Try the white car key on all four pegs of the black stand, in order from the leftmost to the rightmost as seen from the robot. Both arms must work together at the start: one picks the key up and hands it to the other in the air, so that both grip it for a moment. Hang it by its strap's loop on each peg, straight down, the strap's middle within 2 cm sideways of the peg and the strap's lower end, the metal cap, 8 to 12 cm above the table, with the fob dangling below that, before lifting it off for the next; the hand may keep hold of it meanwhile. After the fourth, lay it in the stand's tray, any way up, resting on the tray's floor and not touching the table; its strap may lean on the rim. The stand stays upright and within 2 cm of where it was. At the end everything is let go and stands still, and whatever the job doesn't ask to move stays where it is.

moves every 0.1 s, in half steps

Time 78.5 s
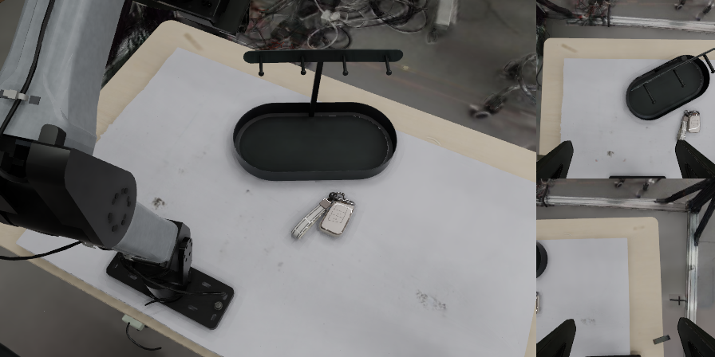C560 R608599307522590537588498452092 L484602367517589543590504457092

R482510508498500505493
R464520513495500513493
R428542525489500524489
R402556536484504533492
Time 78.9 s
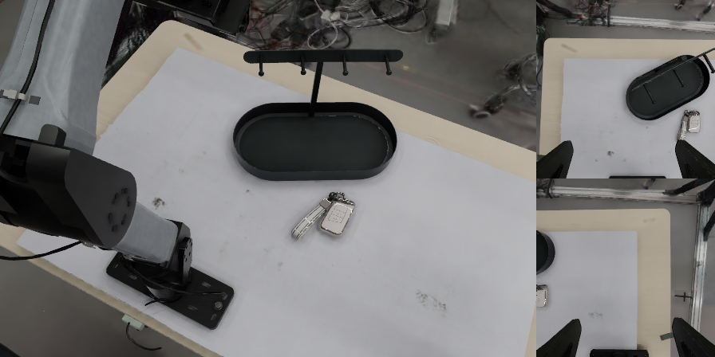C560 R600603310515593534589502455081 L484602367517589543590504457092

R382566540478508535489
R378566540476514534493
R373564535475520528489
R375564532475522522492
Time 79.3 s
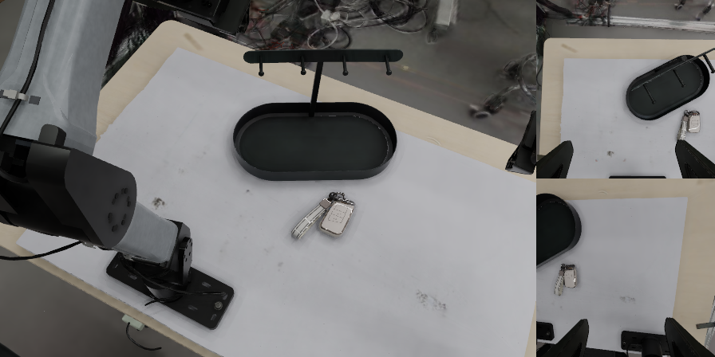C560 R578615317498598520589511457067 L484602367517589543590504457092

R374564530475524517489
R375562532477526512493
R375562532481528506489
R373562529484528503492
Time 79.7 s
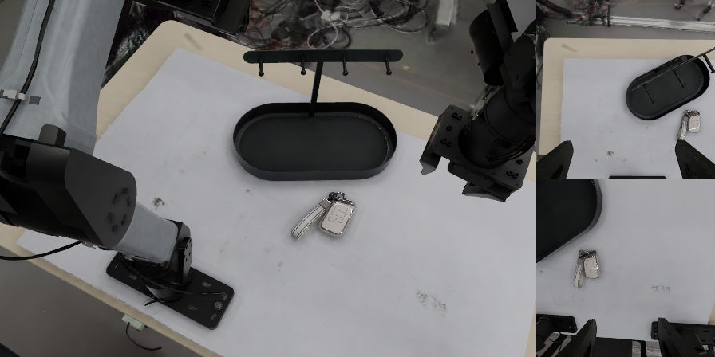C560 R556626322493600507587510452053 L484602367517589543590504457092

R375562523487528501489
R374562521489528500493
R374564515491528499490
R372564511495526498493
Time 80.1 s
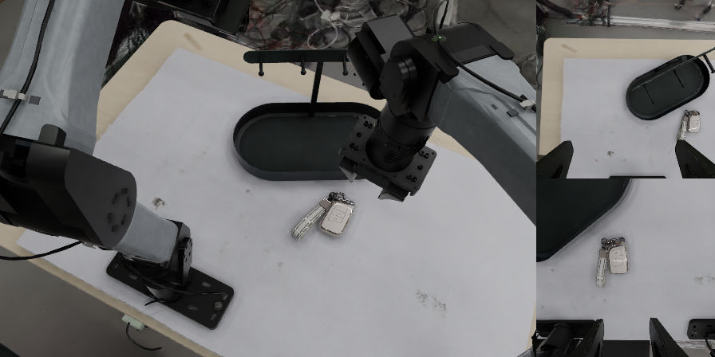C560 R533637325493600501584506446041 L484602367517589543590504457092

R377564507497526499500
R381562506499524498500
R428570509496524495500
R470578515494524492500
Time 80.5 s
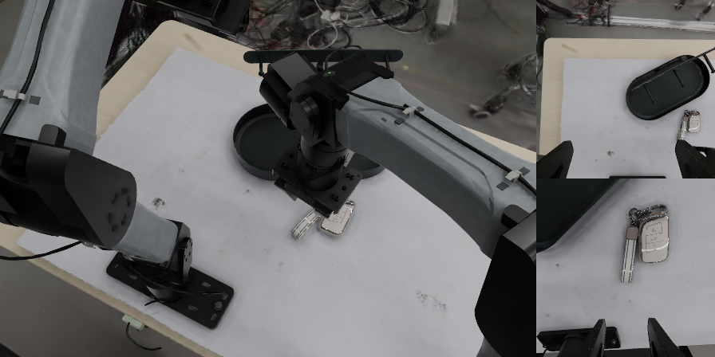C560 R516650325495600498580503440039 L484602367517589543590504457092

R508572518494522492500
R526574510491518489500
R527550508494512492500
R518526507498508494500
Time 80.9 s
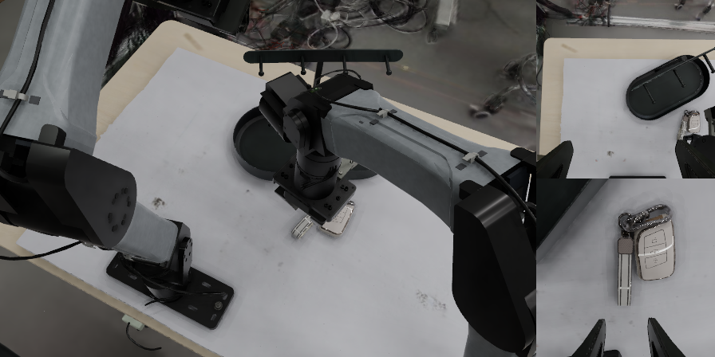C560 R518659325498600493576497435039 L484602367517589543590504457092

R509508507501504497500
R506504508
R506504508
R506504508
R506504508
R506504508
R506504508
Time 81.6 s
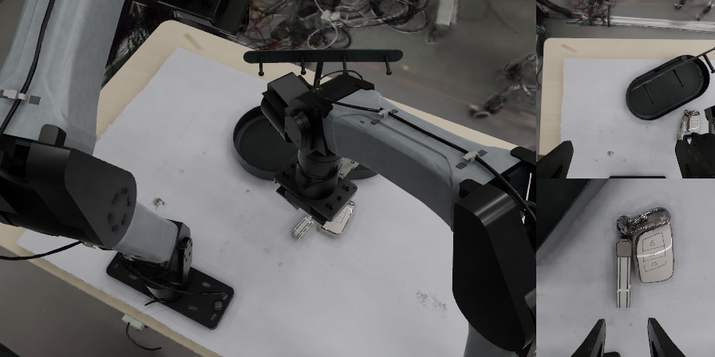C560 R518660325498600493575497434039 L484602367517589543590504457092

R504504505
R502502504
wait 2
R499508503
R500514504501502497500
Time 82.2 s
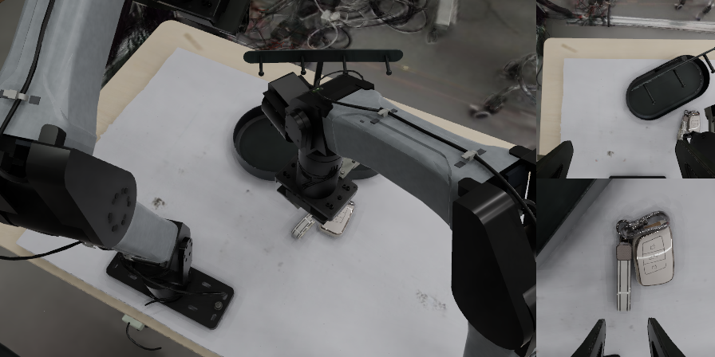C560 R518660326499600494575497434039 L484602367517589543590504457092

R500518504
R502516499
R502516499
R502518499499502498500
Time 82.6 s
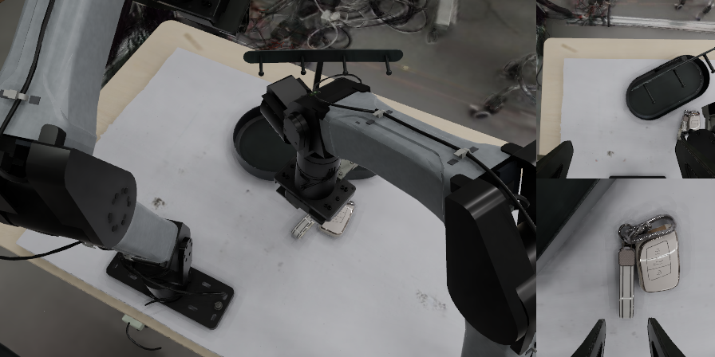C560 R518662327499600495574497433039 L484602367517589543590504457092

R502520499
R503518497
R501516497
R502518499
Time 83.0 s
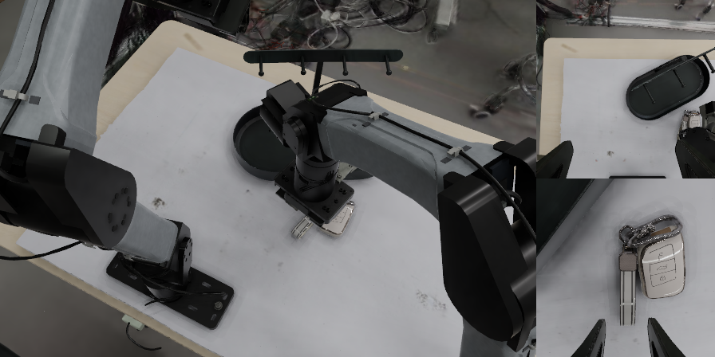C560 R518665327499600495574497433039 L484602367517589543590504457092

R502520499497502499500
R504518498
R504516498
R502518499
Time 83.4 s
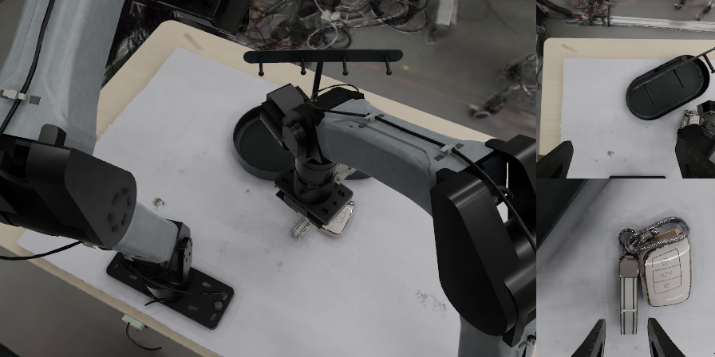C560 R518667328499600495573497432039 L484602367517589543590504457092

R502520499
R504522498
R506522498
R504520498
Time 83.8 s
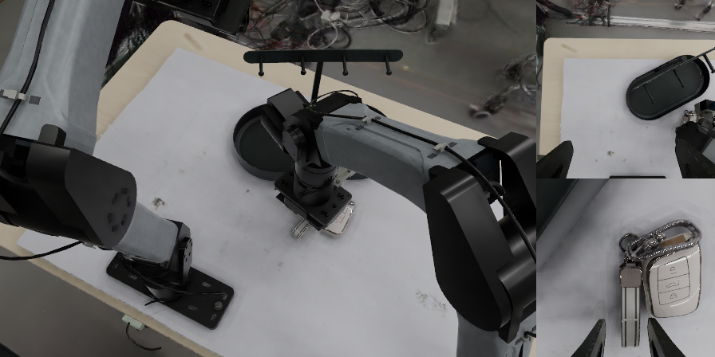C560 R519670328499600495573497432039 L484602367517589543590504457092

R504520498
R506522498
R507524495
R507522497
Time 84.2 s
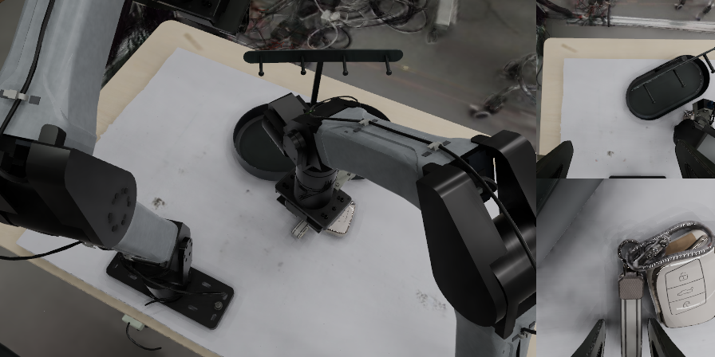C560 R519672328499600495573497432039 L484602367517589543590504457092

R506520498
R500500500500500500500
hold
R500498500
R500496500
R500496500
R500496500
R500496500500500500462
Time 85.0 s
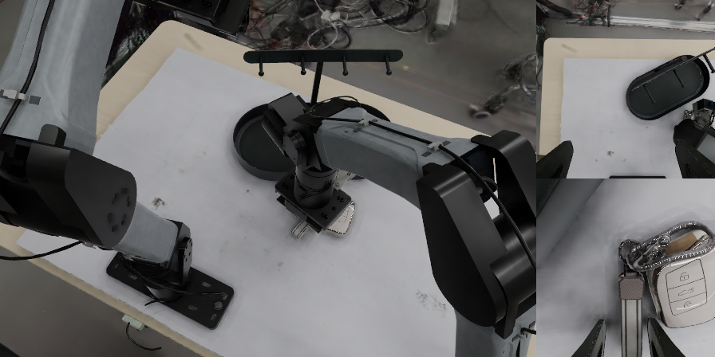C560 R519673328499600495573497432027 L484602367517589543590504457092

R500496500500500500462
R482492495501500502486
R466490491503498501486
R439488485503510501486
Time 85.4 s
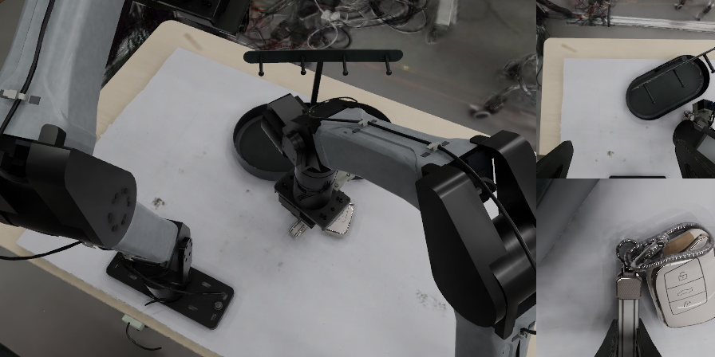C560 R518672328500600494572496431015 L484602367517589543590504457092

R414488478503520503490
R398484476503530503490
R399482474503536503490
R410454478507530506490
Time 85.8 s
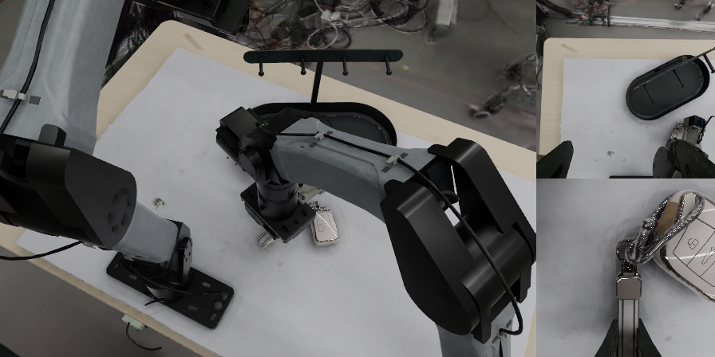C560 R506672323500600494566496425015 L484602367517589543590504457092

R420426482508522508490
R445386498518516521490 L502498490502494495489
R461358510527512532490 L505494482504488489489
R498336525525520548490 L513488460509478475483
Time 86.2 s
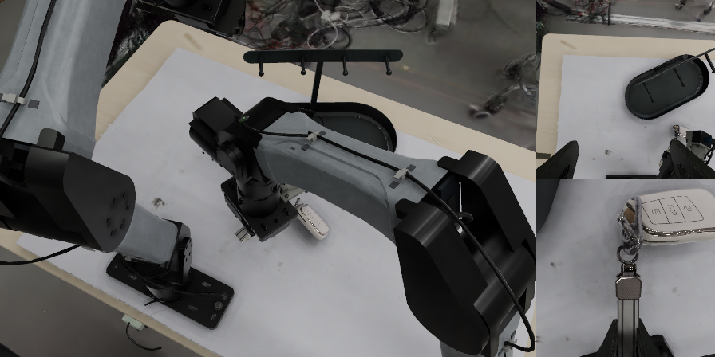C560 R498662321496600499558501419015 L484603367516589542591503459082

R522322536522530560490 L521478443515470463489
R551340543509538570490 L536478421513468449484
R565368544500542572490 L547482412510466437489
R559392540489536576490 L555492405500472430484
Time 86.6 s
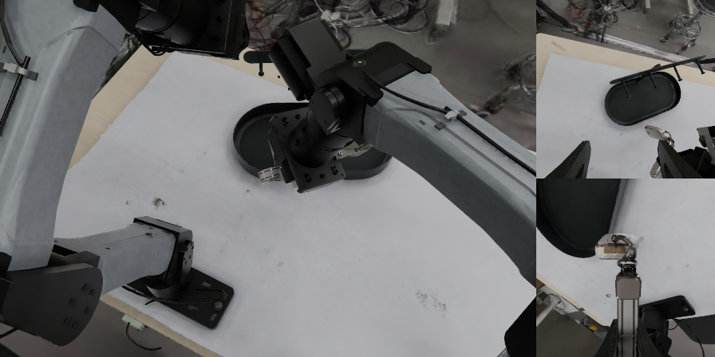C560 R509635331463592515530527409015 L489599354530578555594484471059

R544404537485532582490 L558498403492478425489
R524416540484522583490 L557506406482486427484
R510422537483512581490 L557512410474494430489
R492438527486502569490 L553528442471498452494
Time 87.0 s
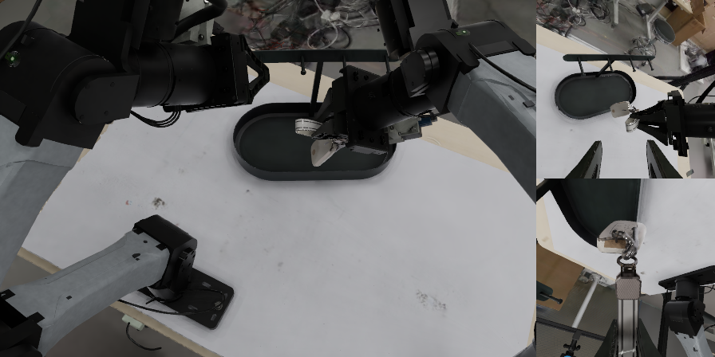C560 R519627341436574520501527404015 L499599339555564554583451474041

R484452524488498558490 L552546475468498472500
R476466510491494541490 L544554501472498490500
R477466501497492528490 L534552509478498499500
R480464498503492518490 L521532508487498501500
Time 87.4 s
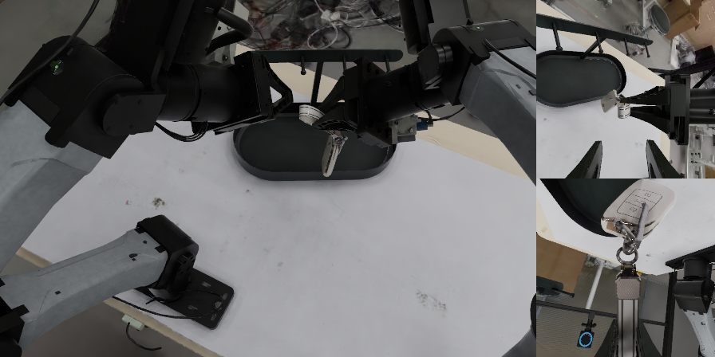C560 R518626343425565516496520402015 L505607338559567545580443482040

R483468501506494513490 L512514502
R486470502505494511490 L506502499
R486472504507494510490
R486472504507494510490
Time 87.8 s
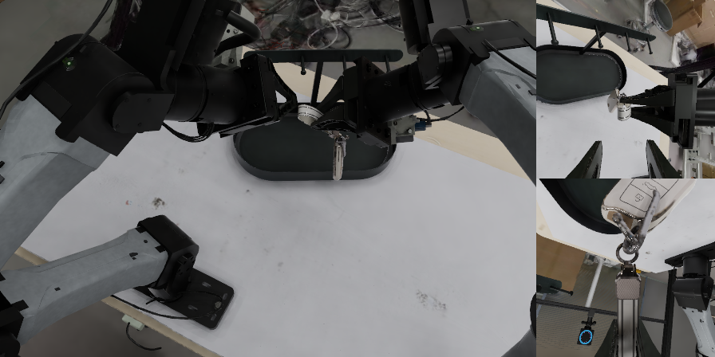C560 R517626342425564516496520402015 L506608338559568543580442483040

R488470503507496510490
R488472503507496510490
R488472503506496508490
R488472503506494508490
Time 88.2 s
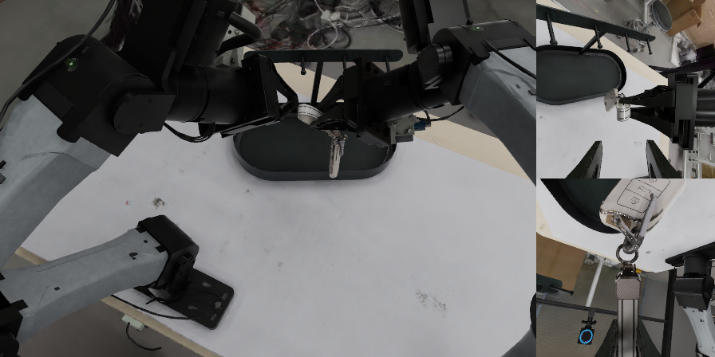C560 R517626343424563516496520402015 L507608338559568543580442483040

R488472503506494508490
R488472503506494508490
R488470503506496508490
R488470503507496510490
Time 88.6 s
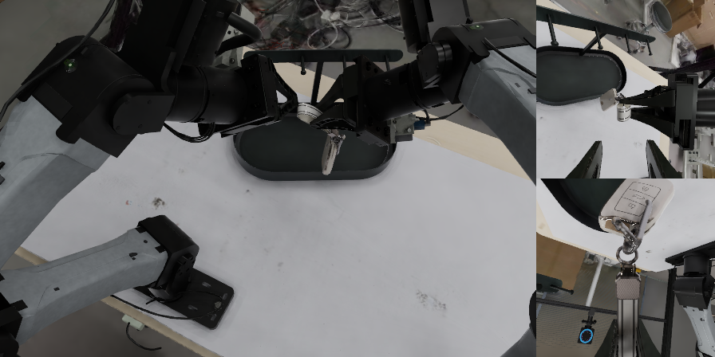C560 R517625343424563516496520402015 L506608338559568544580442483040

R490474502506496508490
R492478501505496507490
R492478501507496506490
R492478501507496506490
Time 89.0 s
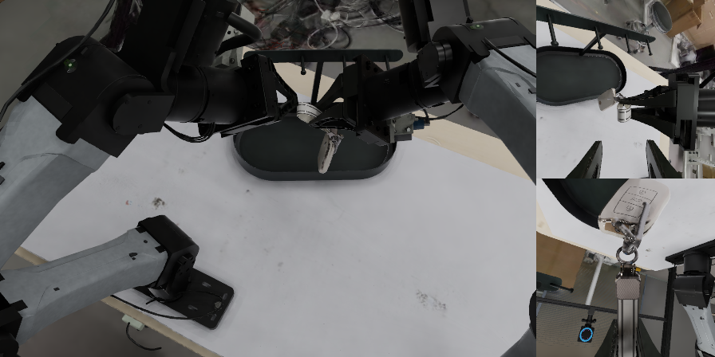C560 R517625343424563515496520402015 L506608338559568544580442483040

R492478501507496506490
R492478501507496506490
R492478501505496507490
R494480501507498506490
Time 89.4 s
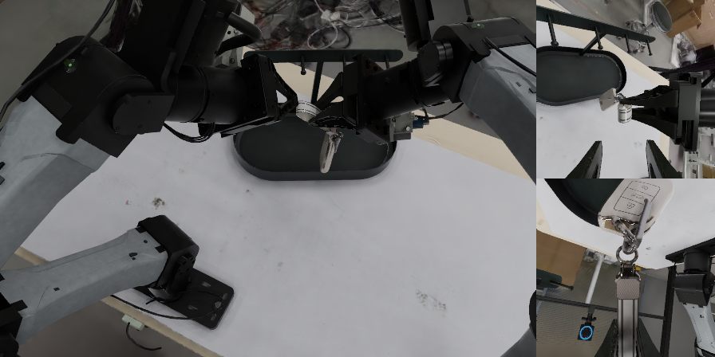C560 R516624343423561515497520402015 L506608338559568544580442483040

R494484502506498504490
R497488499
R497490497
R497490497
R497490497
R497490497
R497490497
R497490497
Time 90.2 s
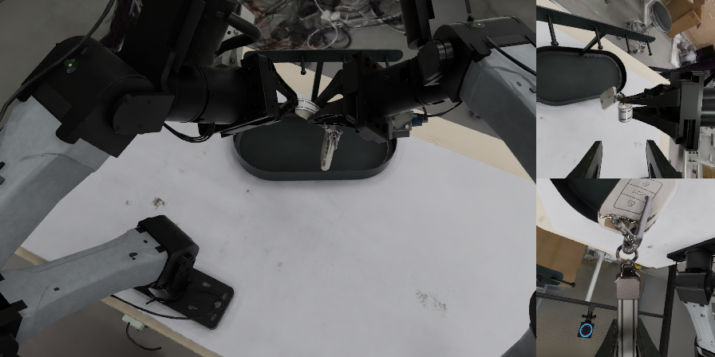C560 R516624343422561516497521402015 L506608338559568544580442483040

R499492498
R499492498
R499492498
R499492498
R499492498
R499492498
R499492498
R499492498
R499492498
R499494498
R500496500
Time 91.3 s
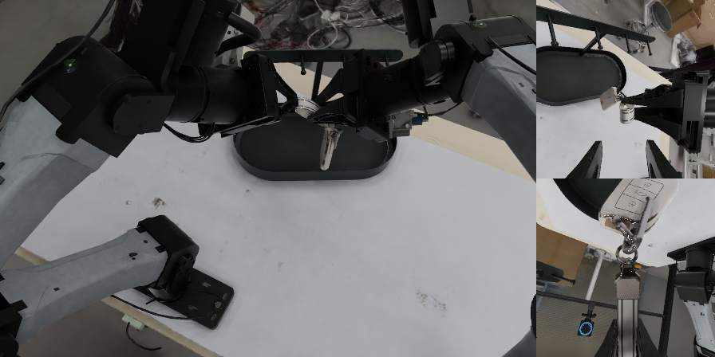C560 R516623343422560516497522402015 L506608338559568544580442483040

hold
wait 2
L513508510
L522516517
L518518516
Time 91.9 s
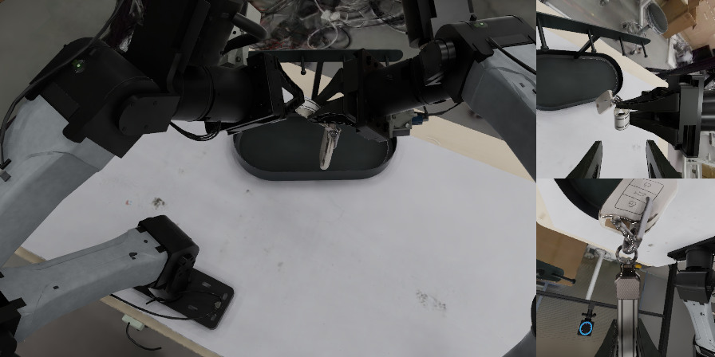C560 R516622343422560516497522403015 L509609339561566544578441481040

L515524515495498504500
L515520515
L515520515
L513520514
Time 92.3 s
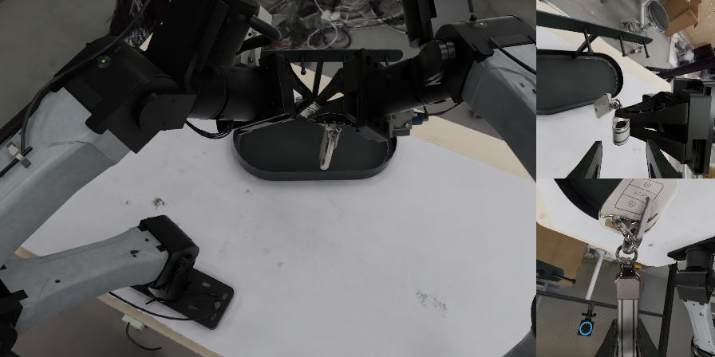C560 R516622343422560516497522403015 L511611341560567544579441481040

L510518513
L509516511
L509516511
L509518511
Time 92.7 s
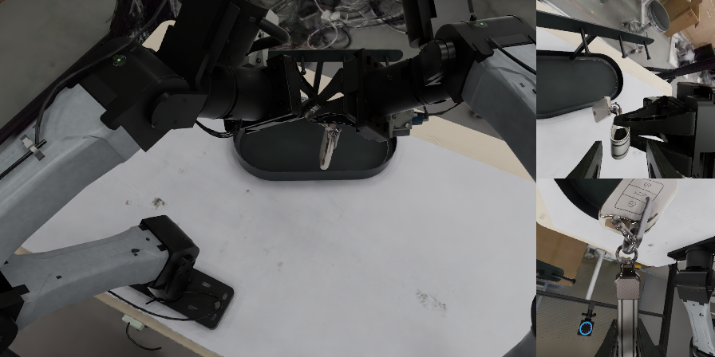C560 R516622343422560516497522403015 L514613343560567544579441481040

L506514508
L502510506
L500506504
L500504504
L500506504
L500506504
L499506503
L499506503
L499504503
L500504504
L499504503
L499504503
L499504503
L498504505
L500504504
L499504503
L499504503
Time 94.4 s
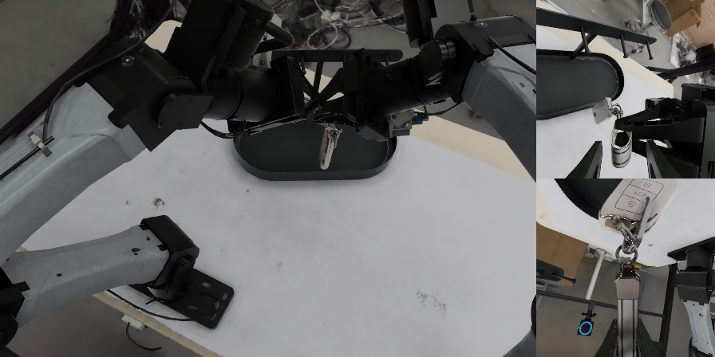C560 R516622343422560516497522403015 L514614343560567544579442481040

L499504503
L499504503
L499504503
L499502503
L499502503
L499502503
hold
L499502503
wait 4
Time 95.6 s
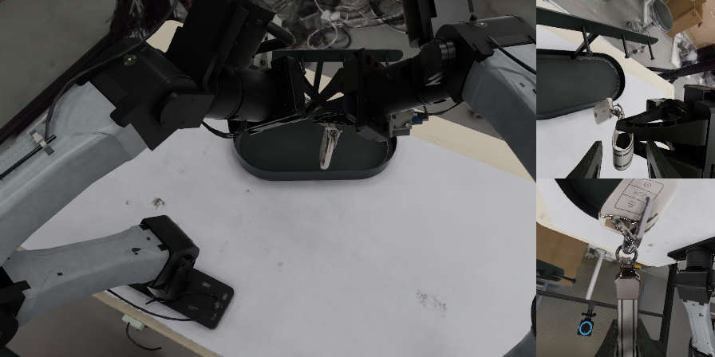C560 R516622343422560516497522403015 L514615344559568544580442482040

L498500501500498500460
L500500500500498500460
L500498500500500500482
L502498499502500499483
L502498499502500499483
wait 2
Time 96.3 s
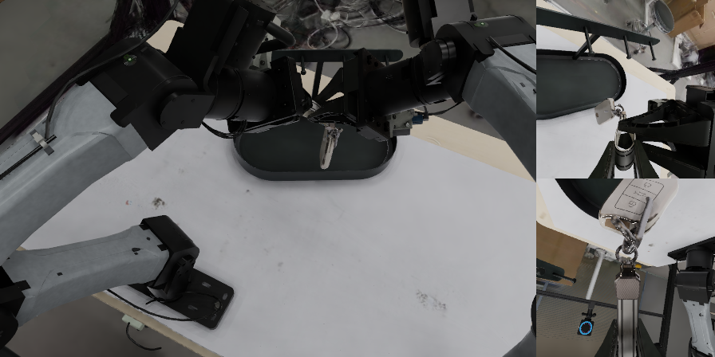C560 R516622343422560516497523403015 L514615344558568544580443483017

hold
hold
R500502500498500501516
R500502500497500499516
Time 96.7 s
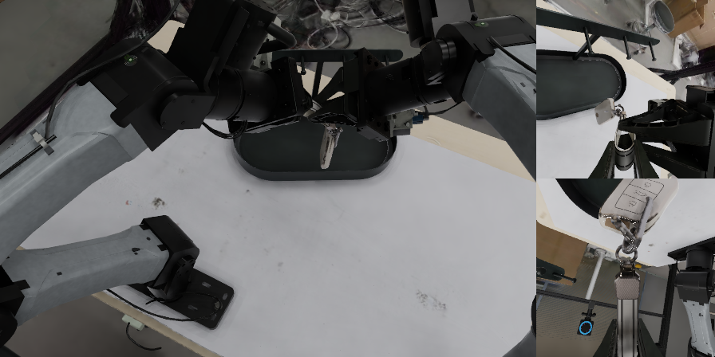C560 R516622343422560516497523403017 L514615344558568545580443483017

R500502500497500499513
R500504500
R501508497
R501510497
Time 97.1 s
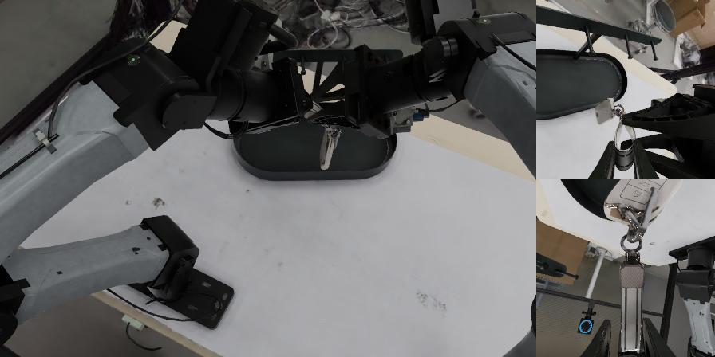C560 R516621343421559517497524403029 L514616344558569544580443483017

R519498494
R536486489
R560482468498504496500 L494502507499500507490
R578482449501506493500 L489506516497498514490
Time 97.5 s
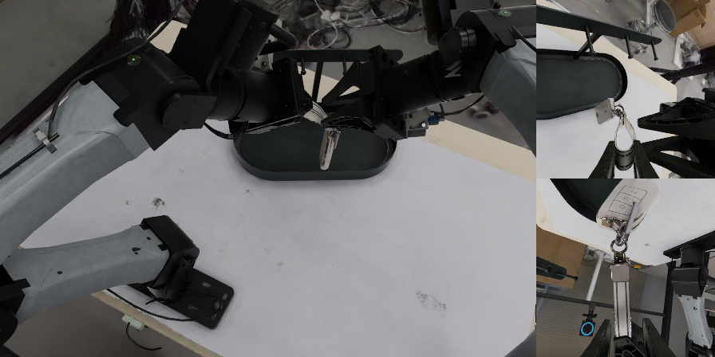C560 R522619340422561516496519402029 L514617344557570543581444484017

R585492420502508490500 L476510530494496531490
R585512400501510487500 L465504545497492543490
R579532396498512486500 L450496561499494557490
R574544399495512483500 L438498568496496567490
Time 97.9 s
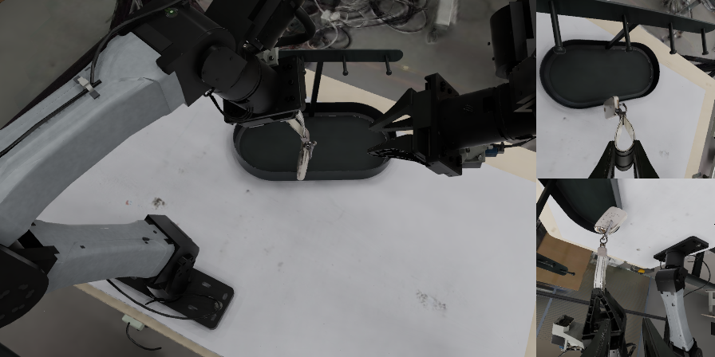C560 R535616325426564522490522403029 L509623348533588535594468491017

R558544418496510485500 L434492570498500566490
R545542437496508486500 L437492566496504563490
R527536462495504489500 L450486565498502546490
R518534475492502492500 L464482568501500532490
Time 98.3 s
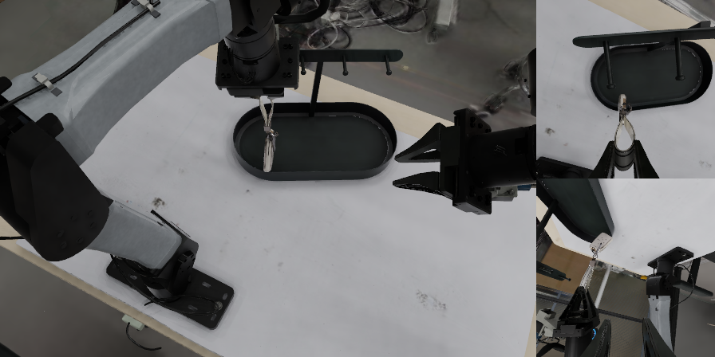C560 R541618317430566526488524404029 L501626357505596528600497493017

R511532484491502493500 L477482547503500518490
R509532485489502496500 L483482527506500508490
R509530485489502496500 L487480514506500504490
R509530485489502496500 L488480512505500502490
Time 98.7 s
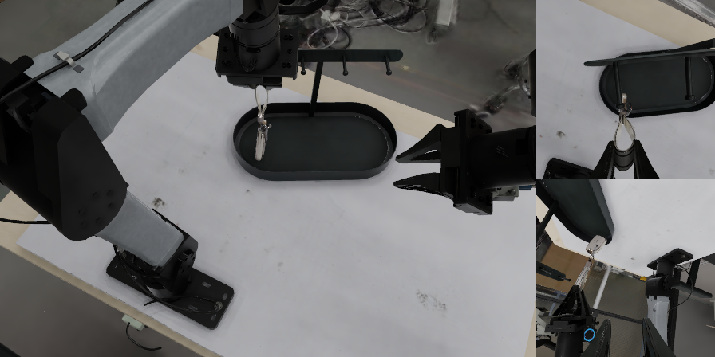C560 R541618317430567526488525404029 L499626360500596527600502492017

R507528486489502496500 L488480512
R507528486489502496500 L488480512
R507528486489502496500 L490480511
R507528486489502496500 L490480511
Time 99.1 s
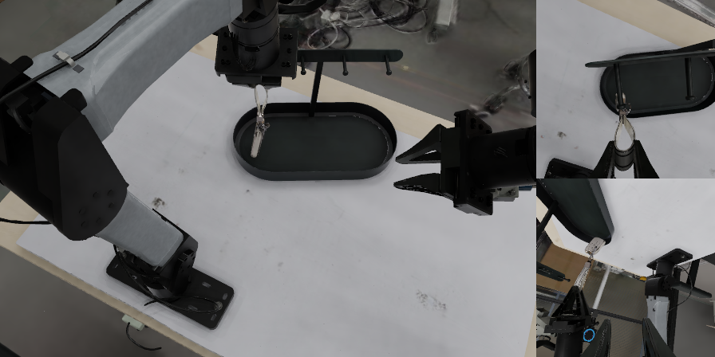C560 R541618317430567526488525404029 L499626361500596528600502492017

R507528486489502496500 L491482510
R507528486489502496500 L489482509
R507524491492502497500 L489482509
R507514495 L491482508
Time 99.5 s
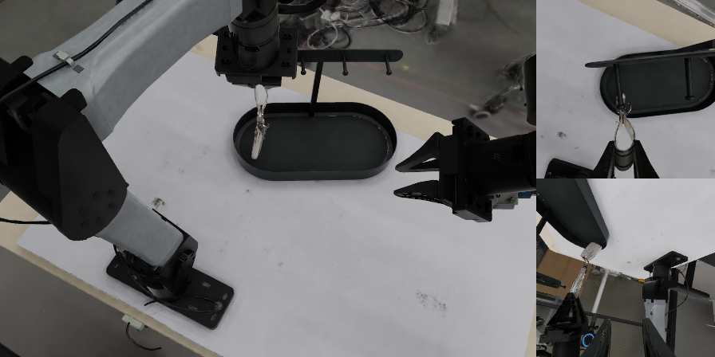C560 R542621315431569523488521403029 L499626361500596528600502492017

R503506497 L489482509
R501504497 L489482509
R501504497 L489482509
R501504497 L489482509
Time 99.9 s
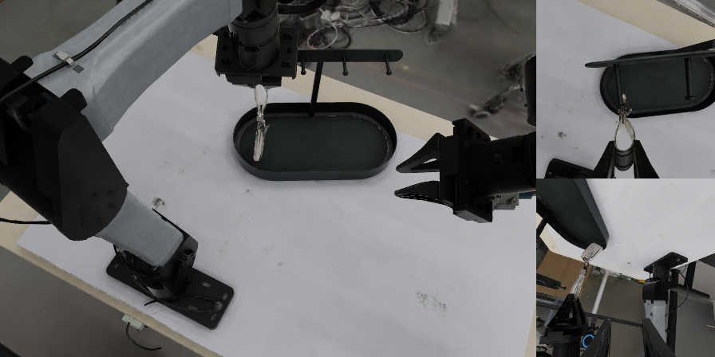C560 R542621315432569523488521403029 L499626361500596528600502492017

R501504497 L491482510
R501504497 L492484508
R501504497 L495490504
L495494504
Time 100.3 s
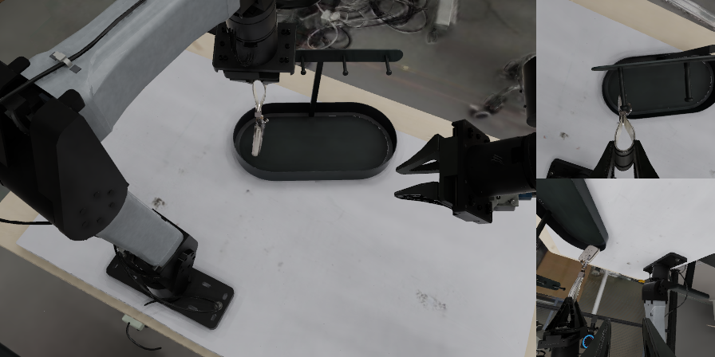C560 R542622315432569523488520403029 L499624361500596529600502492017

L495494504
L497494503
L497494503
L497494503
L497494503
L497494503
L497494503
L497496503
hold
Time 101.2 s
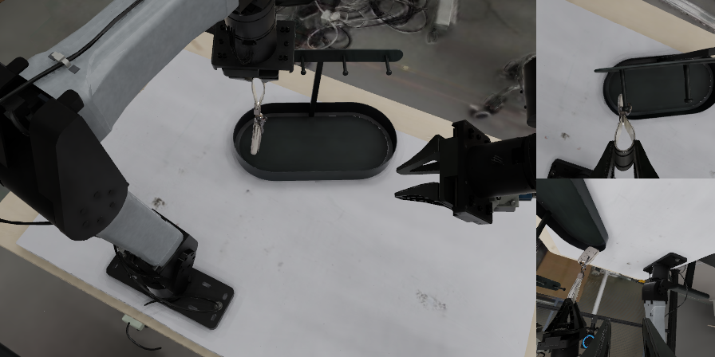C560 R542622315432569523488520403030 L498624362500596530600503492017

hold
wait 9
L502502504498498501490
L504504509
L504506515496498502490
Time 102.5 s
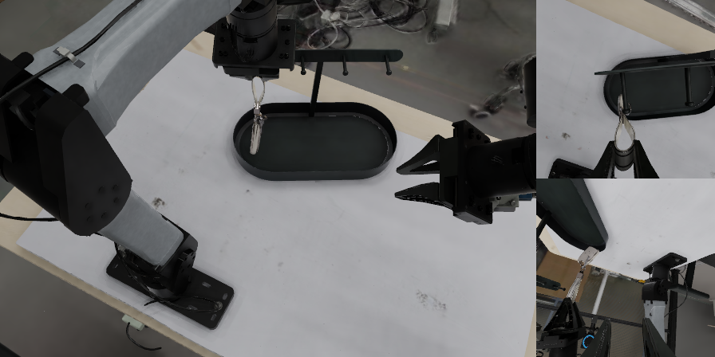C560 R542622315432569523488520403030 L498624363499596529600503493017

L504506515
L505504511
L504502505
L503500503
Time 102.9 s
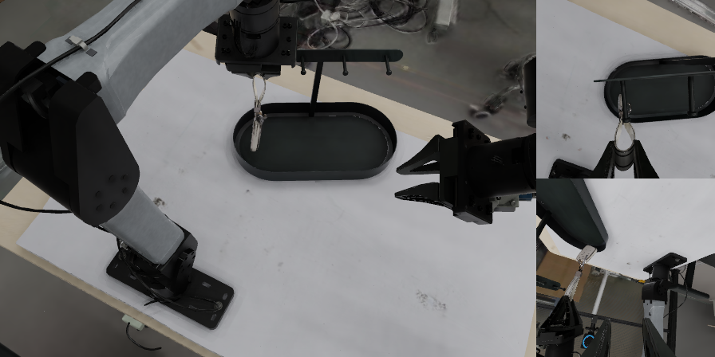C560 R542622315432569523488520403030 L499625364498596527600504493017

L503500503
hold
hold
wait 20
L500502504499498503490
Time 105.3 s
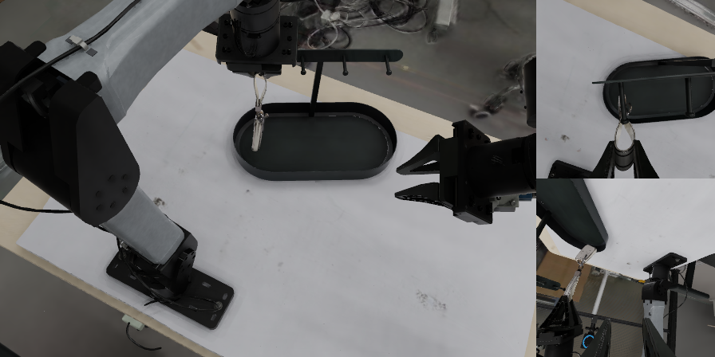C560 R542622315432569523488520403030 L499625365498596527600504493017

L500504511
L499504513499496503490
L498500516
L499498518500496500490
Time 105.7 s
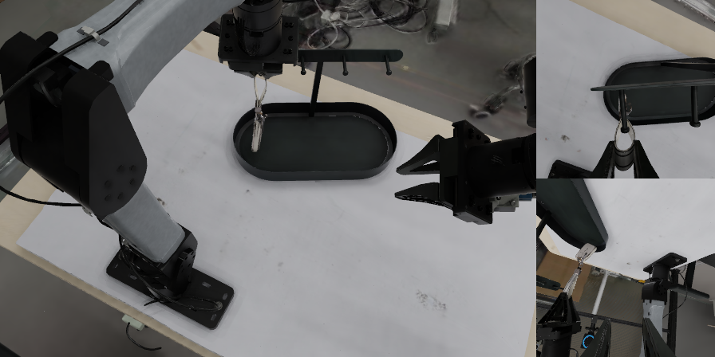C560 R542622315432569523488520403030 L499627366497597526600505494017

L499498518
L501500517498496501490
L501500517
L503498516500496500490
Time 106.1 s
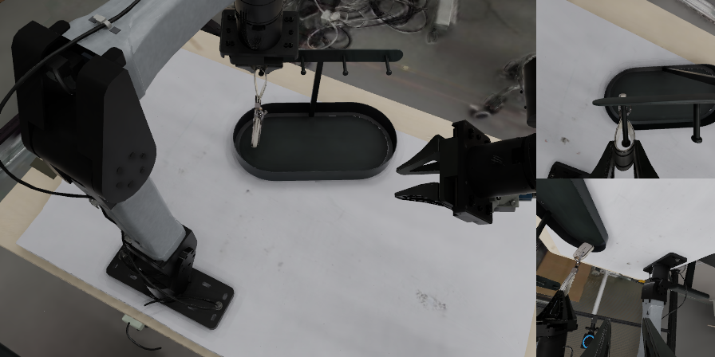C560 R542622315432569523488520403030 L499627369495597524600506496017

L500500515498496501490
L500500515
L499502513499496503490
L499506509497498503490
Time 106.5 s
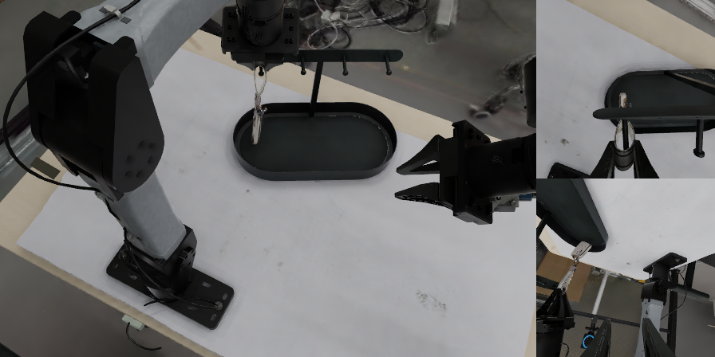C560 R542622315432569523488520403030 L499628372494597523600506498017

L501508508
L499508507497498503490
L499510507497498503490
L499512509495498504490
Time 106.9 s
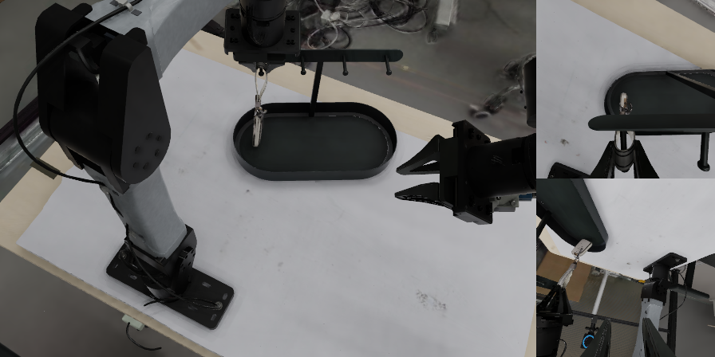C560 R542622315432569523488520403030 L499631373493598520600508498017

L499510507
L499508507497498503490
L500500500500500500490
hold
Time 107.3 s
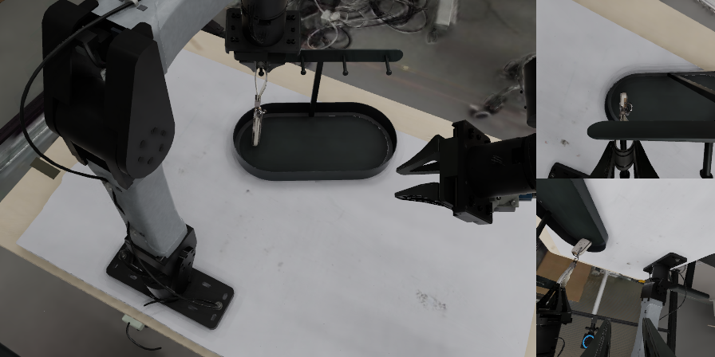C560 R542622315432569523488520403030 L499631373492598520600508499017

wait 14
L493472490510500493490
L489442481519500489490
L488444481518500490490
L492464486511500495490
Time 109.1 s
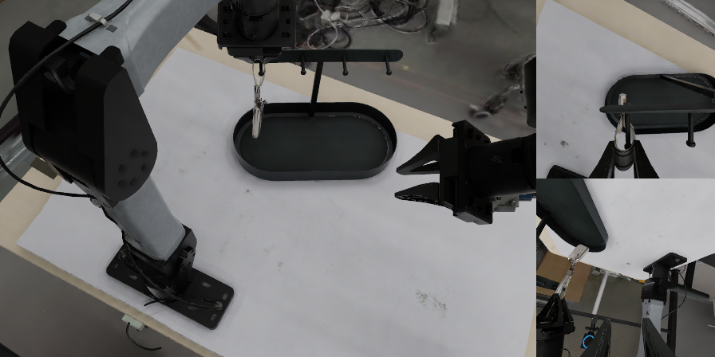C560 R542622315432569523488520403030 L498625372497596527600503499017

L499498492
L501514493495502504490
L503518492493502505490
L503520492493502505490
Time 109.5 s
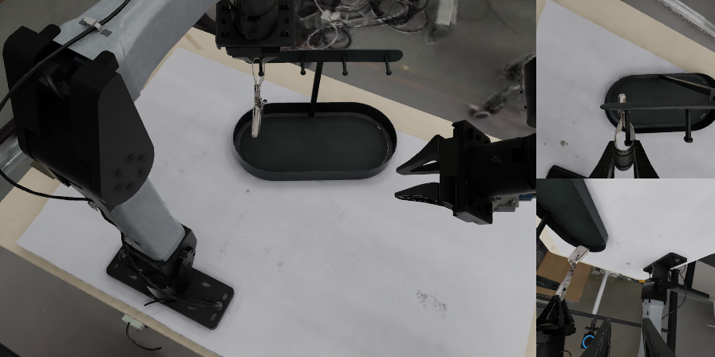C560 R542622315432569523488520403030 L498624371498596528600503499017

L501518493493502505490
L501518493493502505490
L502516495496502506490
L502514495496502506490
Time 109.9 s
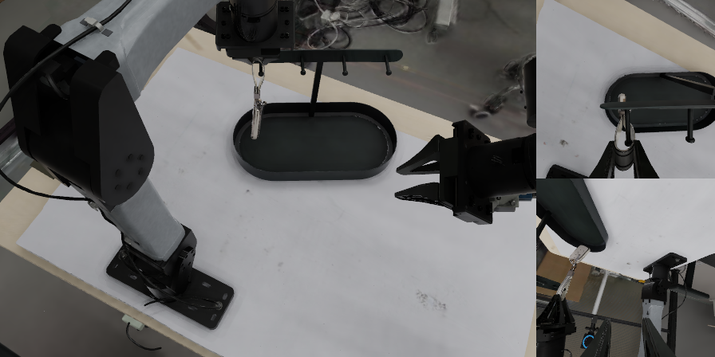C560 R542622315432569523488520403030 L498624371498596528600503499017

L502514495496502506490
L501512497495502504490
L501512497495502504490
L501512497496502506490
L501512497496502506490
L501512497495502504490
L501512497495502504490
L501512497495502504490
L501512497495502504490
L501512497495502504490
L501512497
L500508496
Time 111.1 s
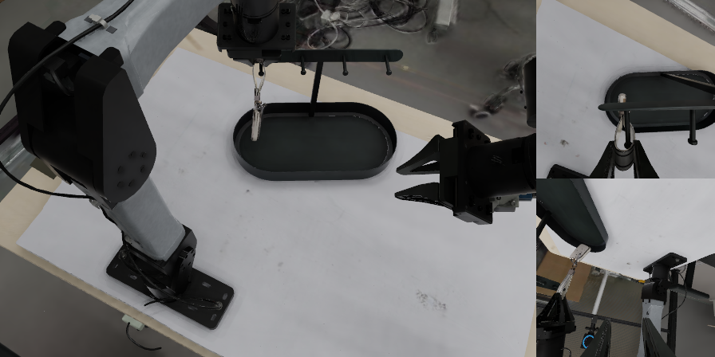C560 R542622315432569523488520403030 L498625371497596526600504498017

L500506496
L500504496
L500504496
L500504496
L500504496
L500504496
L501504497
hold
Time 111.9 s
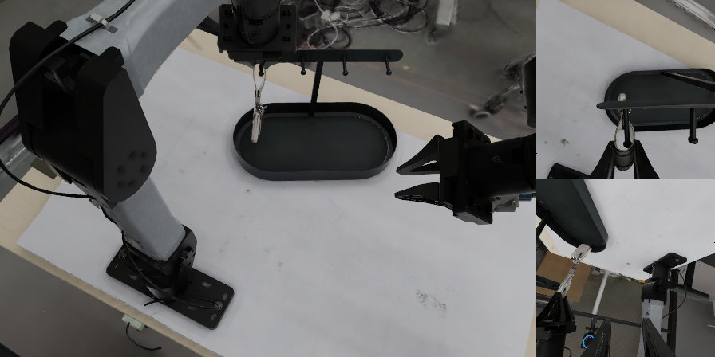C560 R542622315432569523488520403030 L498626370497597526600504497017

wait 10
L499498487503502501490
L500496474502504499490
L505490456506508498490
L509476446510510493490
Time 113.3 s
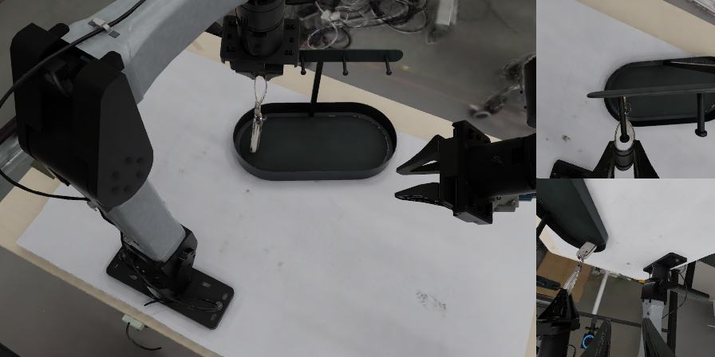C560 R542622315432569523488520403030 L499628366496597524600506492017

L532474449509508492490
L552480458506504493490
L540488476
L540490487500494496490
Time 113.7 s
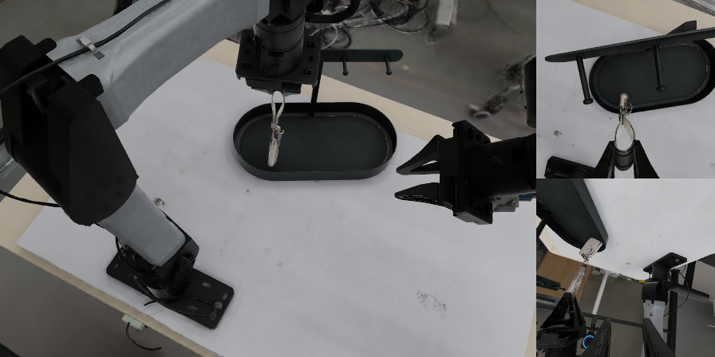C560 R542622315432569523488520403030 L506627358498597525599505486017

L543488494502492495490
L547484497504494494490
L537474515505490491490
L526470530507488491490
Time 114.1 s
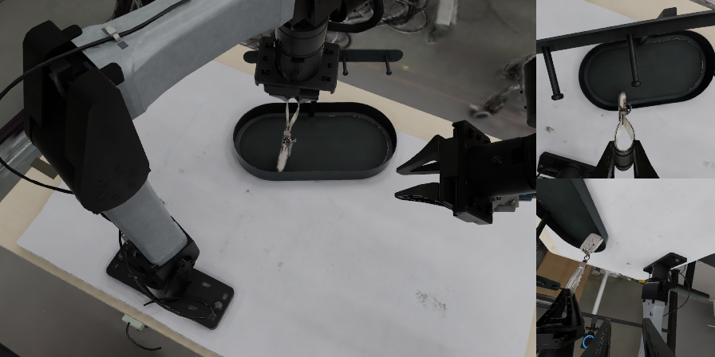C560 R542622315432569523488520403030 L512628356497597523599506487017

L522472536507488491490
L516476528508490492490
L512476528508490492490
L508474529508490492490
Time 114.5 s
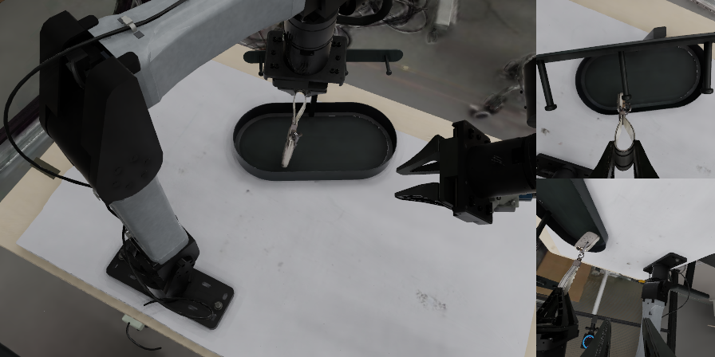C560 R542622315432569523488520403030 L514628359497597523599506489017

L507474532508490492490
L504474535508490492490
L502474536508490492490
L502476530508490492490
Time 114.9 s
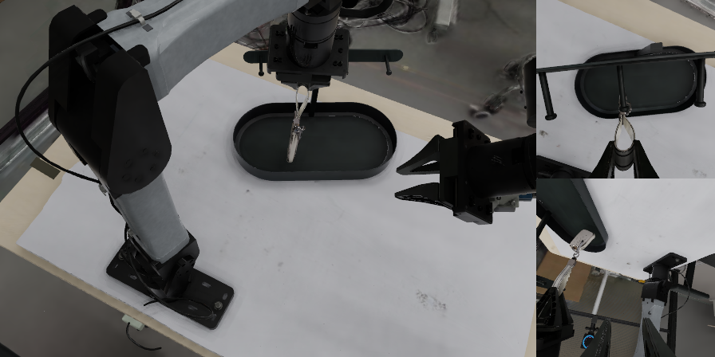C560 R542622315432569523488520403030 L515627361497597523599505491017

L501476523506492493490
L501476522506494493490
L501476522506494493490
L501478517506494493490
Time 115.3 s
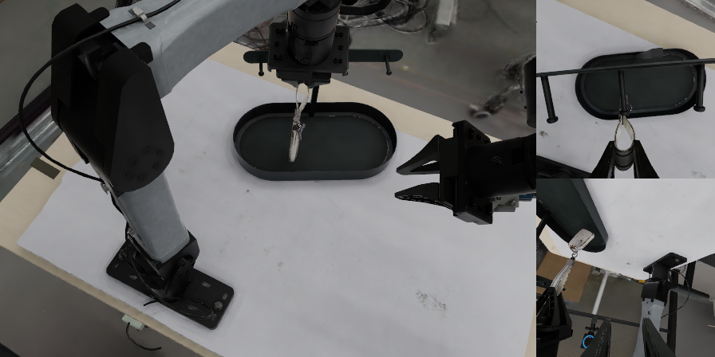C560 R542622315432569523488520403030 L515627362497597523600505492017

L501478517506494493490
L501478517506494493490
L501478517506494493490
L501478517506494493490
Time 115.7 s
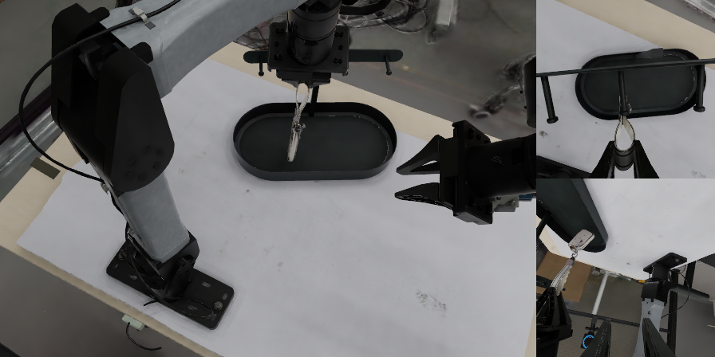C560 R542622315432569523488520403030 L515627362497597524600505492017

L501478517506494493490
L501482513507496495490
L501490506
L502494504
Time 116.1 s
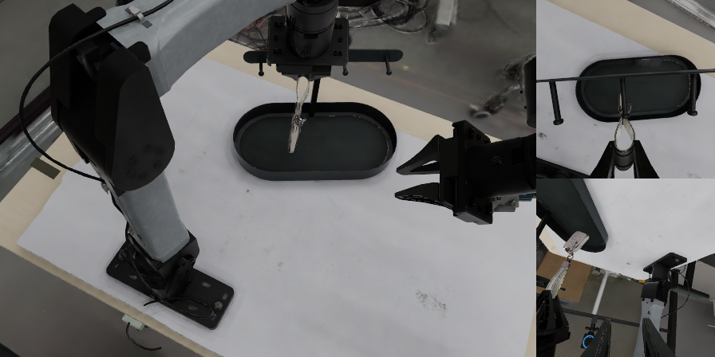C560 R542622315432569523488520403030 L515625364498597525600504494017

L502494504
L502494504
L502494504
L502494504
L502494504
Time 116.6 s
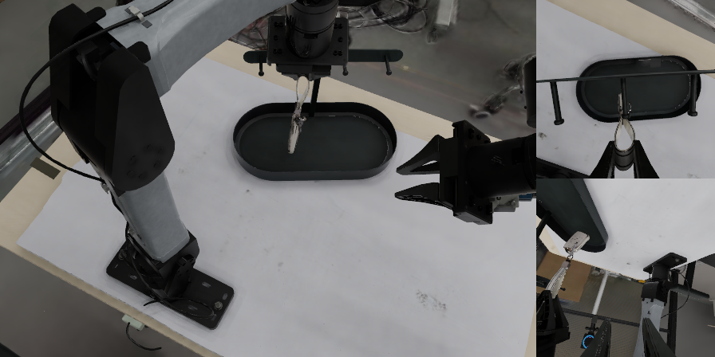C560 R542622315432569523488520403030 L515625364498597526600504494017

L501494502
L501496502
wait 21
L501502506498498501490
L500502511
L500504515498496501490
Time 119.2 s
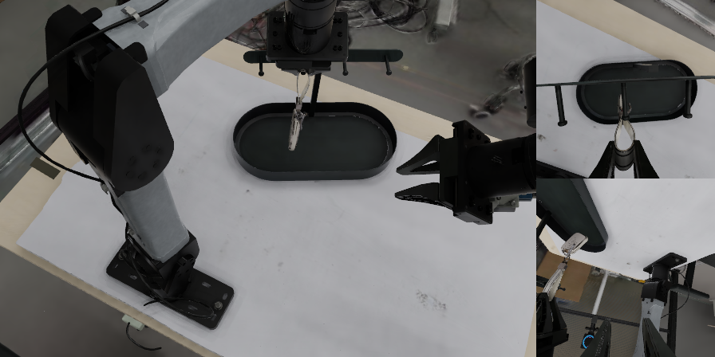C560 R542622315432569523488520403030 L515623365499596527600502496017

L503512516
L503518518495496504490
L506522519493496505490
L506524519493496505490
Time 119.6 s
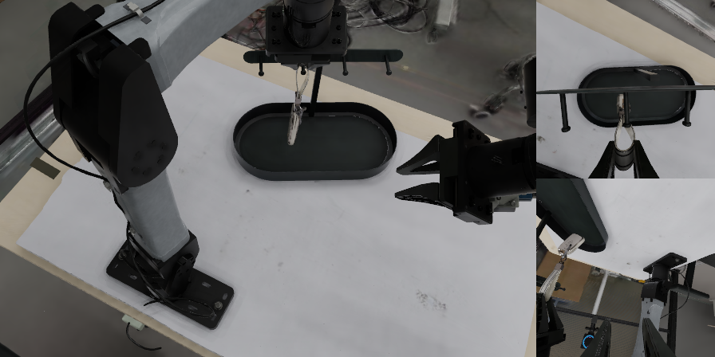C560 R542622315432569523488520403030 L514623368499596528600502498017

L506524519493496505490
L504524520493496505490
L504524520493496505490
L504526520493496505490
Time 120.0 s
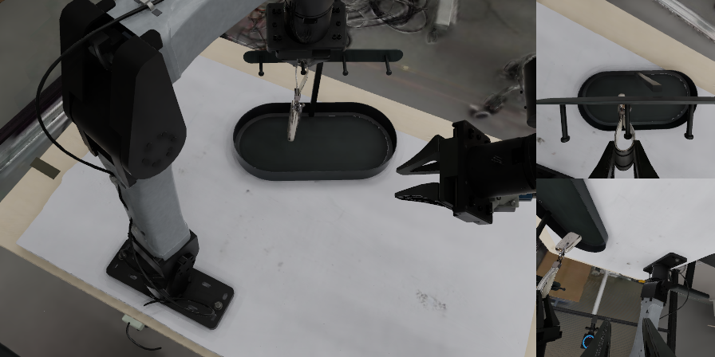C560 R542622315432569523488520403030 L514624370497596527600503500017

L505526517493498505490
L505528517492498506490
L506532515492498506490
L506534513490498507490
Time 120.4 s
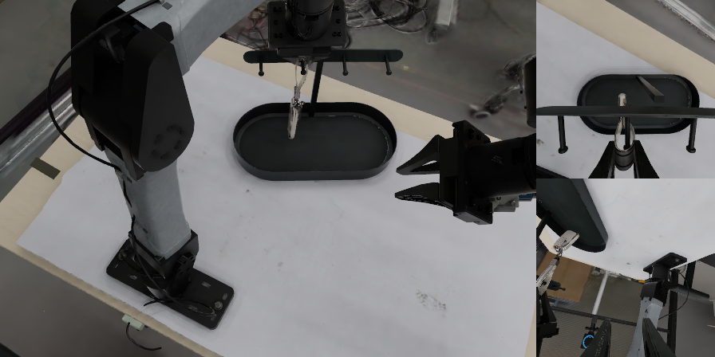C560 R542622315432569523488520403030 L514625372496596526600503502017

L505534511491498508490
L505536511491498508490
L504536509491500508490
L503536507491498508490
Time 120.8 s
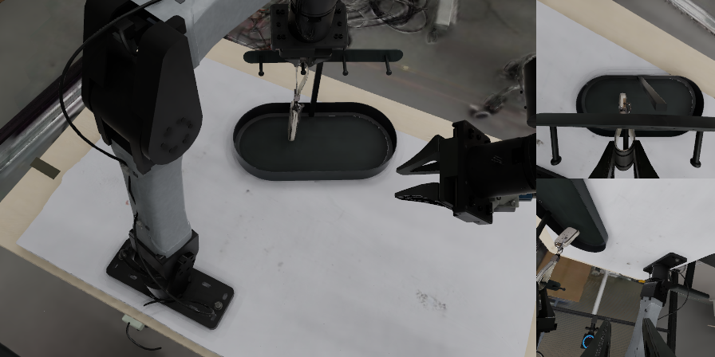C560 R542622315432569523488520403030 L515628374494597524600506502017

L501534508491498508490
L501536508490498507490
L501536506491498508490
L502530504490500507490
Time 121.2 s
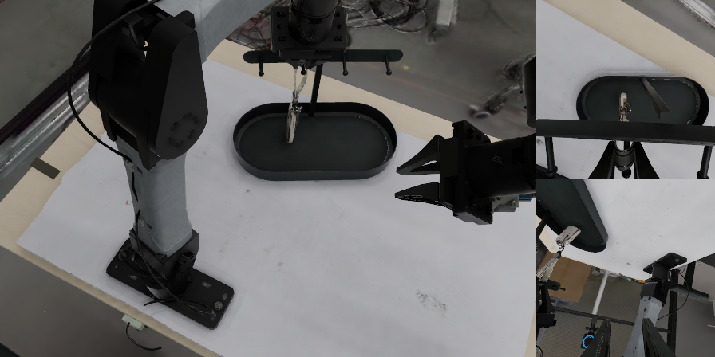C560 R542622315432569523488520403030 L515631374492597522600507503017

L503528503492500506490
L503524503493500505490
L503522501493500505490
L503522501493500505490
L503522501493500505490
L503522501493500505490
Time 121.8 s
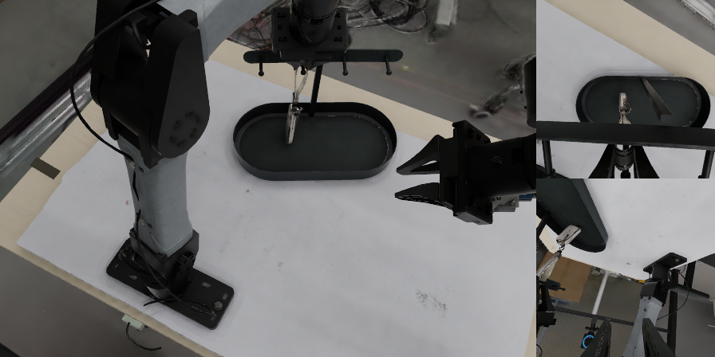C560 R542622315432569523488520403030 L515631375492597521600508503017

L503522501493500505490
L500500500500500500490
L500500500
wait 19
L492468491508500492490
L484436483516500487490
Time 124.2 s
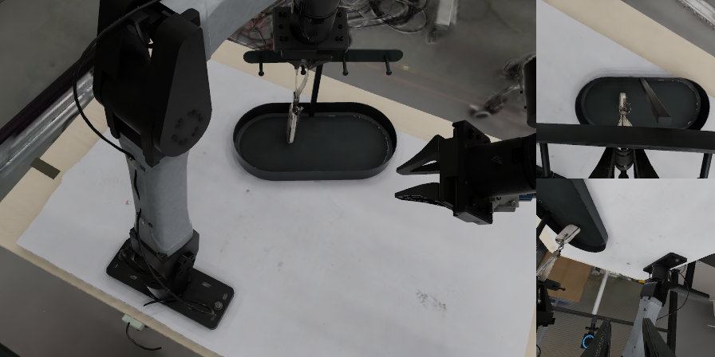C560 R542622315432569523488520403030 L515630375493597522600507503017

L486438482516500487490
L487456486511500491490
L494492487
L500512489497502503490
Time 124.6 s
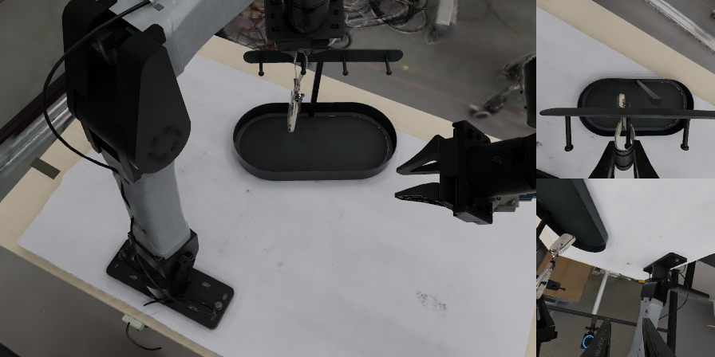C560 R542622315432569523488520403030 L514623374498596529600501503017

L503518486493504505490
L504518483493504505490
L505522482492506506490
L504522483492504506490
L504522485493504505490
L504520485493504505490
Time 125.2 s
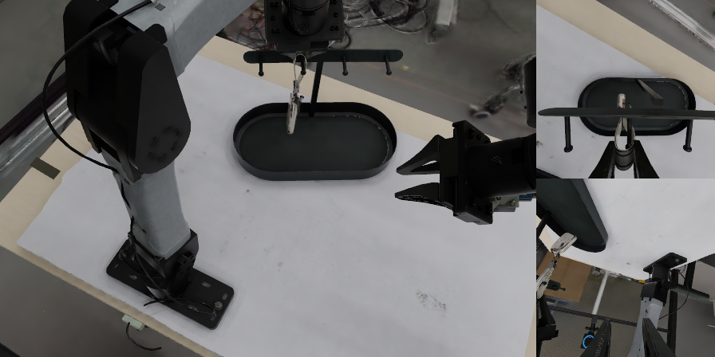C560 R542622315432569523488520403030 L514624373498596528600501503017

L504520485493504505490
L505516487493504505490
L505516487493504505490
L505516487495504504490
L505516487495504504490
L505518487493504505490
L505516487495504504490
L505516487495504504490
L505516487495504504490
L505516487495504504490
L505516487495504504490
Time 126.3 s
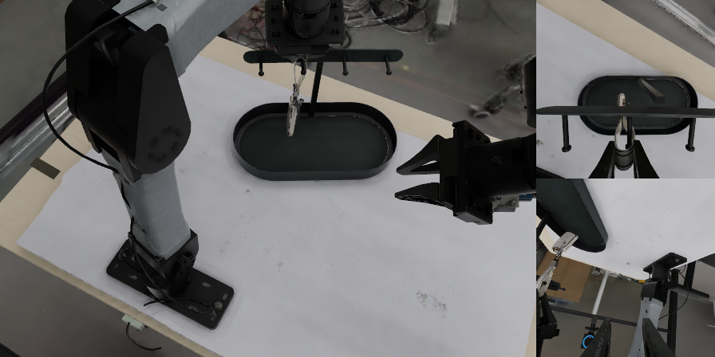C560 R542622315432569523488520403030 L514625372497596527600502502017

L504512489495504504490
L502508495
L501506497
L499506498
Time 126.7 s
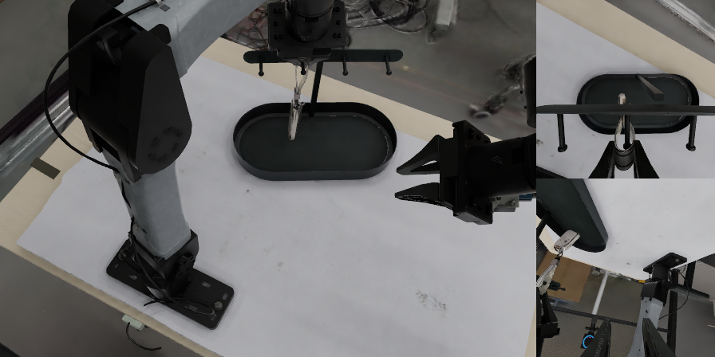C560 R542622315432569523488520403030 L514625372497596526600503501017

L498504496
L498504496
L498504496
L498504496
L498504496
L499504498
hold
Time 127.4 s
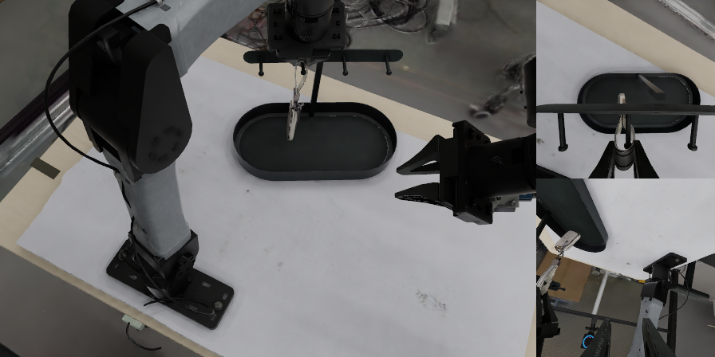C560 R542622315432569523488520403030 L514626372496596526600504501017

hold
hold
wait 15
L503496486501502497490
L503492472501506497490
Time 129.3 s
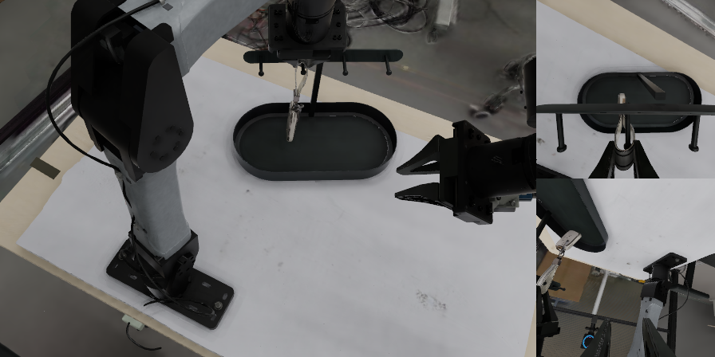C560 R542622315432569523488520403030 L515626371496597525600504500017

L506490454503510497490
L507482440505514496490
L527476441504512494490
L545478448503508497490
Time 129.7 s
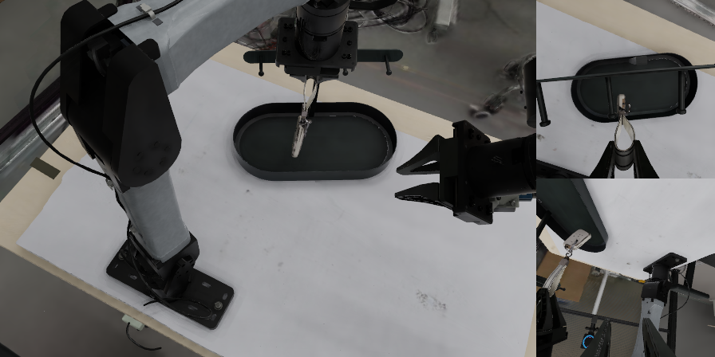C560 R542622315432569523488520403030 L518626362498597525599505490017

L536486467
L543484484503498497490
L543486493503494497490
L541486495503494497490
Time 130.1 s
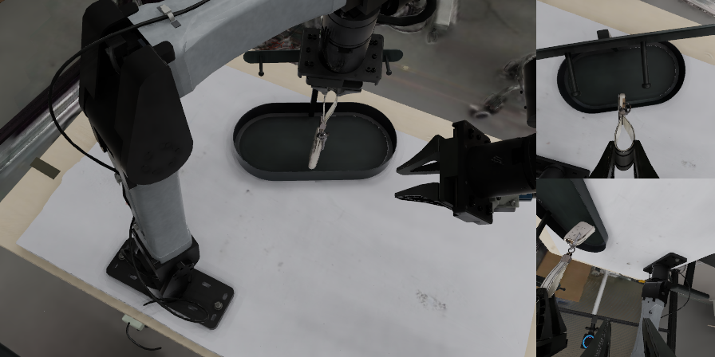C560 R542622315432569523488520403030 L526626357498597523599505486017

L530488513505490496490
L521486528507488495490
L516488532507488497490
L509488527506490498490
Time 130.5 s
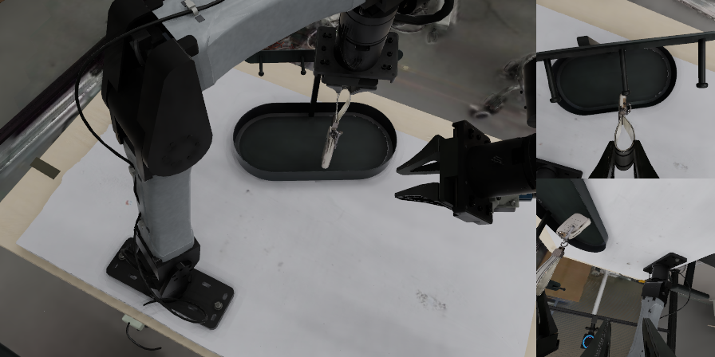C560 R542622315432569523488520403030 L530626358498597523599505488017

L505488526506490498490
L501486528507488497490
L498488531507488497490
L497488534507486497490
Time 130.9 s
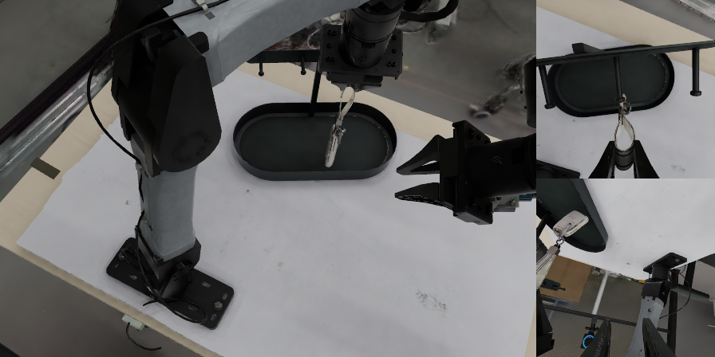C560 R542622315432569523488520403030 L531626360498597523599505489017

L497488538507486497490
L496488532507488497490
L494488527506490498490
L494486522506490498490
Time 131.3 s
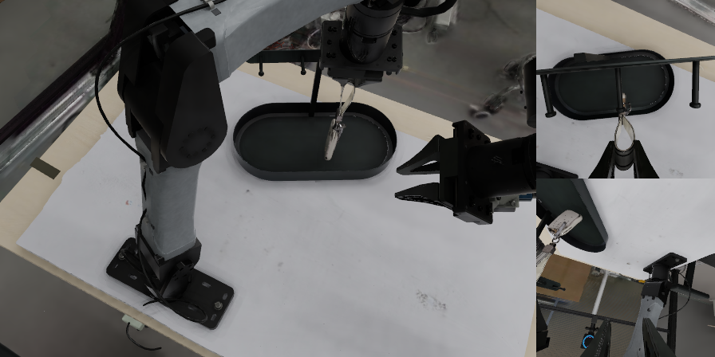C560 R542622315432569523488520403030 L531626362497597523599505491017

L493486520506490498490
L493488518506492498490
L493488518506492498490
L493488518506492498490
L493488518506492498490
L493488518506492498490
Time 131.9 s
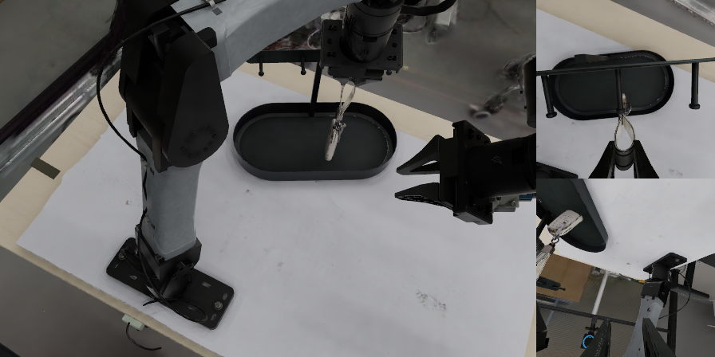C560 R542622315432569523488520403030 L531626362497597523599505491017

L493488518506492498490
L494490516506492498490
L498494510504496498490
L500496504
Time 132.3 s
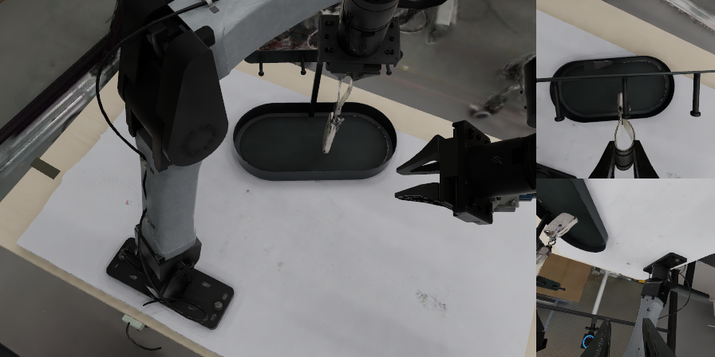C560 R542622315432569523488520403030 L531625364497597524600504494017

L500496504
L500496504
L500496504
L502496504
L501496502
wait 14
L500498504
L499498509502498499490
L499498509
L501498508
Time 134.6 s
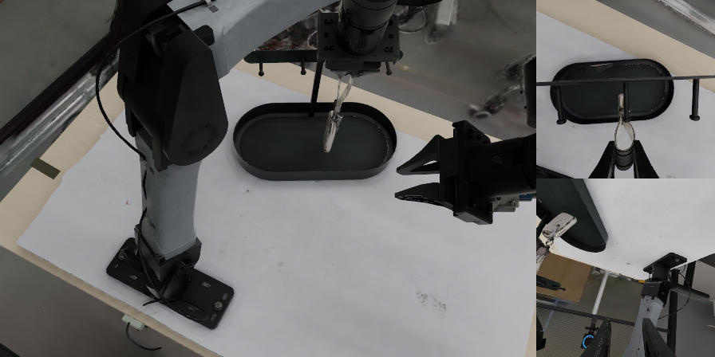C560 R542622315432569523488520403030 L530625365497597525600504495017

L502498504
L502498504
hold
hold
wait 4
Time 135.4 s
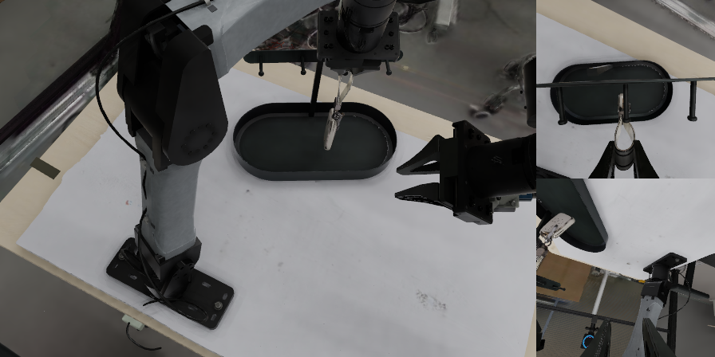C560 R542622315432569523488520403030 L531624365498597526600503496017

hold
L500504500
L500504500
L500504500
L500504500
L500504500
L500504500
L500504500
L500504500
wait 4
L500504504498498501490
L500506511
L501506513
L504504514500498500490
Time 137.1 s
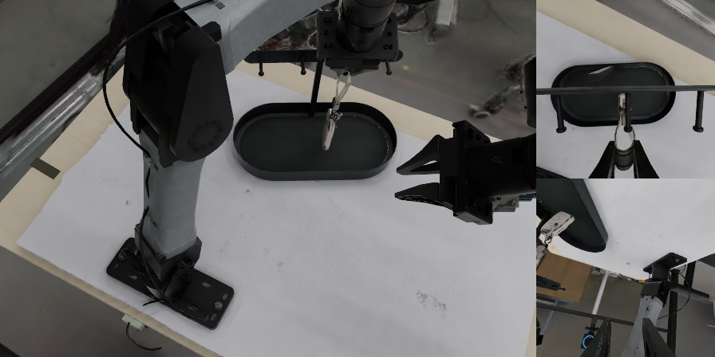C560 R542622315432569523488520403030 L530626367496597525600505497017

L504500514500498500490
L504500514
L502502514500496500490
L502502514
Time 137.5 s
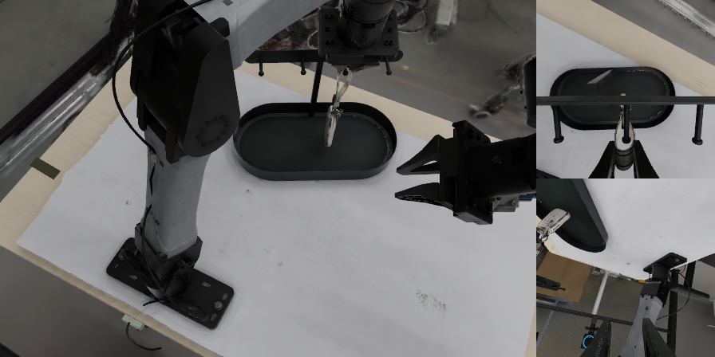C560 R542622315432569523488520403030 L531627369496597524600505499017

L502502514
L502502514500496500490
L502502514
L503502512
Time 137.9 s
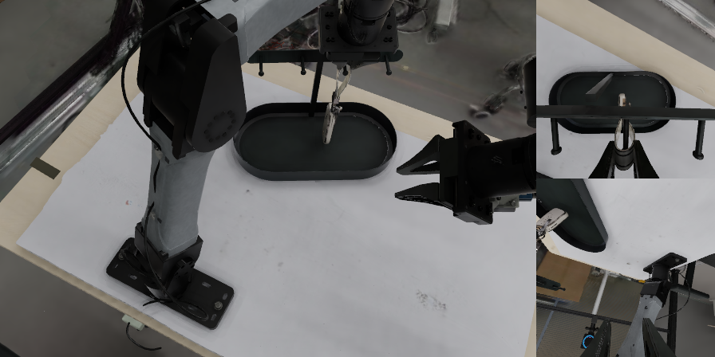C560 R542622315432569523488520403030 L531628372495597524600505501017

L502506510498498501490
L502508510
L503510507498498501490
L502512506496498502490
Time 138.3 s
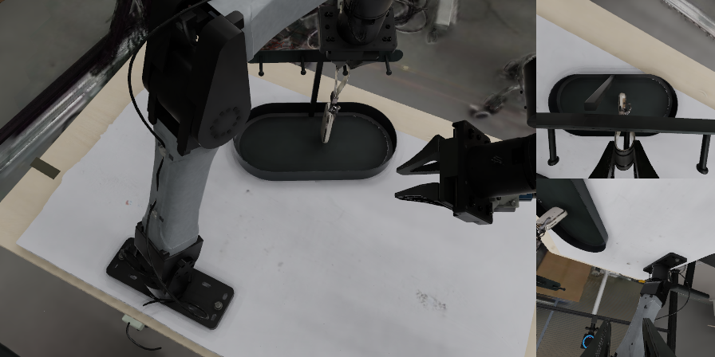C560 R542622315432569523488520403030 L531629373494597523600506502017

L502514506
L502512506496498502490
L502510504
L503512503497500503490
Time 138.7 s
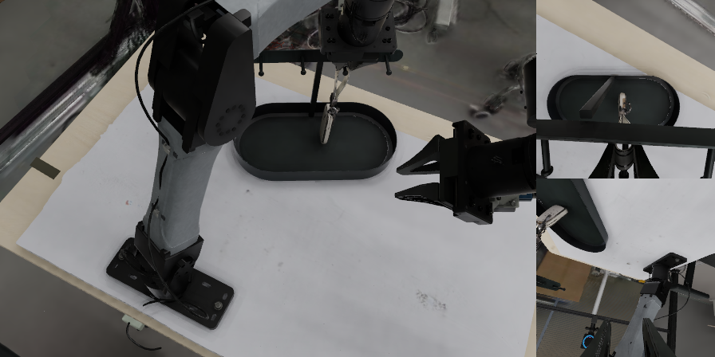C560 R542622315432569523488520403030 L531631374492597522600507502017

L501516502
L499520503495500504490
L500500500500500500490
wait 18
L492468492506500493490
L485434485513500486490
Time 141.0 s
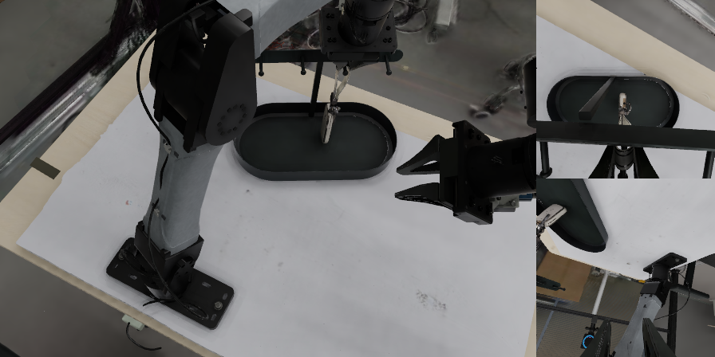C560 R542622315432569523488520403030 L531631375492597523600507502017

L486436487512500486490
L486444487512500486490
L492470486506502493490
L496490485
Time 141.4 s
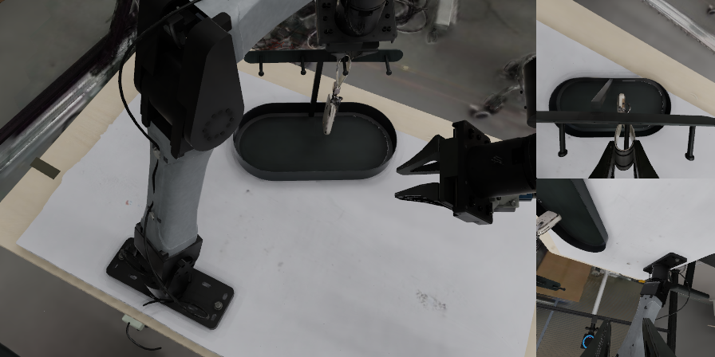C560 R542622315432569523488520403030 L531625374497596527600502503017

L497498482498504501490
L499504477497504503490
L500506476497506503490
L499506477497506503490
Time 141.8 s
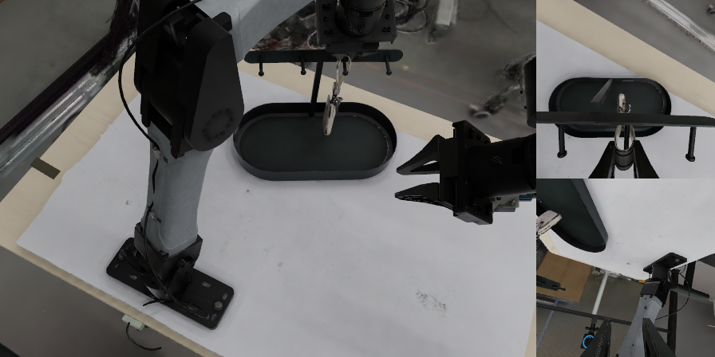C560 R542622315432569523488520403030 L531625374497596527600502503017

L497506477497504503490
L499502478497504503490
L499502478
L500500480
L500500480
L500500480
L500500480
L500500480
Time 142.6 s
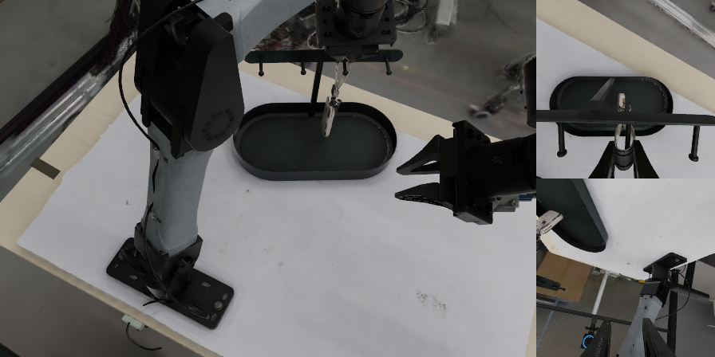C560 R542622315432569523488520403030 L531626373496596526600503502017

L499500483
L497500488
L497498493
L495496493
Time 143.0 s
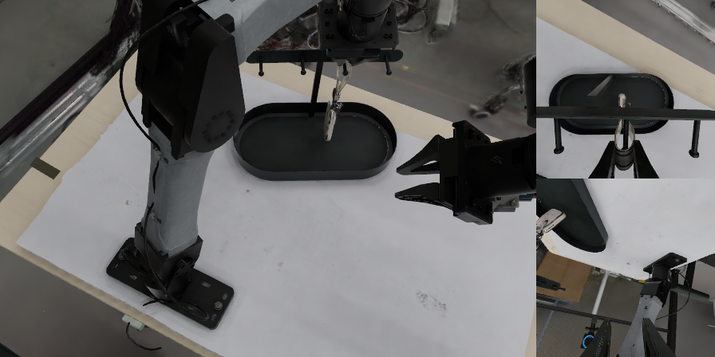C560 R542622315432569523488520403030 L531627372496597525600504501017

L495496493
L495496493
L496496495
L496496495
L498496494
L498496494
L498494494
L497494497
L497494497
L497494497
L497494497
L497494497
L497492497
L498492496
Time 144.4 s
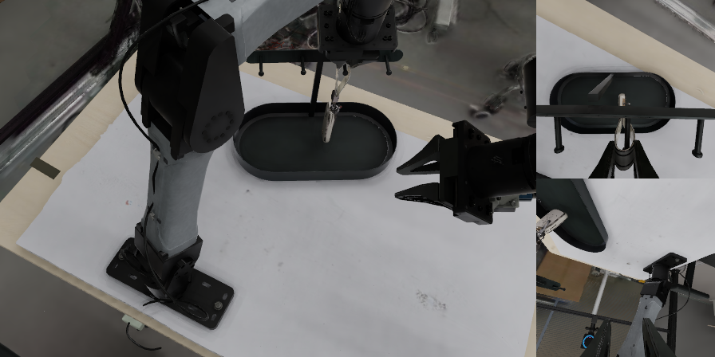C560 R542622315432569523488520403030 L531627372495597525600505501017

L499494498
L499496498
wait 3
L499496498
hold
hold
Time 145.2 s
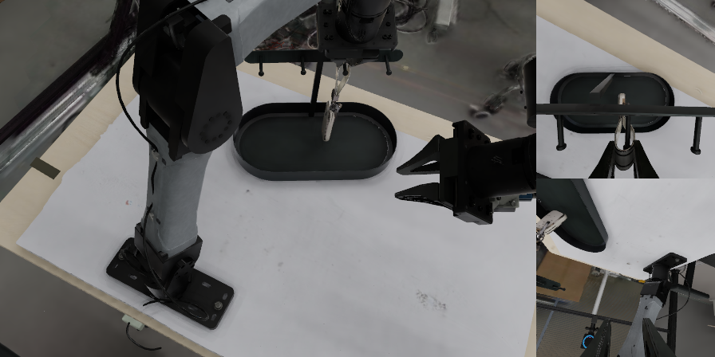C560 R542622315432569523488520403030 L530626372496597525600504501017

hold
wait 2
L501498487500504500490
L501496471500508500490
L507490456502512499490
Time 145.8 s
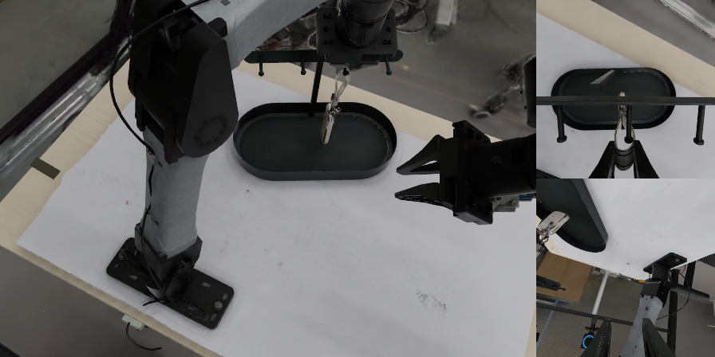C560 R542622315432569523488520403030 L530626368496597525600505498017

L512486447501514497490
L537486449503512497490
L556488454504510494490
L548494475504504494490
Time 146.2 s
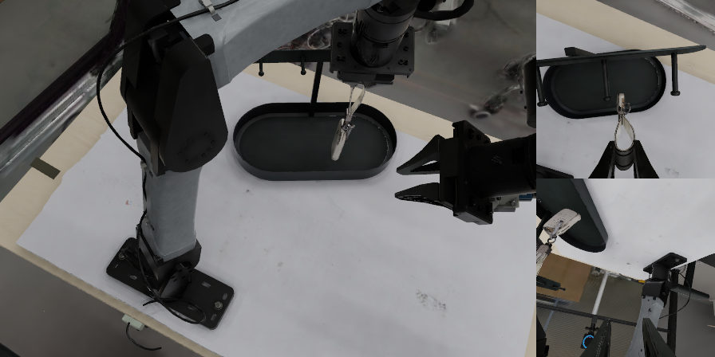C560 R542622315432569523488520403030 L534624359499596526599504490017

L552492489504500494490
L556490498506498493490
L555494500504498494490
L544508516503496497490
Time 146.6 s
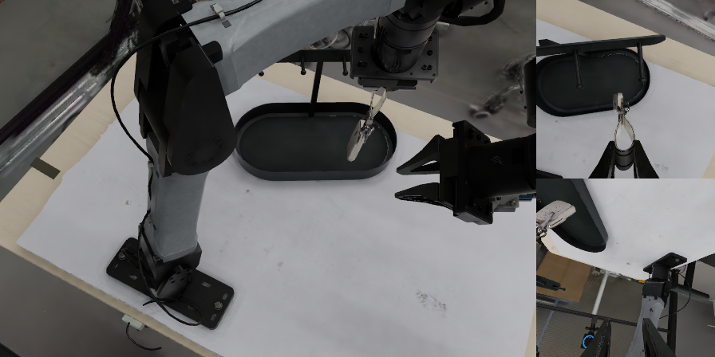C560 R542622315432569523488520403030 L542621356503596529599500489017

L533512531502492499490
L530512539502492499490
L525510533502494499490
L518510531502494499490
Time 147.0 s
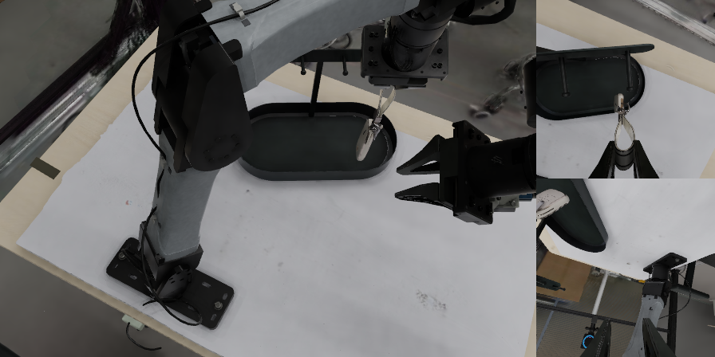C560 R542622315432569523488520403030 L545622357503596529600500490017

L513508536502492499490
L513510540502492499490
L512512543500492500490
L511512541500492500490
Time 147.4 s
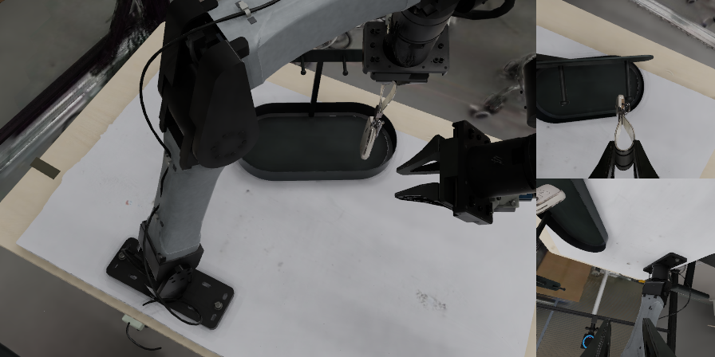C560 R542622315432569523488520403030 L546623360503595530600499492017

L511510536500494500490
L510510528
L508510525
L508510523
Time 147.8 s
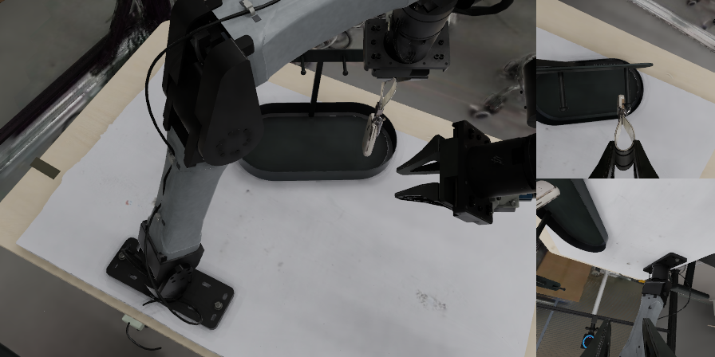C560 R542622315432569523488520403030 L546623361503595530600499493017

L508510523
L508510523
L508510523
L505510517
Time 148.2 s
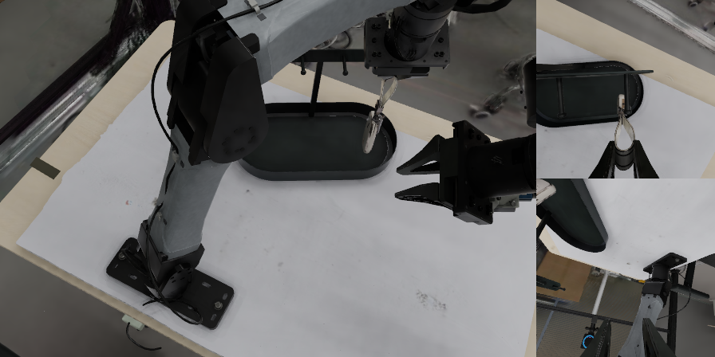C560 R542622315432569523488520403030 L546624363502596529600500495017

L505504511
L504498505
L503496503
hold
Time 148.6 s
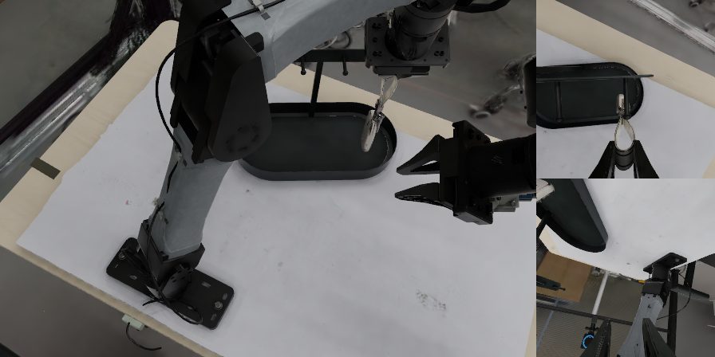C560 R542622315432569523488520403030 L547624364502596529600500495017

hold
hold
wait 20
L502502504
L503502507
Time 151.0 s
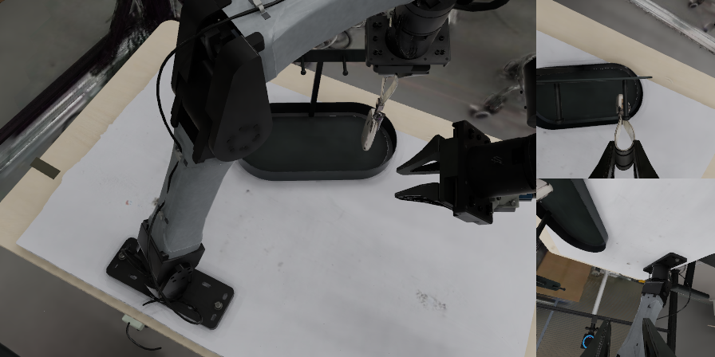C560 R542622315432569523488520403030 L547624365502595530600499495017

L501502506
hold
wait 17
L501502506500498500490
L500504511
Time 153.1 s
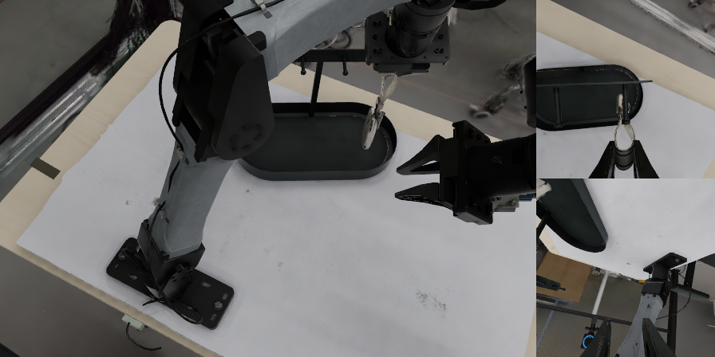C560 R542622315432569523488520403030 L547624365502596530600500495017

L502504514500496500490
L503506518
L506508519500496500490
L508506518
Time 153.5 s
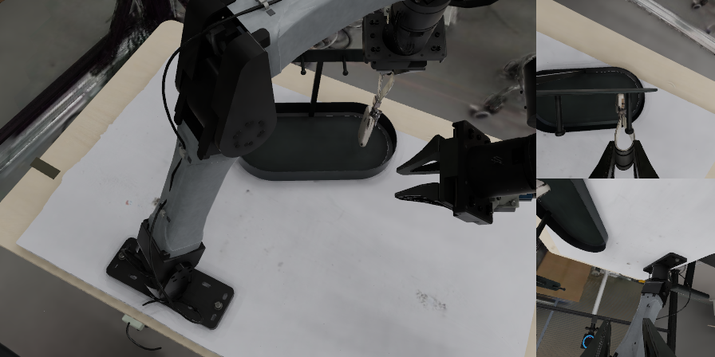C560 R542622315432569523488520403030 L546626367501596529600500497017

L509504520502496499490
L506502524502494499490
L507502521
L507504521
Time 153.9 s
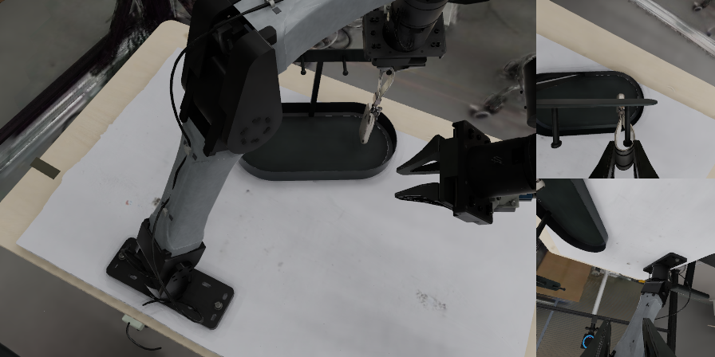C560 R542622315432569523488520403030 L547626370500596529600500499017

L504506520502496499490
L505506517
L507508517501496502490
L506512515
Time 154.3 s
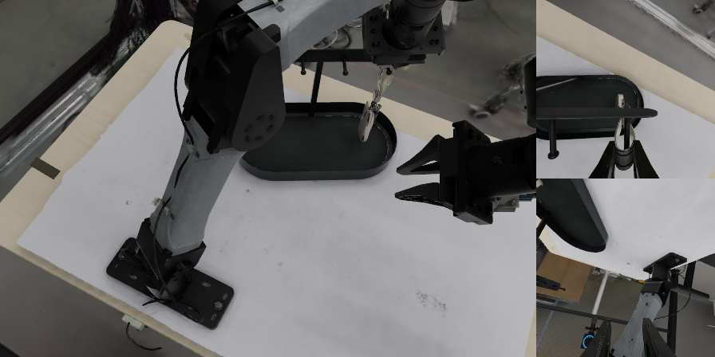C560 R542622315432569523488520403030 L547628372500596529600500500017

L506514513
L503514512499496503490
L504516514
L504518514498496505490
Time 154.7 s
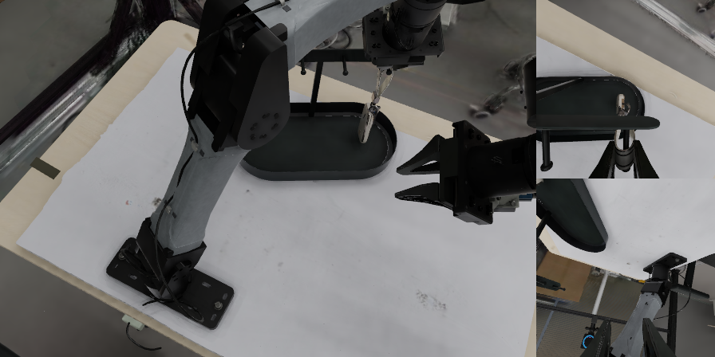C560 R542622315432569523488520403030 L547630373499596528600501501017

L505516511
L504512509
L501516508498498505490
L500500500500500500490
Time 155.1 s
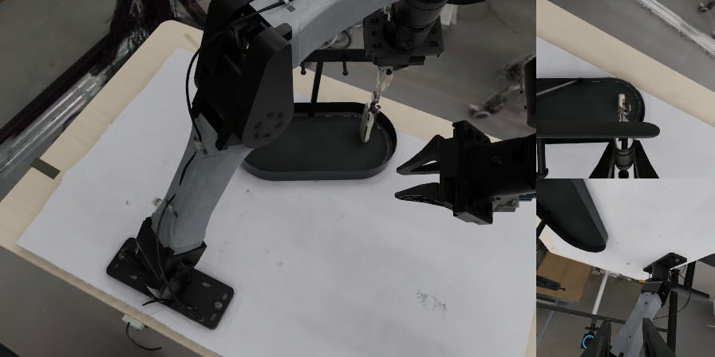C560 R542622315432569523488520403030 L548630374498596528600502501017

hold
hold
hold
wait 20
L491468493504500494490
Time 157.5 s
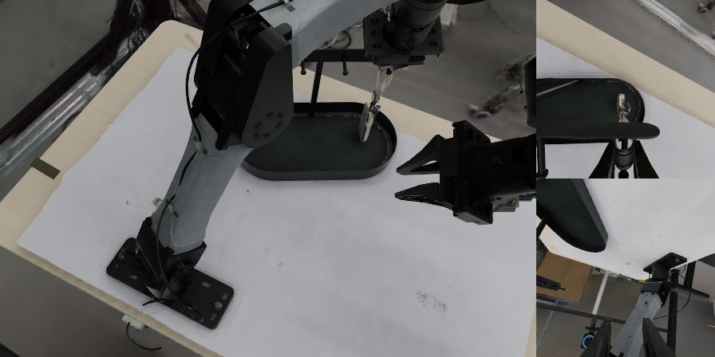C560 R542622315432569523488520403030 L548630374498596528600501501017

L484436487510500487490
L484438489510500487490
L491444493510500487490
L499472494504502494490
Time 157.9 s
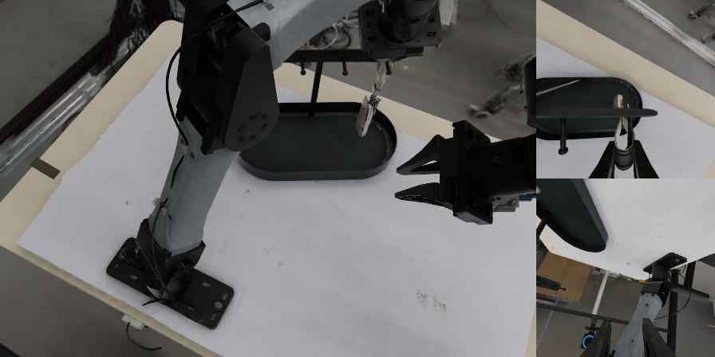C560 R542622315432569523488520403030 L546624373503595531600497501017

L504494494
L505502491501502502490
L507506491499502503490
L507506491499504503490
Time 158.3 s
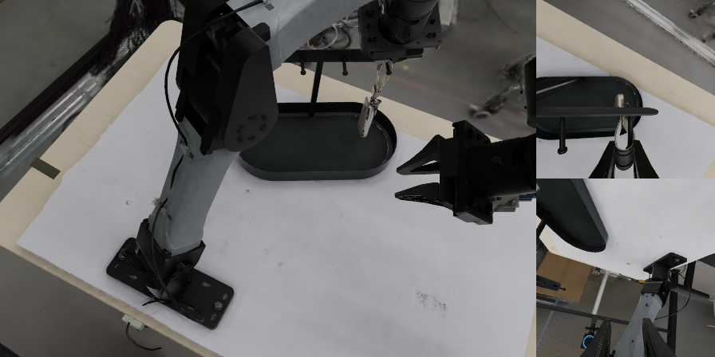C560 R542622315432569523488520403030 L546625372503595530600497501017

L505504491
L505504491
L506502493
L506500493
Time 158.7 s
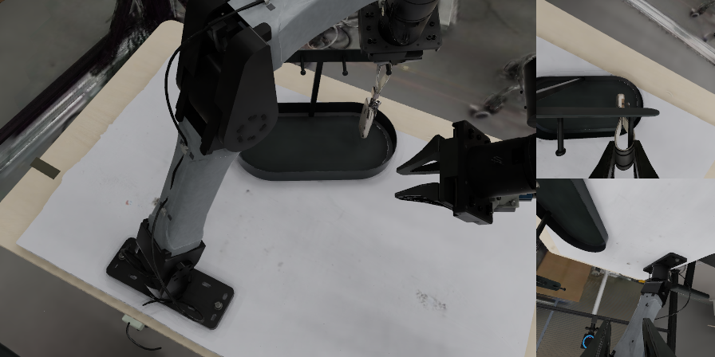C560 R542622315432569523488520403030 L546626372502595530600497501017

L506498493
L506498493
L506498493
L506498493
L506498493
L506498493
L506498493
L504498494
L505498496
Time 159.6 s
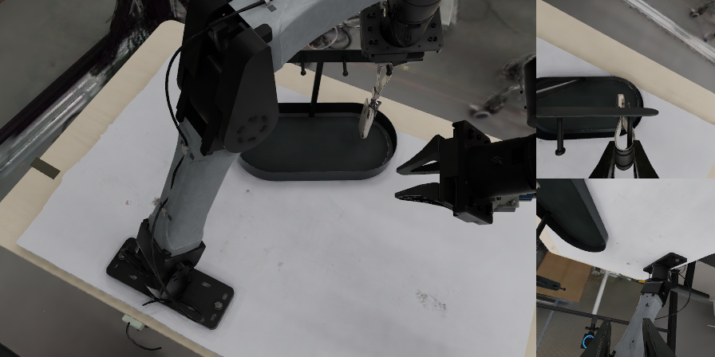C560 R542622315432569523488520403030 L546626372502595531600498500017

L504498498
L504498498
L504498498
hold
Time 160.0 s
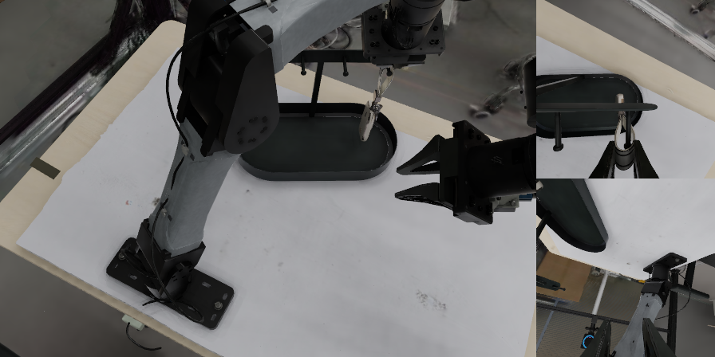C560 R542622315432569523488520403030 L547626370502596530600498499017

L501498506
L499498507
L499498507
L499498507
L499498507
L499498507
L499498507
L499498507
L499498507
L500498504
L502498504
L502498504
L502498504
L502498504
L502498504
L502498504
L502498504
L502498504
L502498504
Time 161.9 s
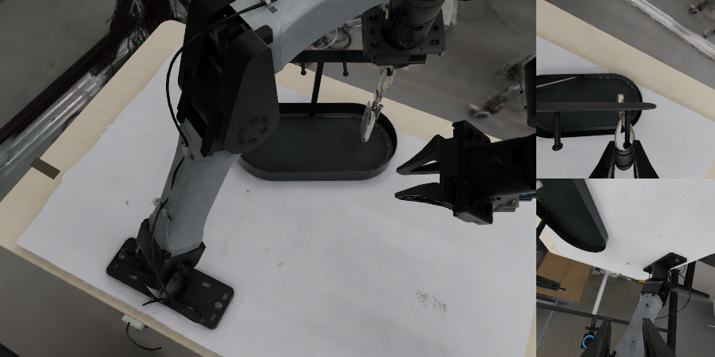C560 R542622315432569523488520403030 L547626370502596530600498499017

hold
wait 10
L499496483501502502490
L498490466501506502490
L493480449499508498490
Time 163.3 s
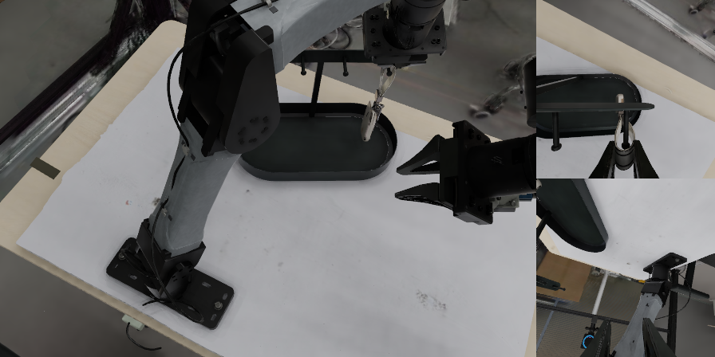C560 R542622315432569523488520403030 L547626370502596530600498498017

L486472432500510496490
L461450425501498482490
L443432429503484466490
L427448447499468461490
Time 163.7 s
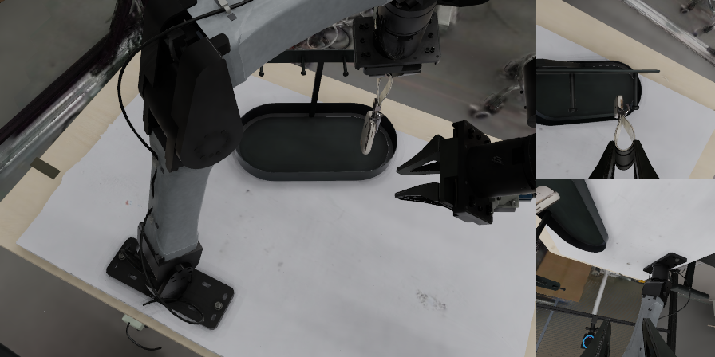C560 R542622315432569523488520403030 L543619361511594531599489499017

L418476461493460464490
L419528483483452475490
L418562501478448483490
L419574504476450484490
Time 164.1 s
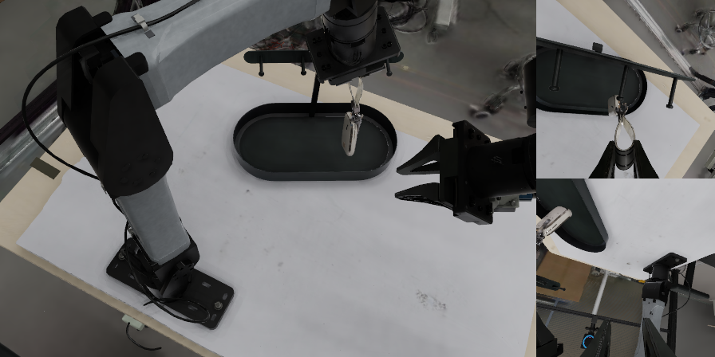C560 R542622315432569523488520403030 L530622361517594530594476523017

L419572500477456482490
L421554488481466471490
L424542476487474464490
L429540465488480462490
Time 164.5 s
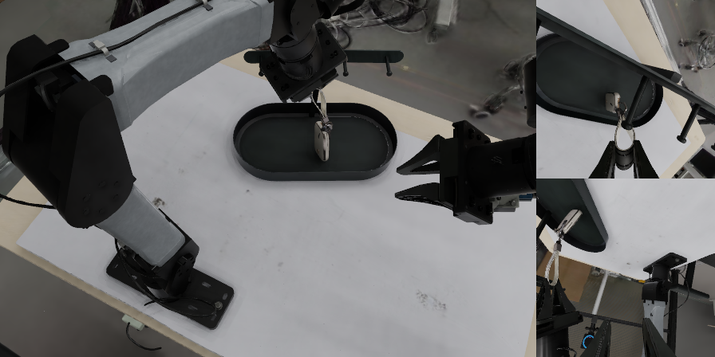C560 R542622315432569523488520403030 L517631364524593528584465543017

L434546463489484459490
L437558464485486456490
L434570459483488455490
L441578458479492457490
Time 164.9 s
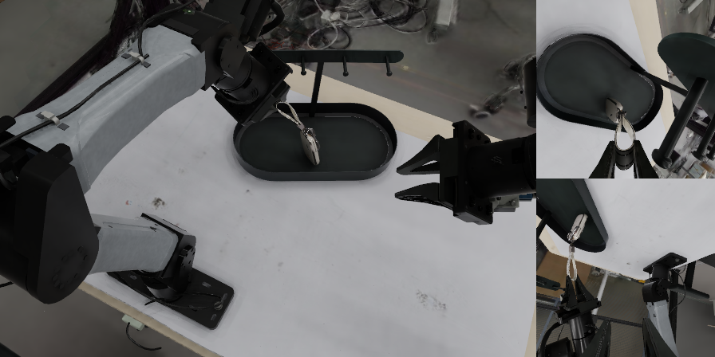C560 R542622315432569523488520403030 L504639363540586531567449555017

L451574458483498455490
L465568459485502454490
L471566458487504455490
L483554460491506458490
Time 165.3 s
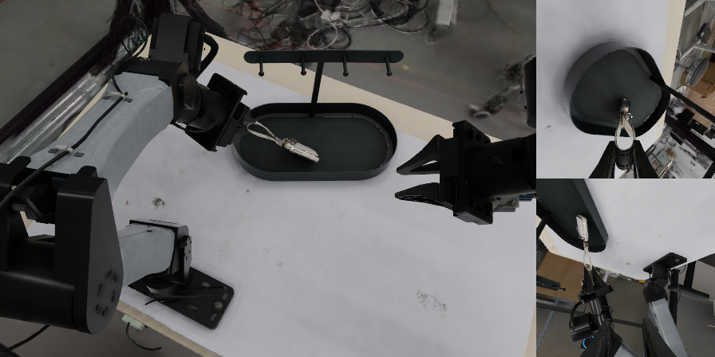C560 R542622315432569523488520403030 L493650361553579530550442564017

L490544463494506461490
L498538466496508465490
L500540470495508467490
L500542470494506470490
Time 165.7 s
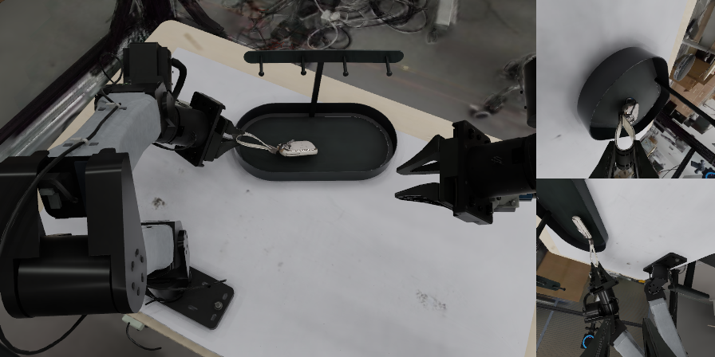C560 R542622315432569523488520403030 L490655360563572530541436565017

L502538469494504470490
L507524471496506476490
L514512472497508484490
L516506476499508487490
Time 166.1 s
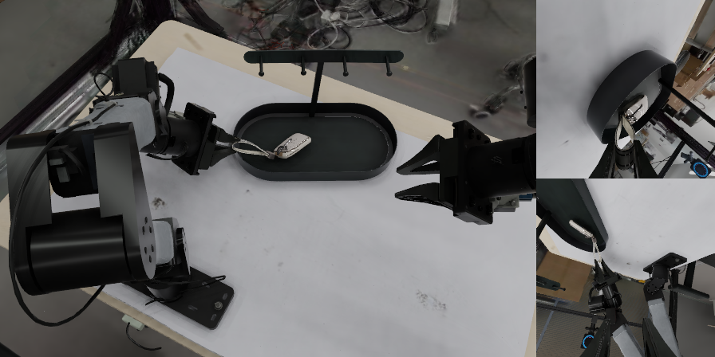C560 R542622315432569523488520403030 L488659359569566530535434566017

L514506477498506490490
L514506477496504491490
L512508477496504491490
L512508477496502491490
L512508477496502491490
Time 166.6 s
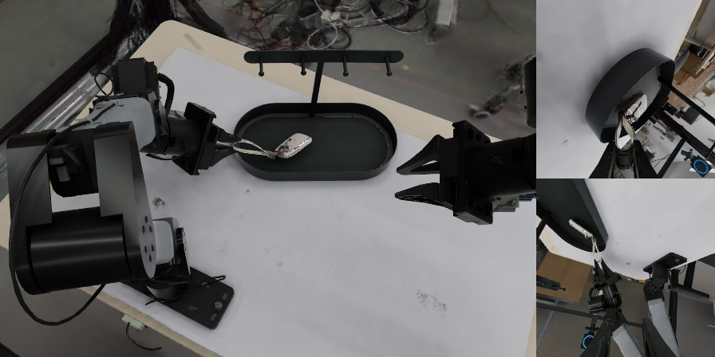C560 R542622315432569523488520403030 L488659359570565529535433565017

L512508477496502491490
L512508477494502492490
L512508477494502492490
L512508477494502492490
L512508477495502493490
L512508477495502493490
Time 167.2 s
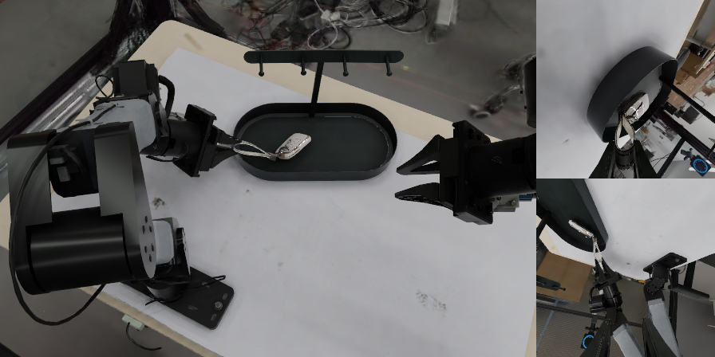C560 R542622315432569523488520403030 L489660358570565529535433566017

L510504483497502493490
L509502485497502493490
L509502485498502494490
L509502485498502494490
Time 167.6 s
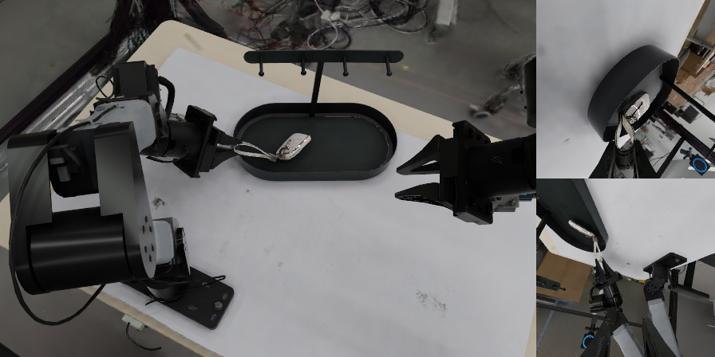C560 R542622315432569523488520403030 L489660358570565529535433566017

L509502485498502494490
L509502485498502494490
L509504485498502494490
L509502485498502494490
L508502488
L507500491
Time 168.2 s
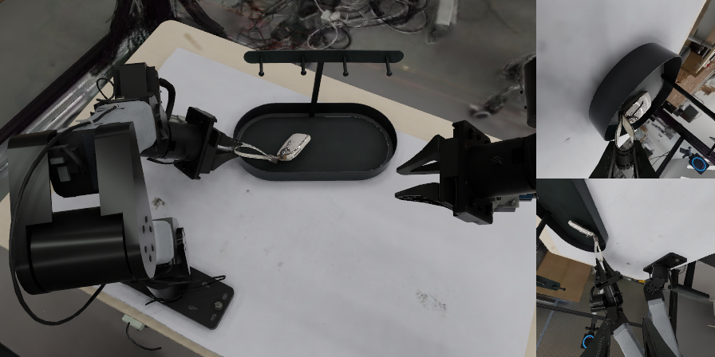C560 R542622315432569523488520403030 L489660358571565528535433566017

L506500489
L507500491
L507500491498502496521
L507500491498502496521
L505500491498502496517
L505502491
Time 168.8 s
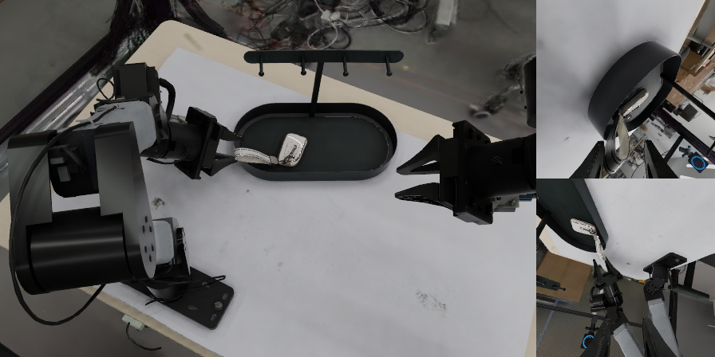C560 R542622315432569523488520403030 L489660358571564528534433566037

L505502491
L505502491
L497498488
L487492486
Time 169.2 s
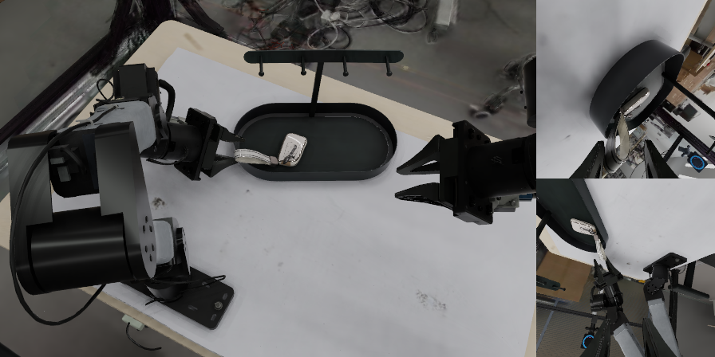C560 R542622315432569523488520403030 L489660357572564527534434567037

L478482485
L475470493509502501500
L470454502516504502500
L469446505517506504500
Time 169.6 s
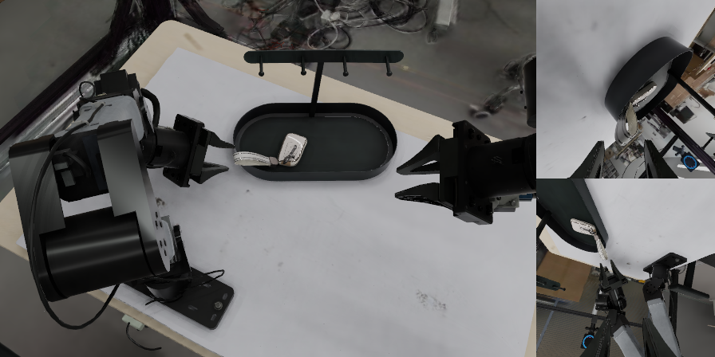C560 R542622315432569523488520403030 L485658352572565524531438572037

L467438505519506503500
L465430504519508505500
L471436504519508505500
L476446506521508504500
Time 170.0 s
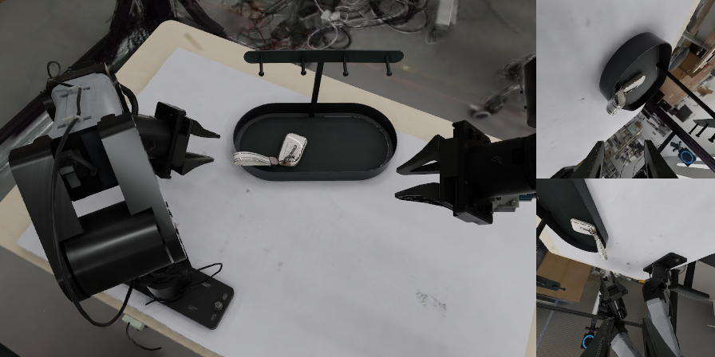C560 R542622315432569523488520403030 L480649351572564525531437571037

L487466506517506504500
L492478508514506503500
L497484508512504502500
L497486508509502501500
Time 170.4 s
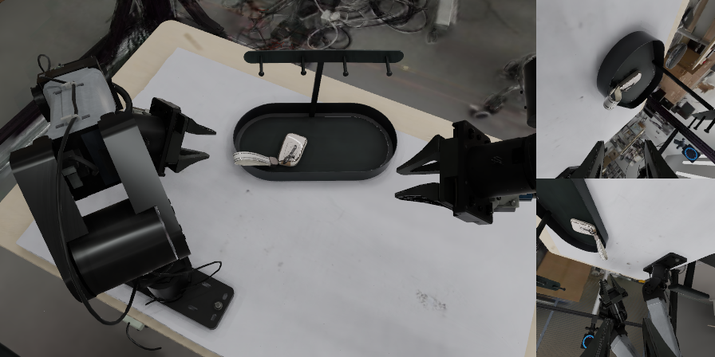C560 R542622315432569523488520403030 L479647351572564526533434568037

L499486507507502501500
L499488507
L499488507
L499488507
L498488505
L498488505
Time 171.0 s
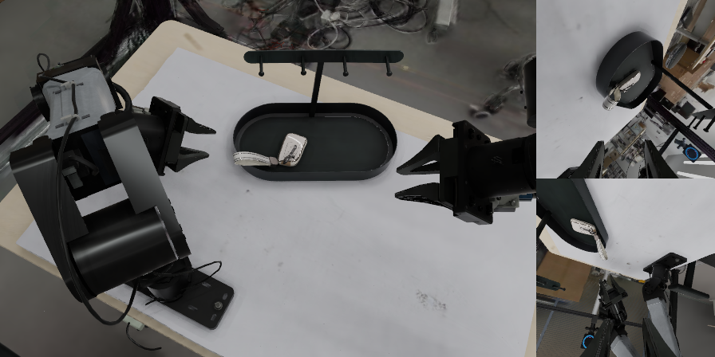C560 R542622315432569523488520403030 L479646351572564527534434567037

L498490505
L500490504
L500490504
L500490504
L500490504
L500490504
L500490504
L499492503
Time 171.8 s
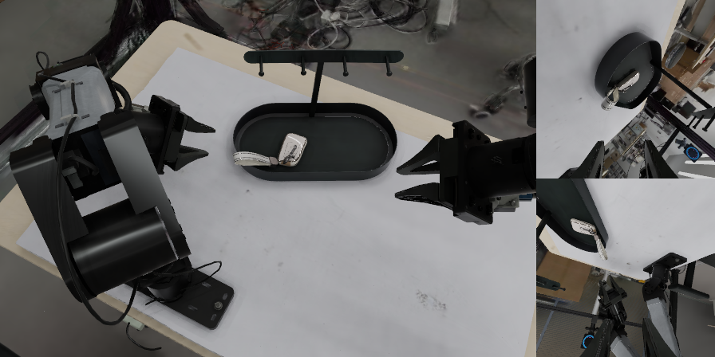C560 R542622315432569523488520403030 L478646351572564527534433566037

L499492503
L501494502
L499494503
L499494503
L499494503
L499494503
L501494502
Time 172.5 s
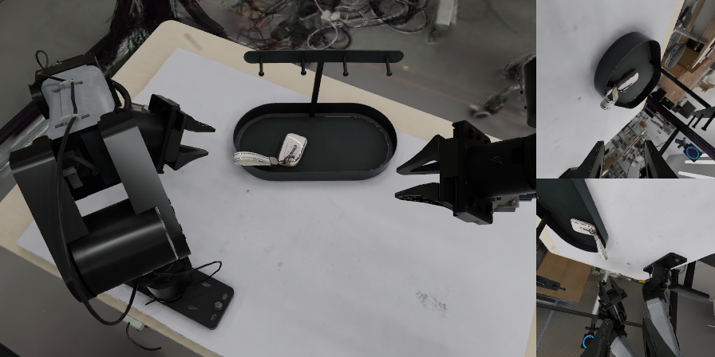C560 R542622315432569523488520403030 L478646352572564527534433566037

L501496502
hold
hold
hold
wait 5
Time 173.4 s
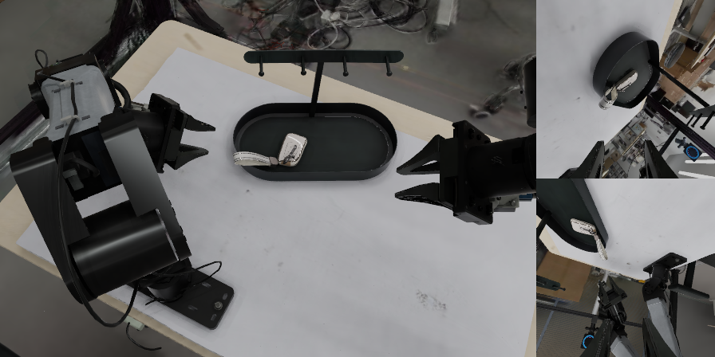C560 R542622315432569523488520403030 L479645352572563528534433565037

hold
hold
hold
hold
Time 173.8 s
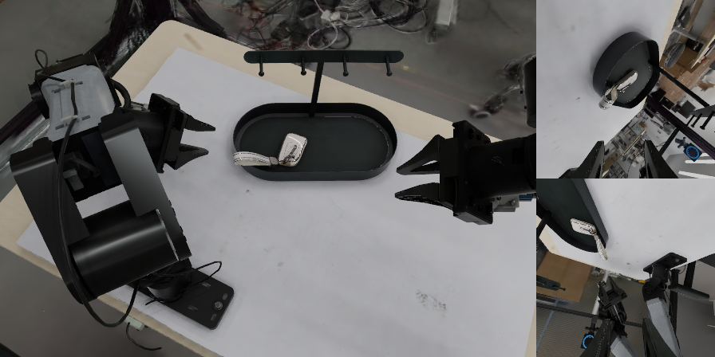C560 R542622315432569523488520403030 L479645352572563528534432565037

done
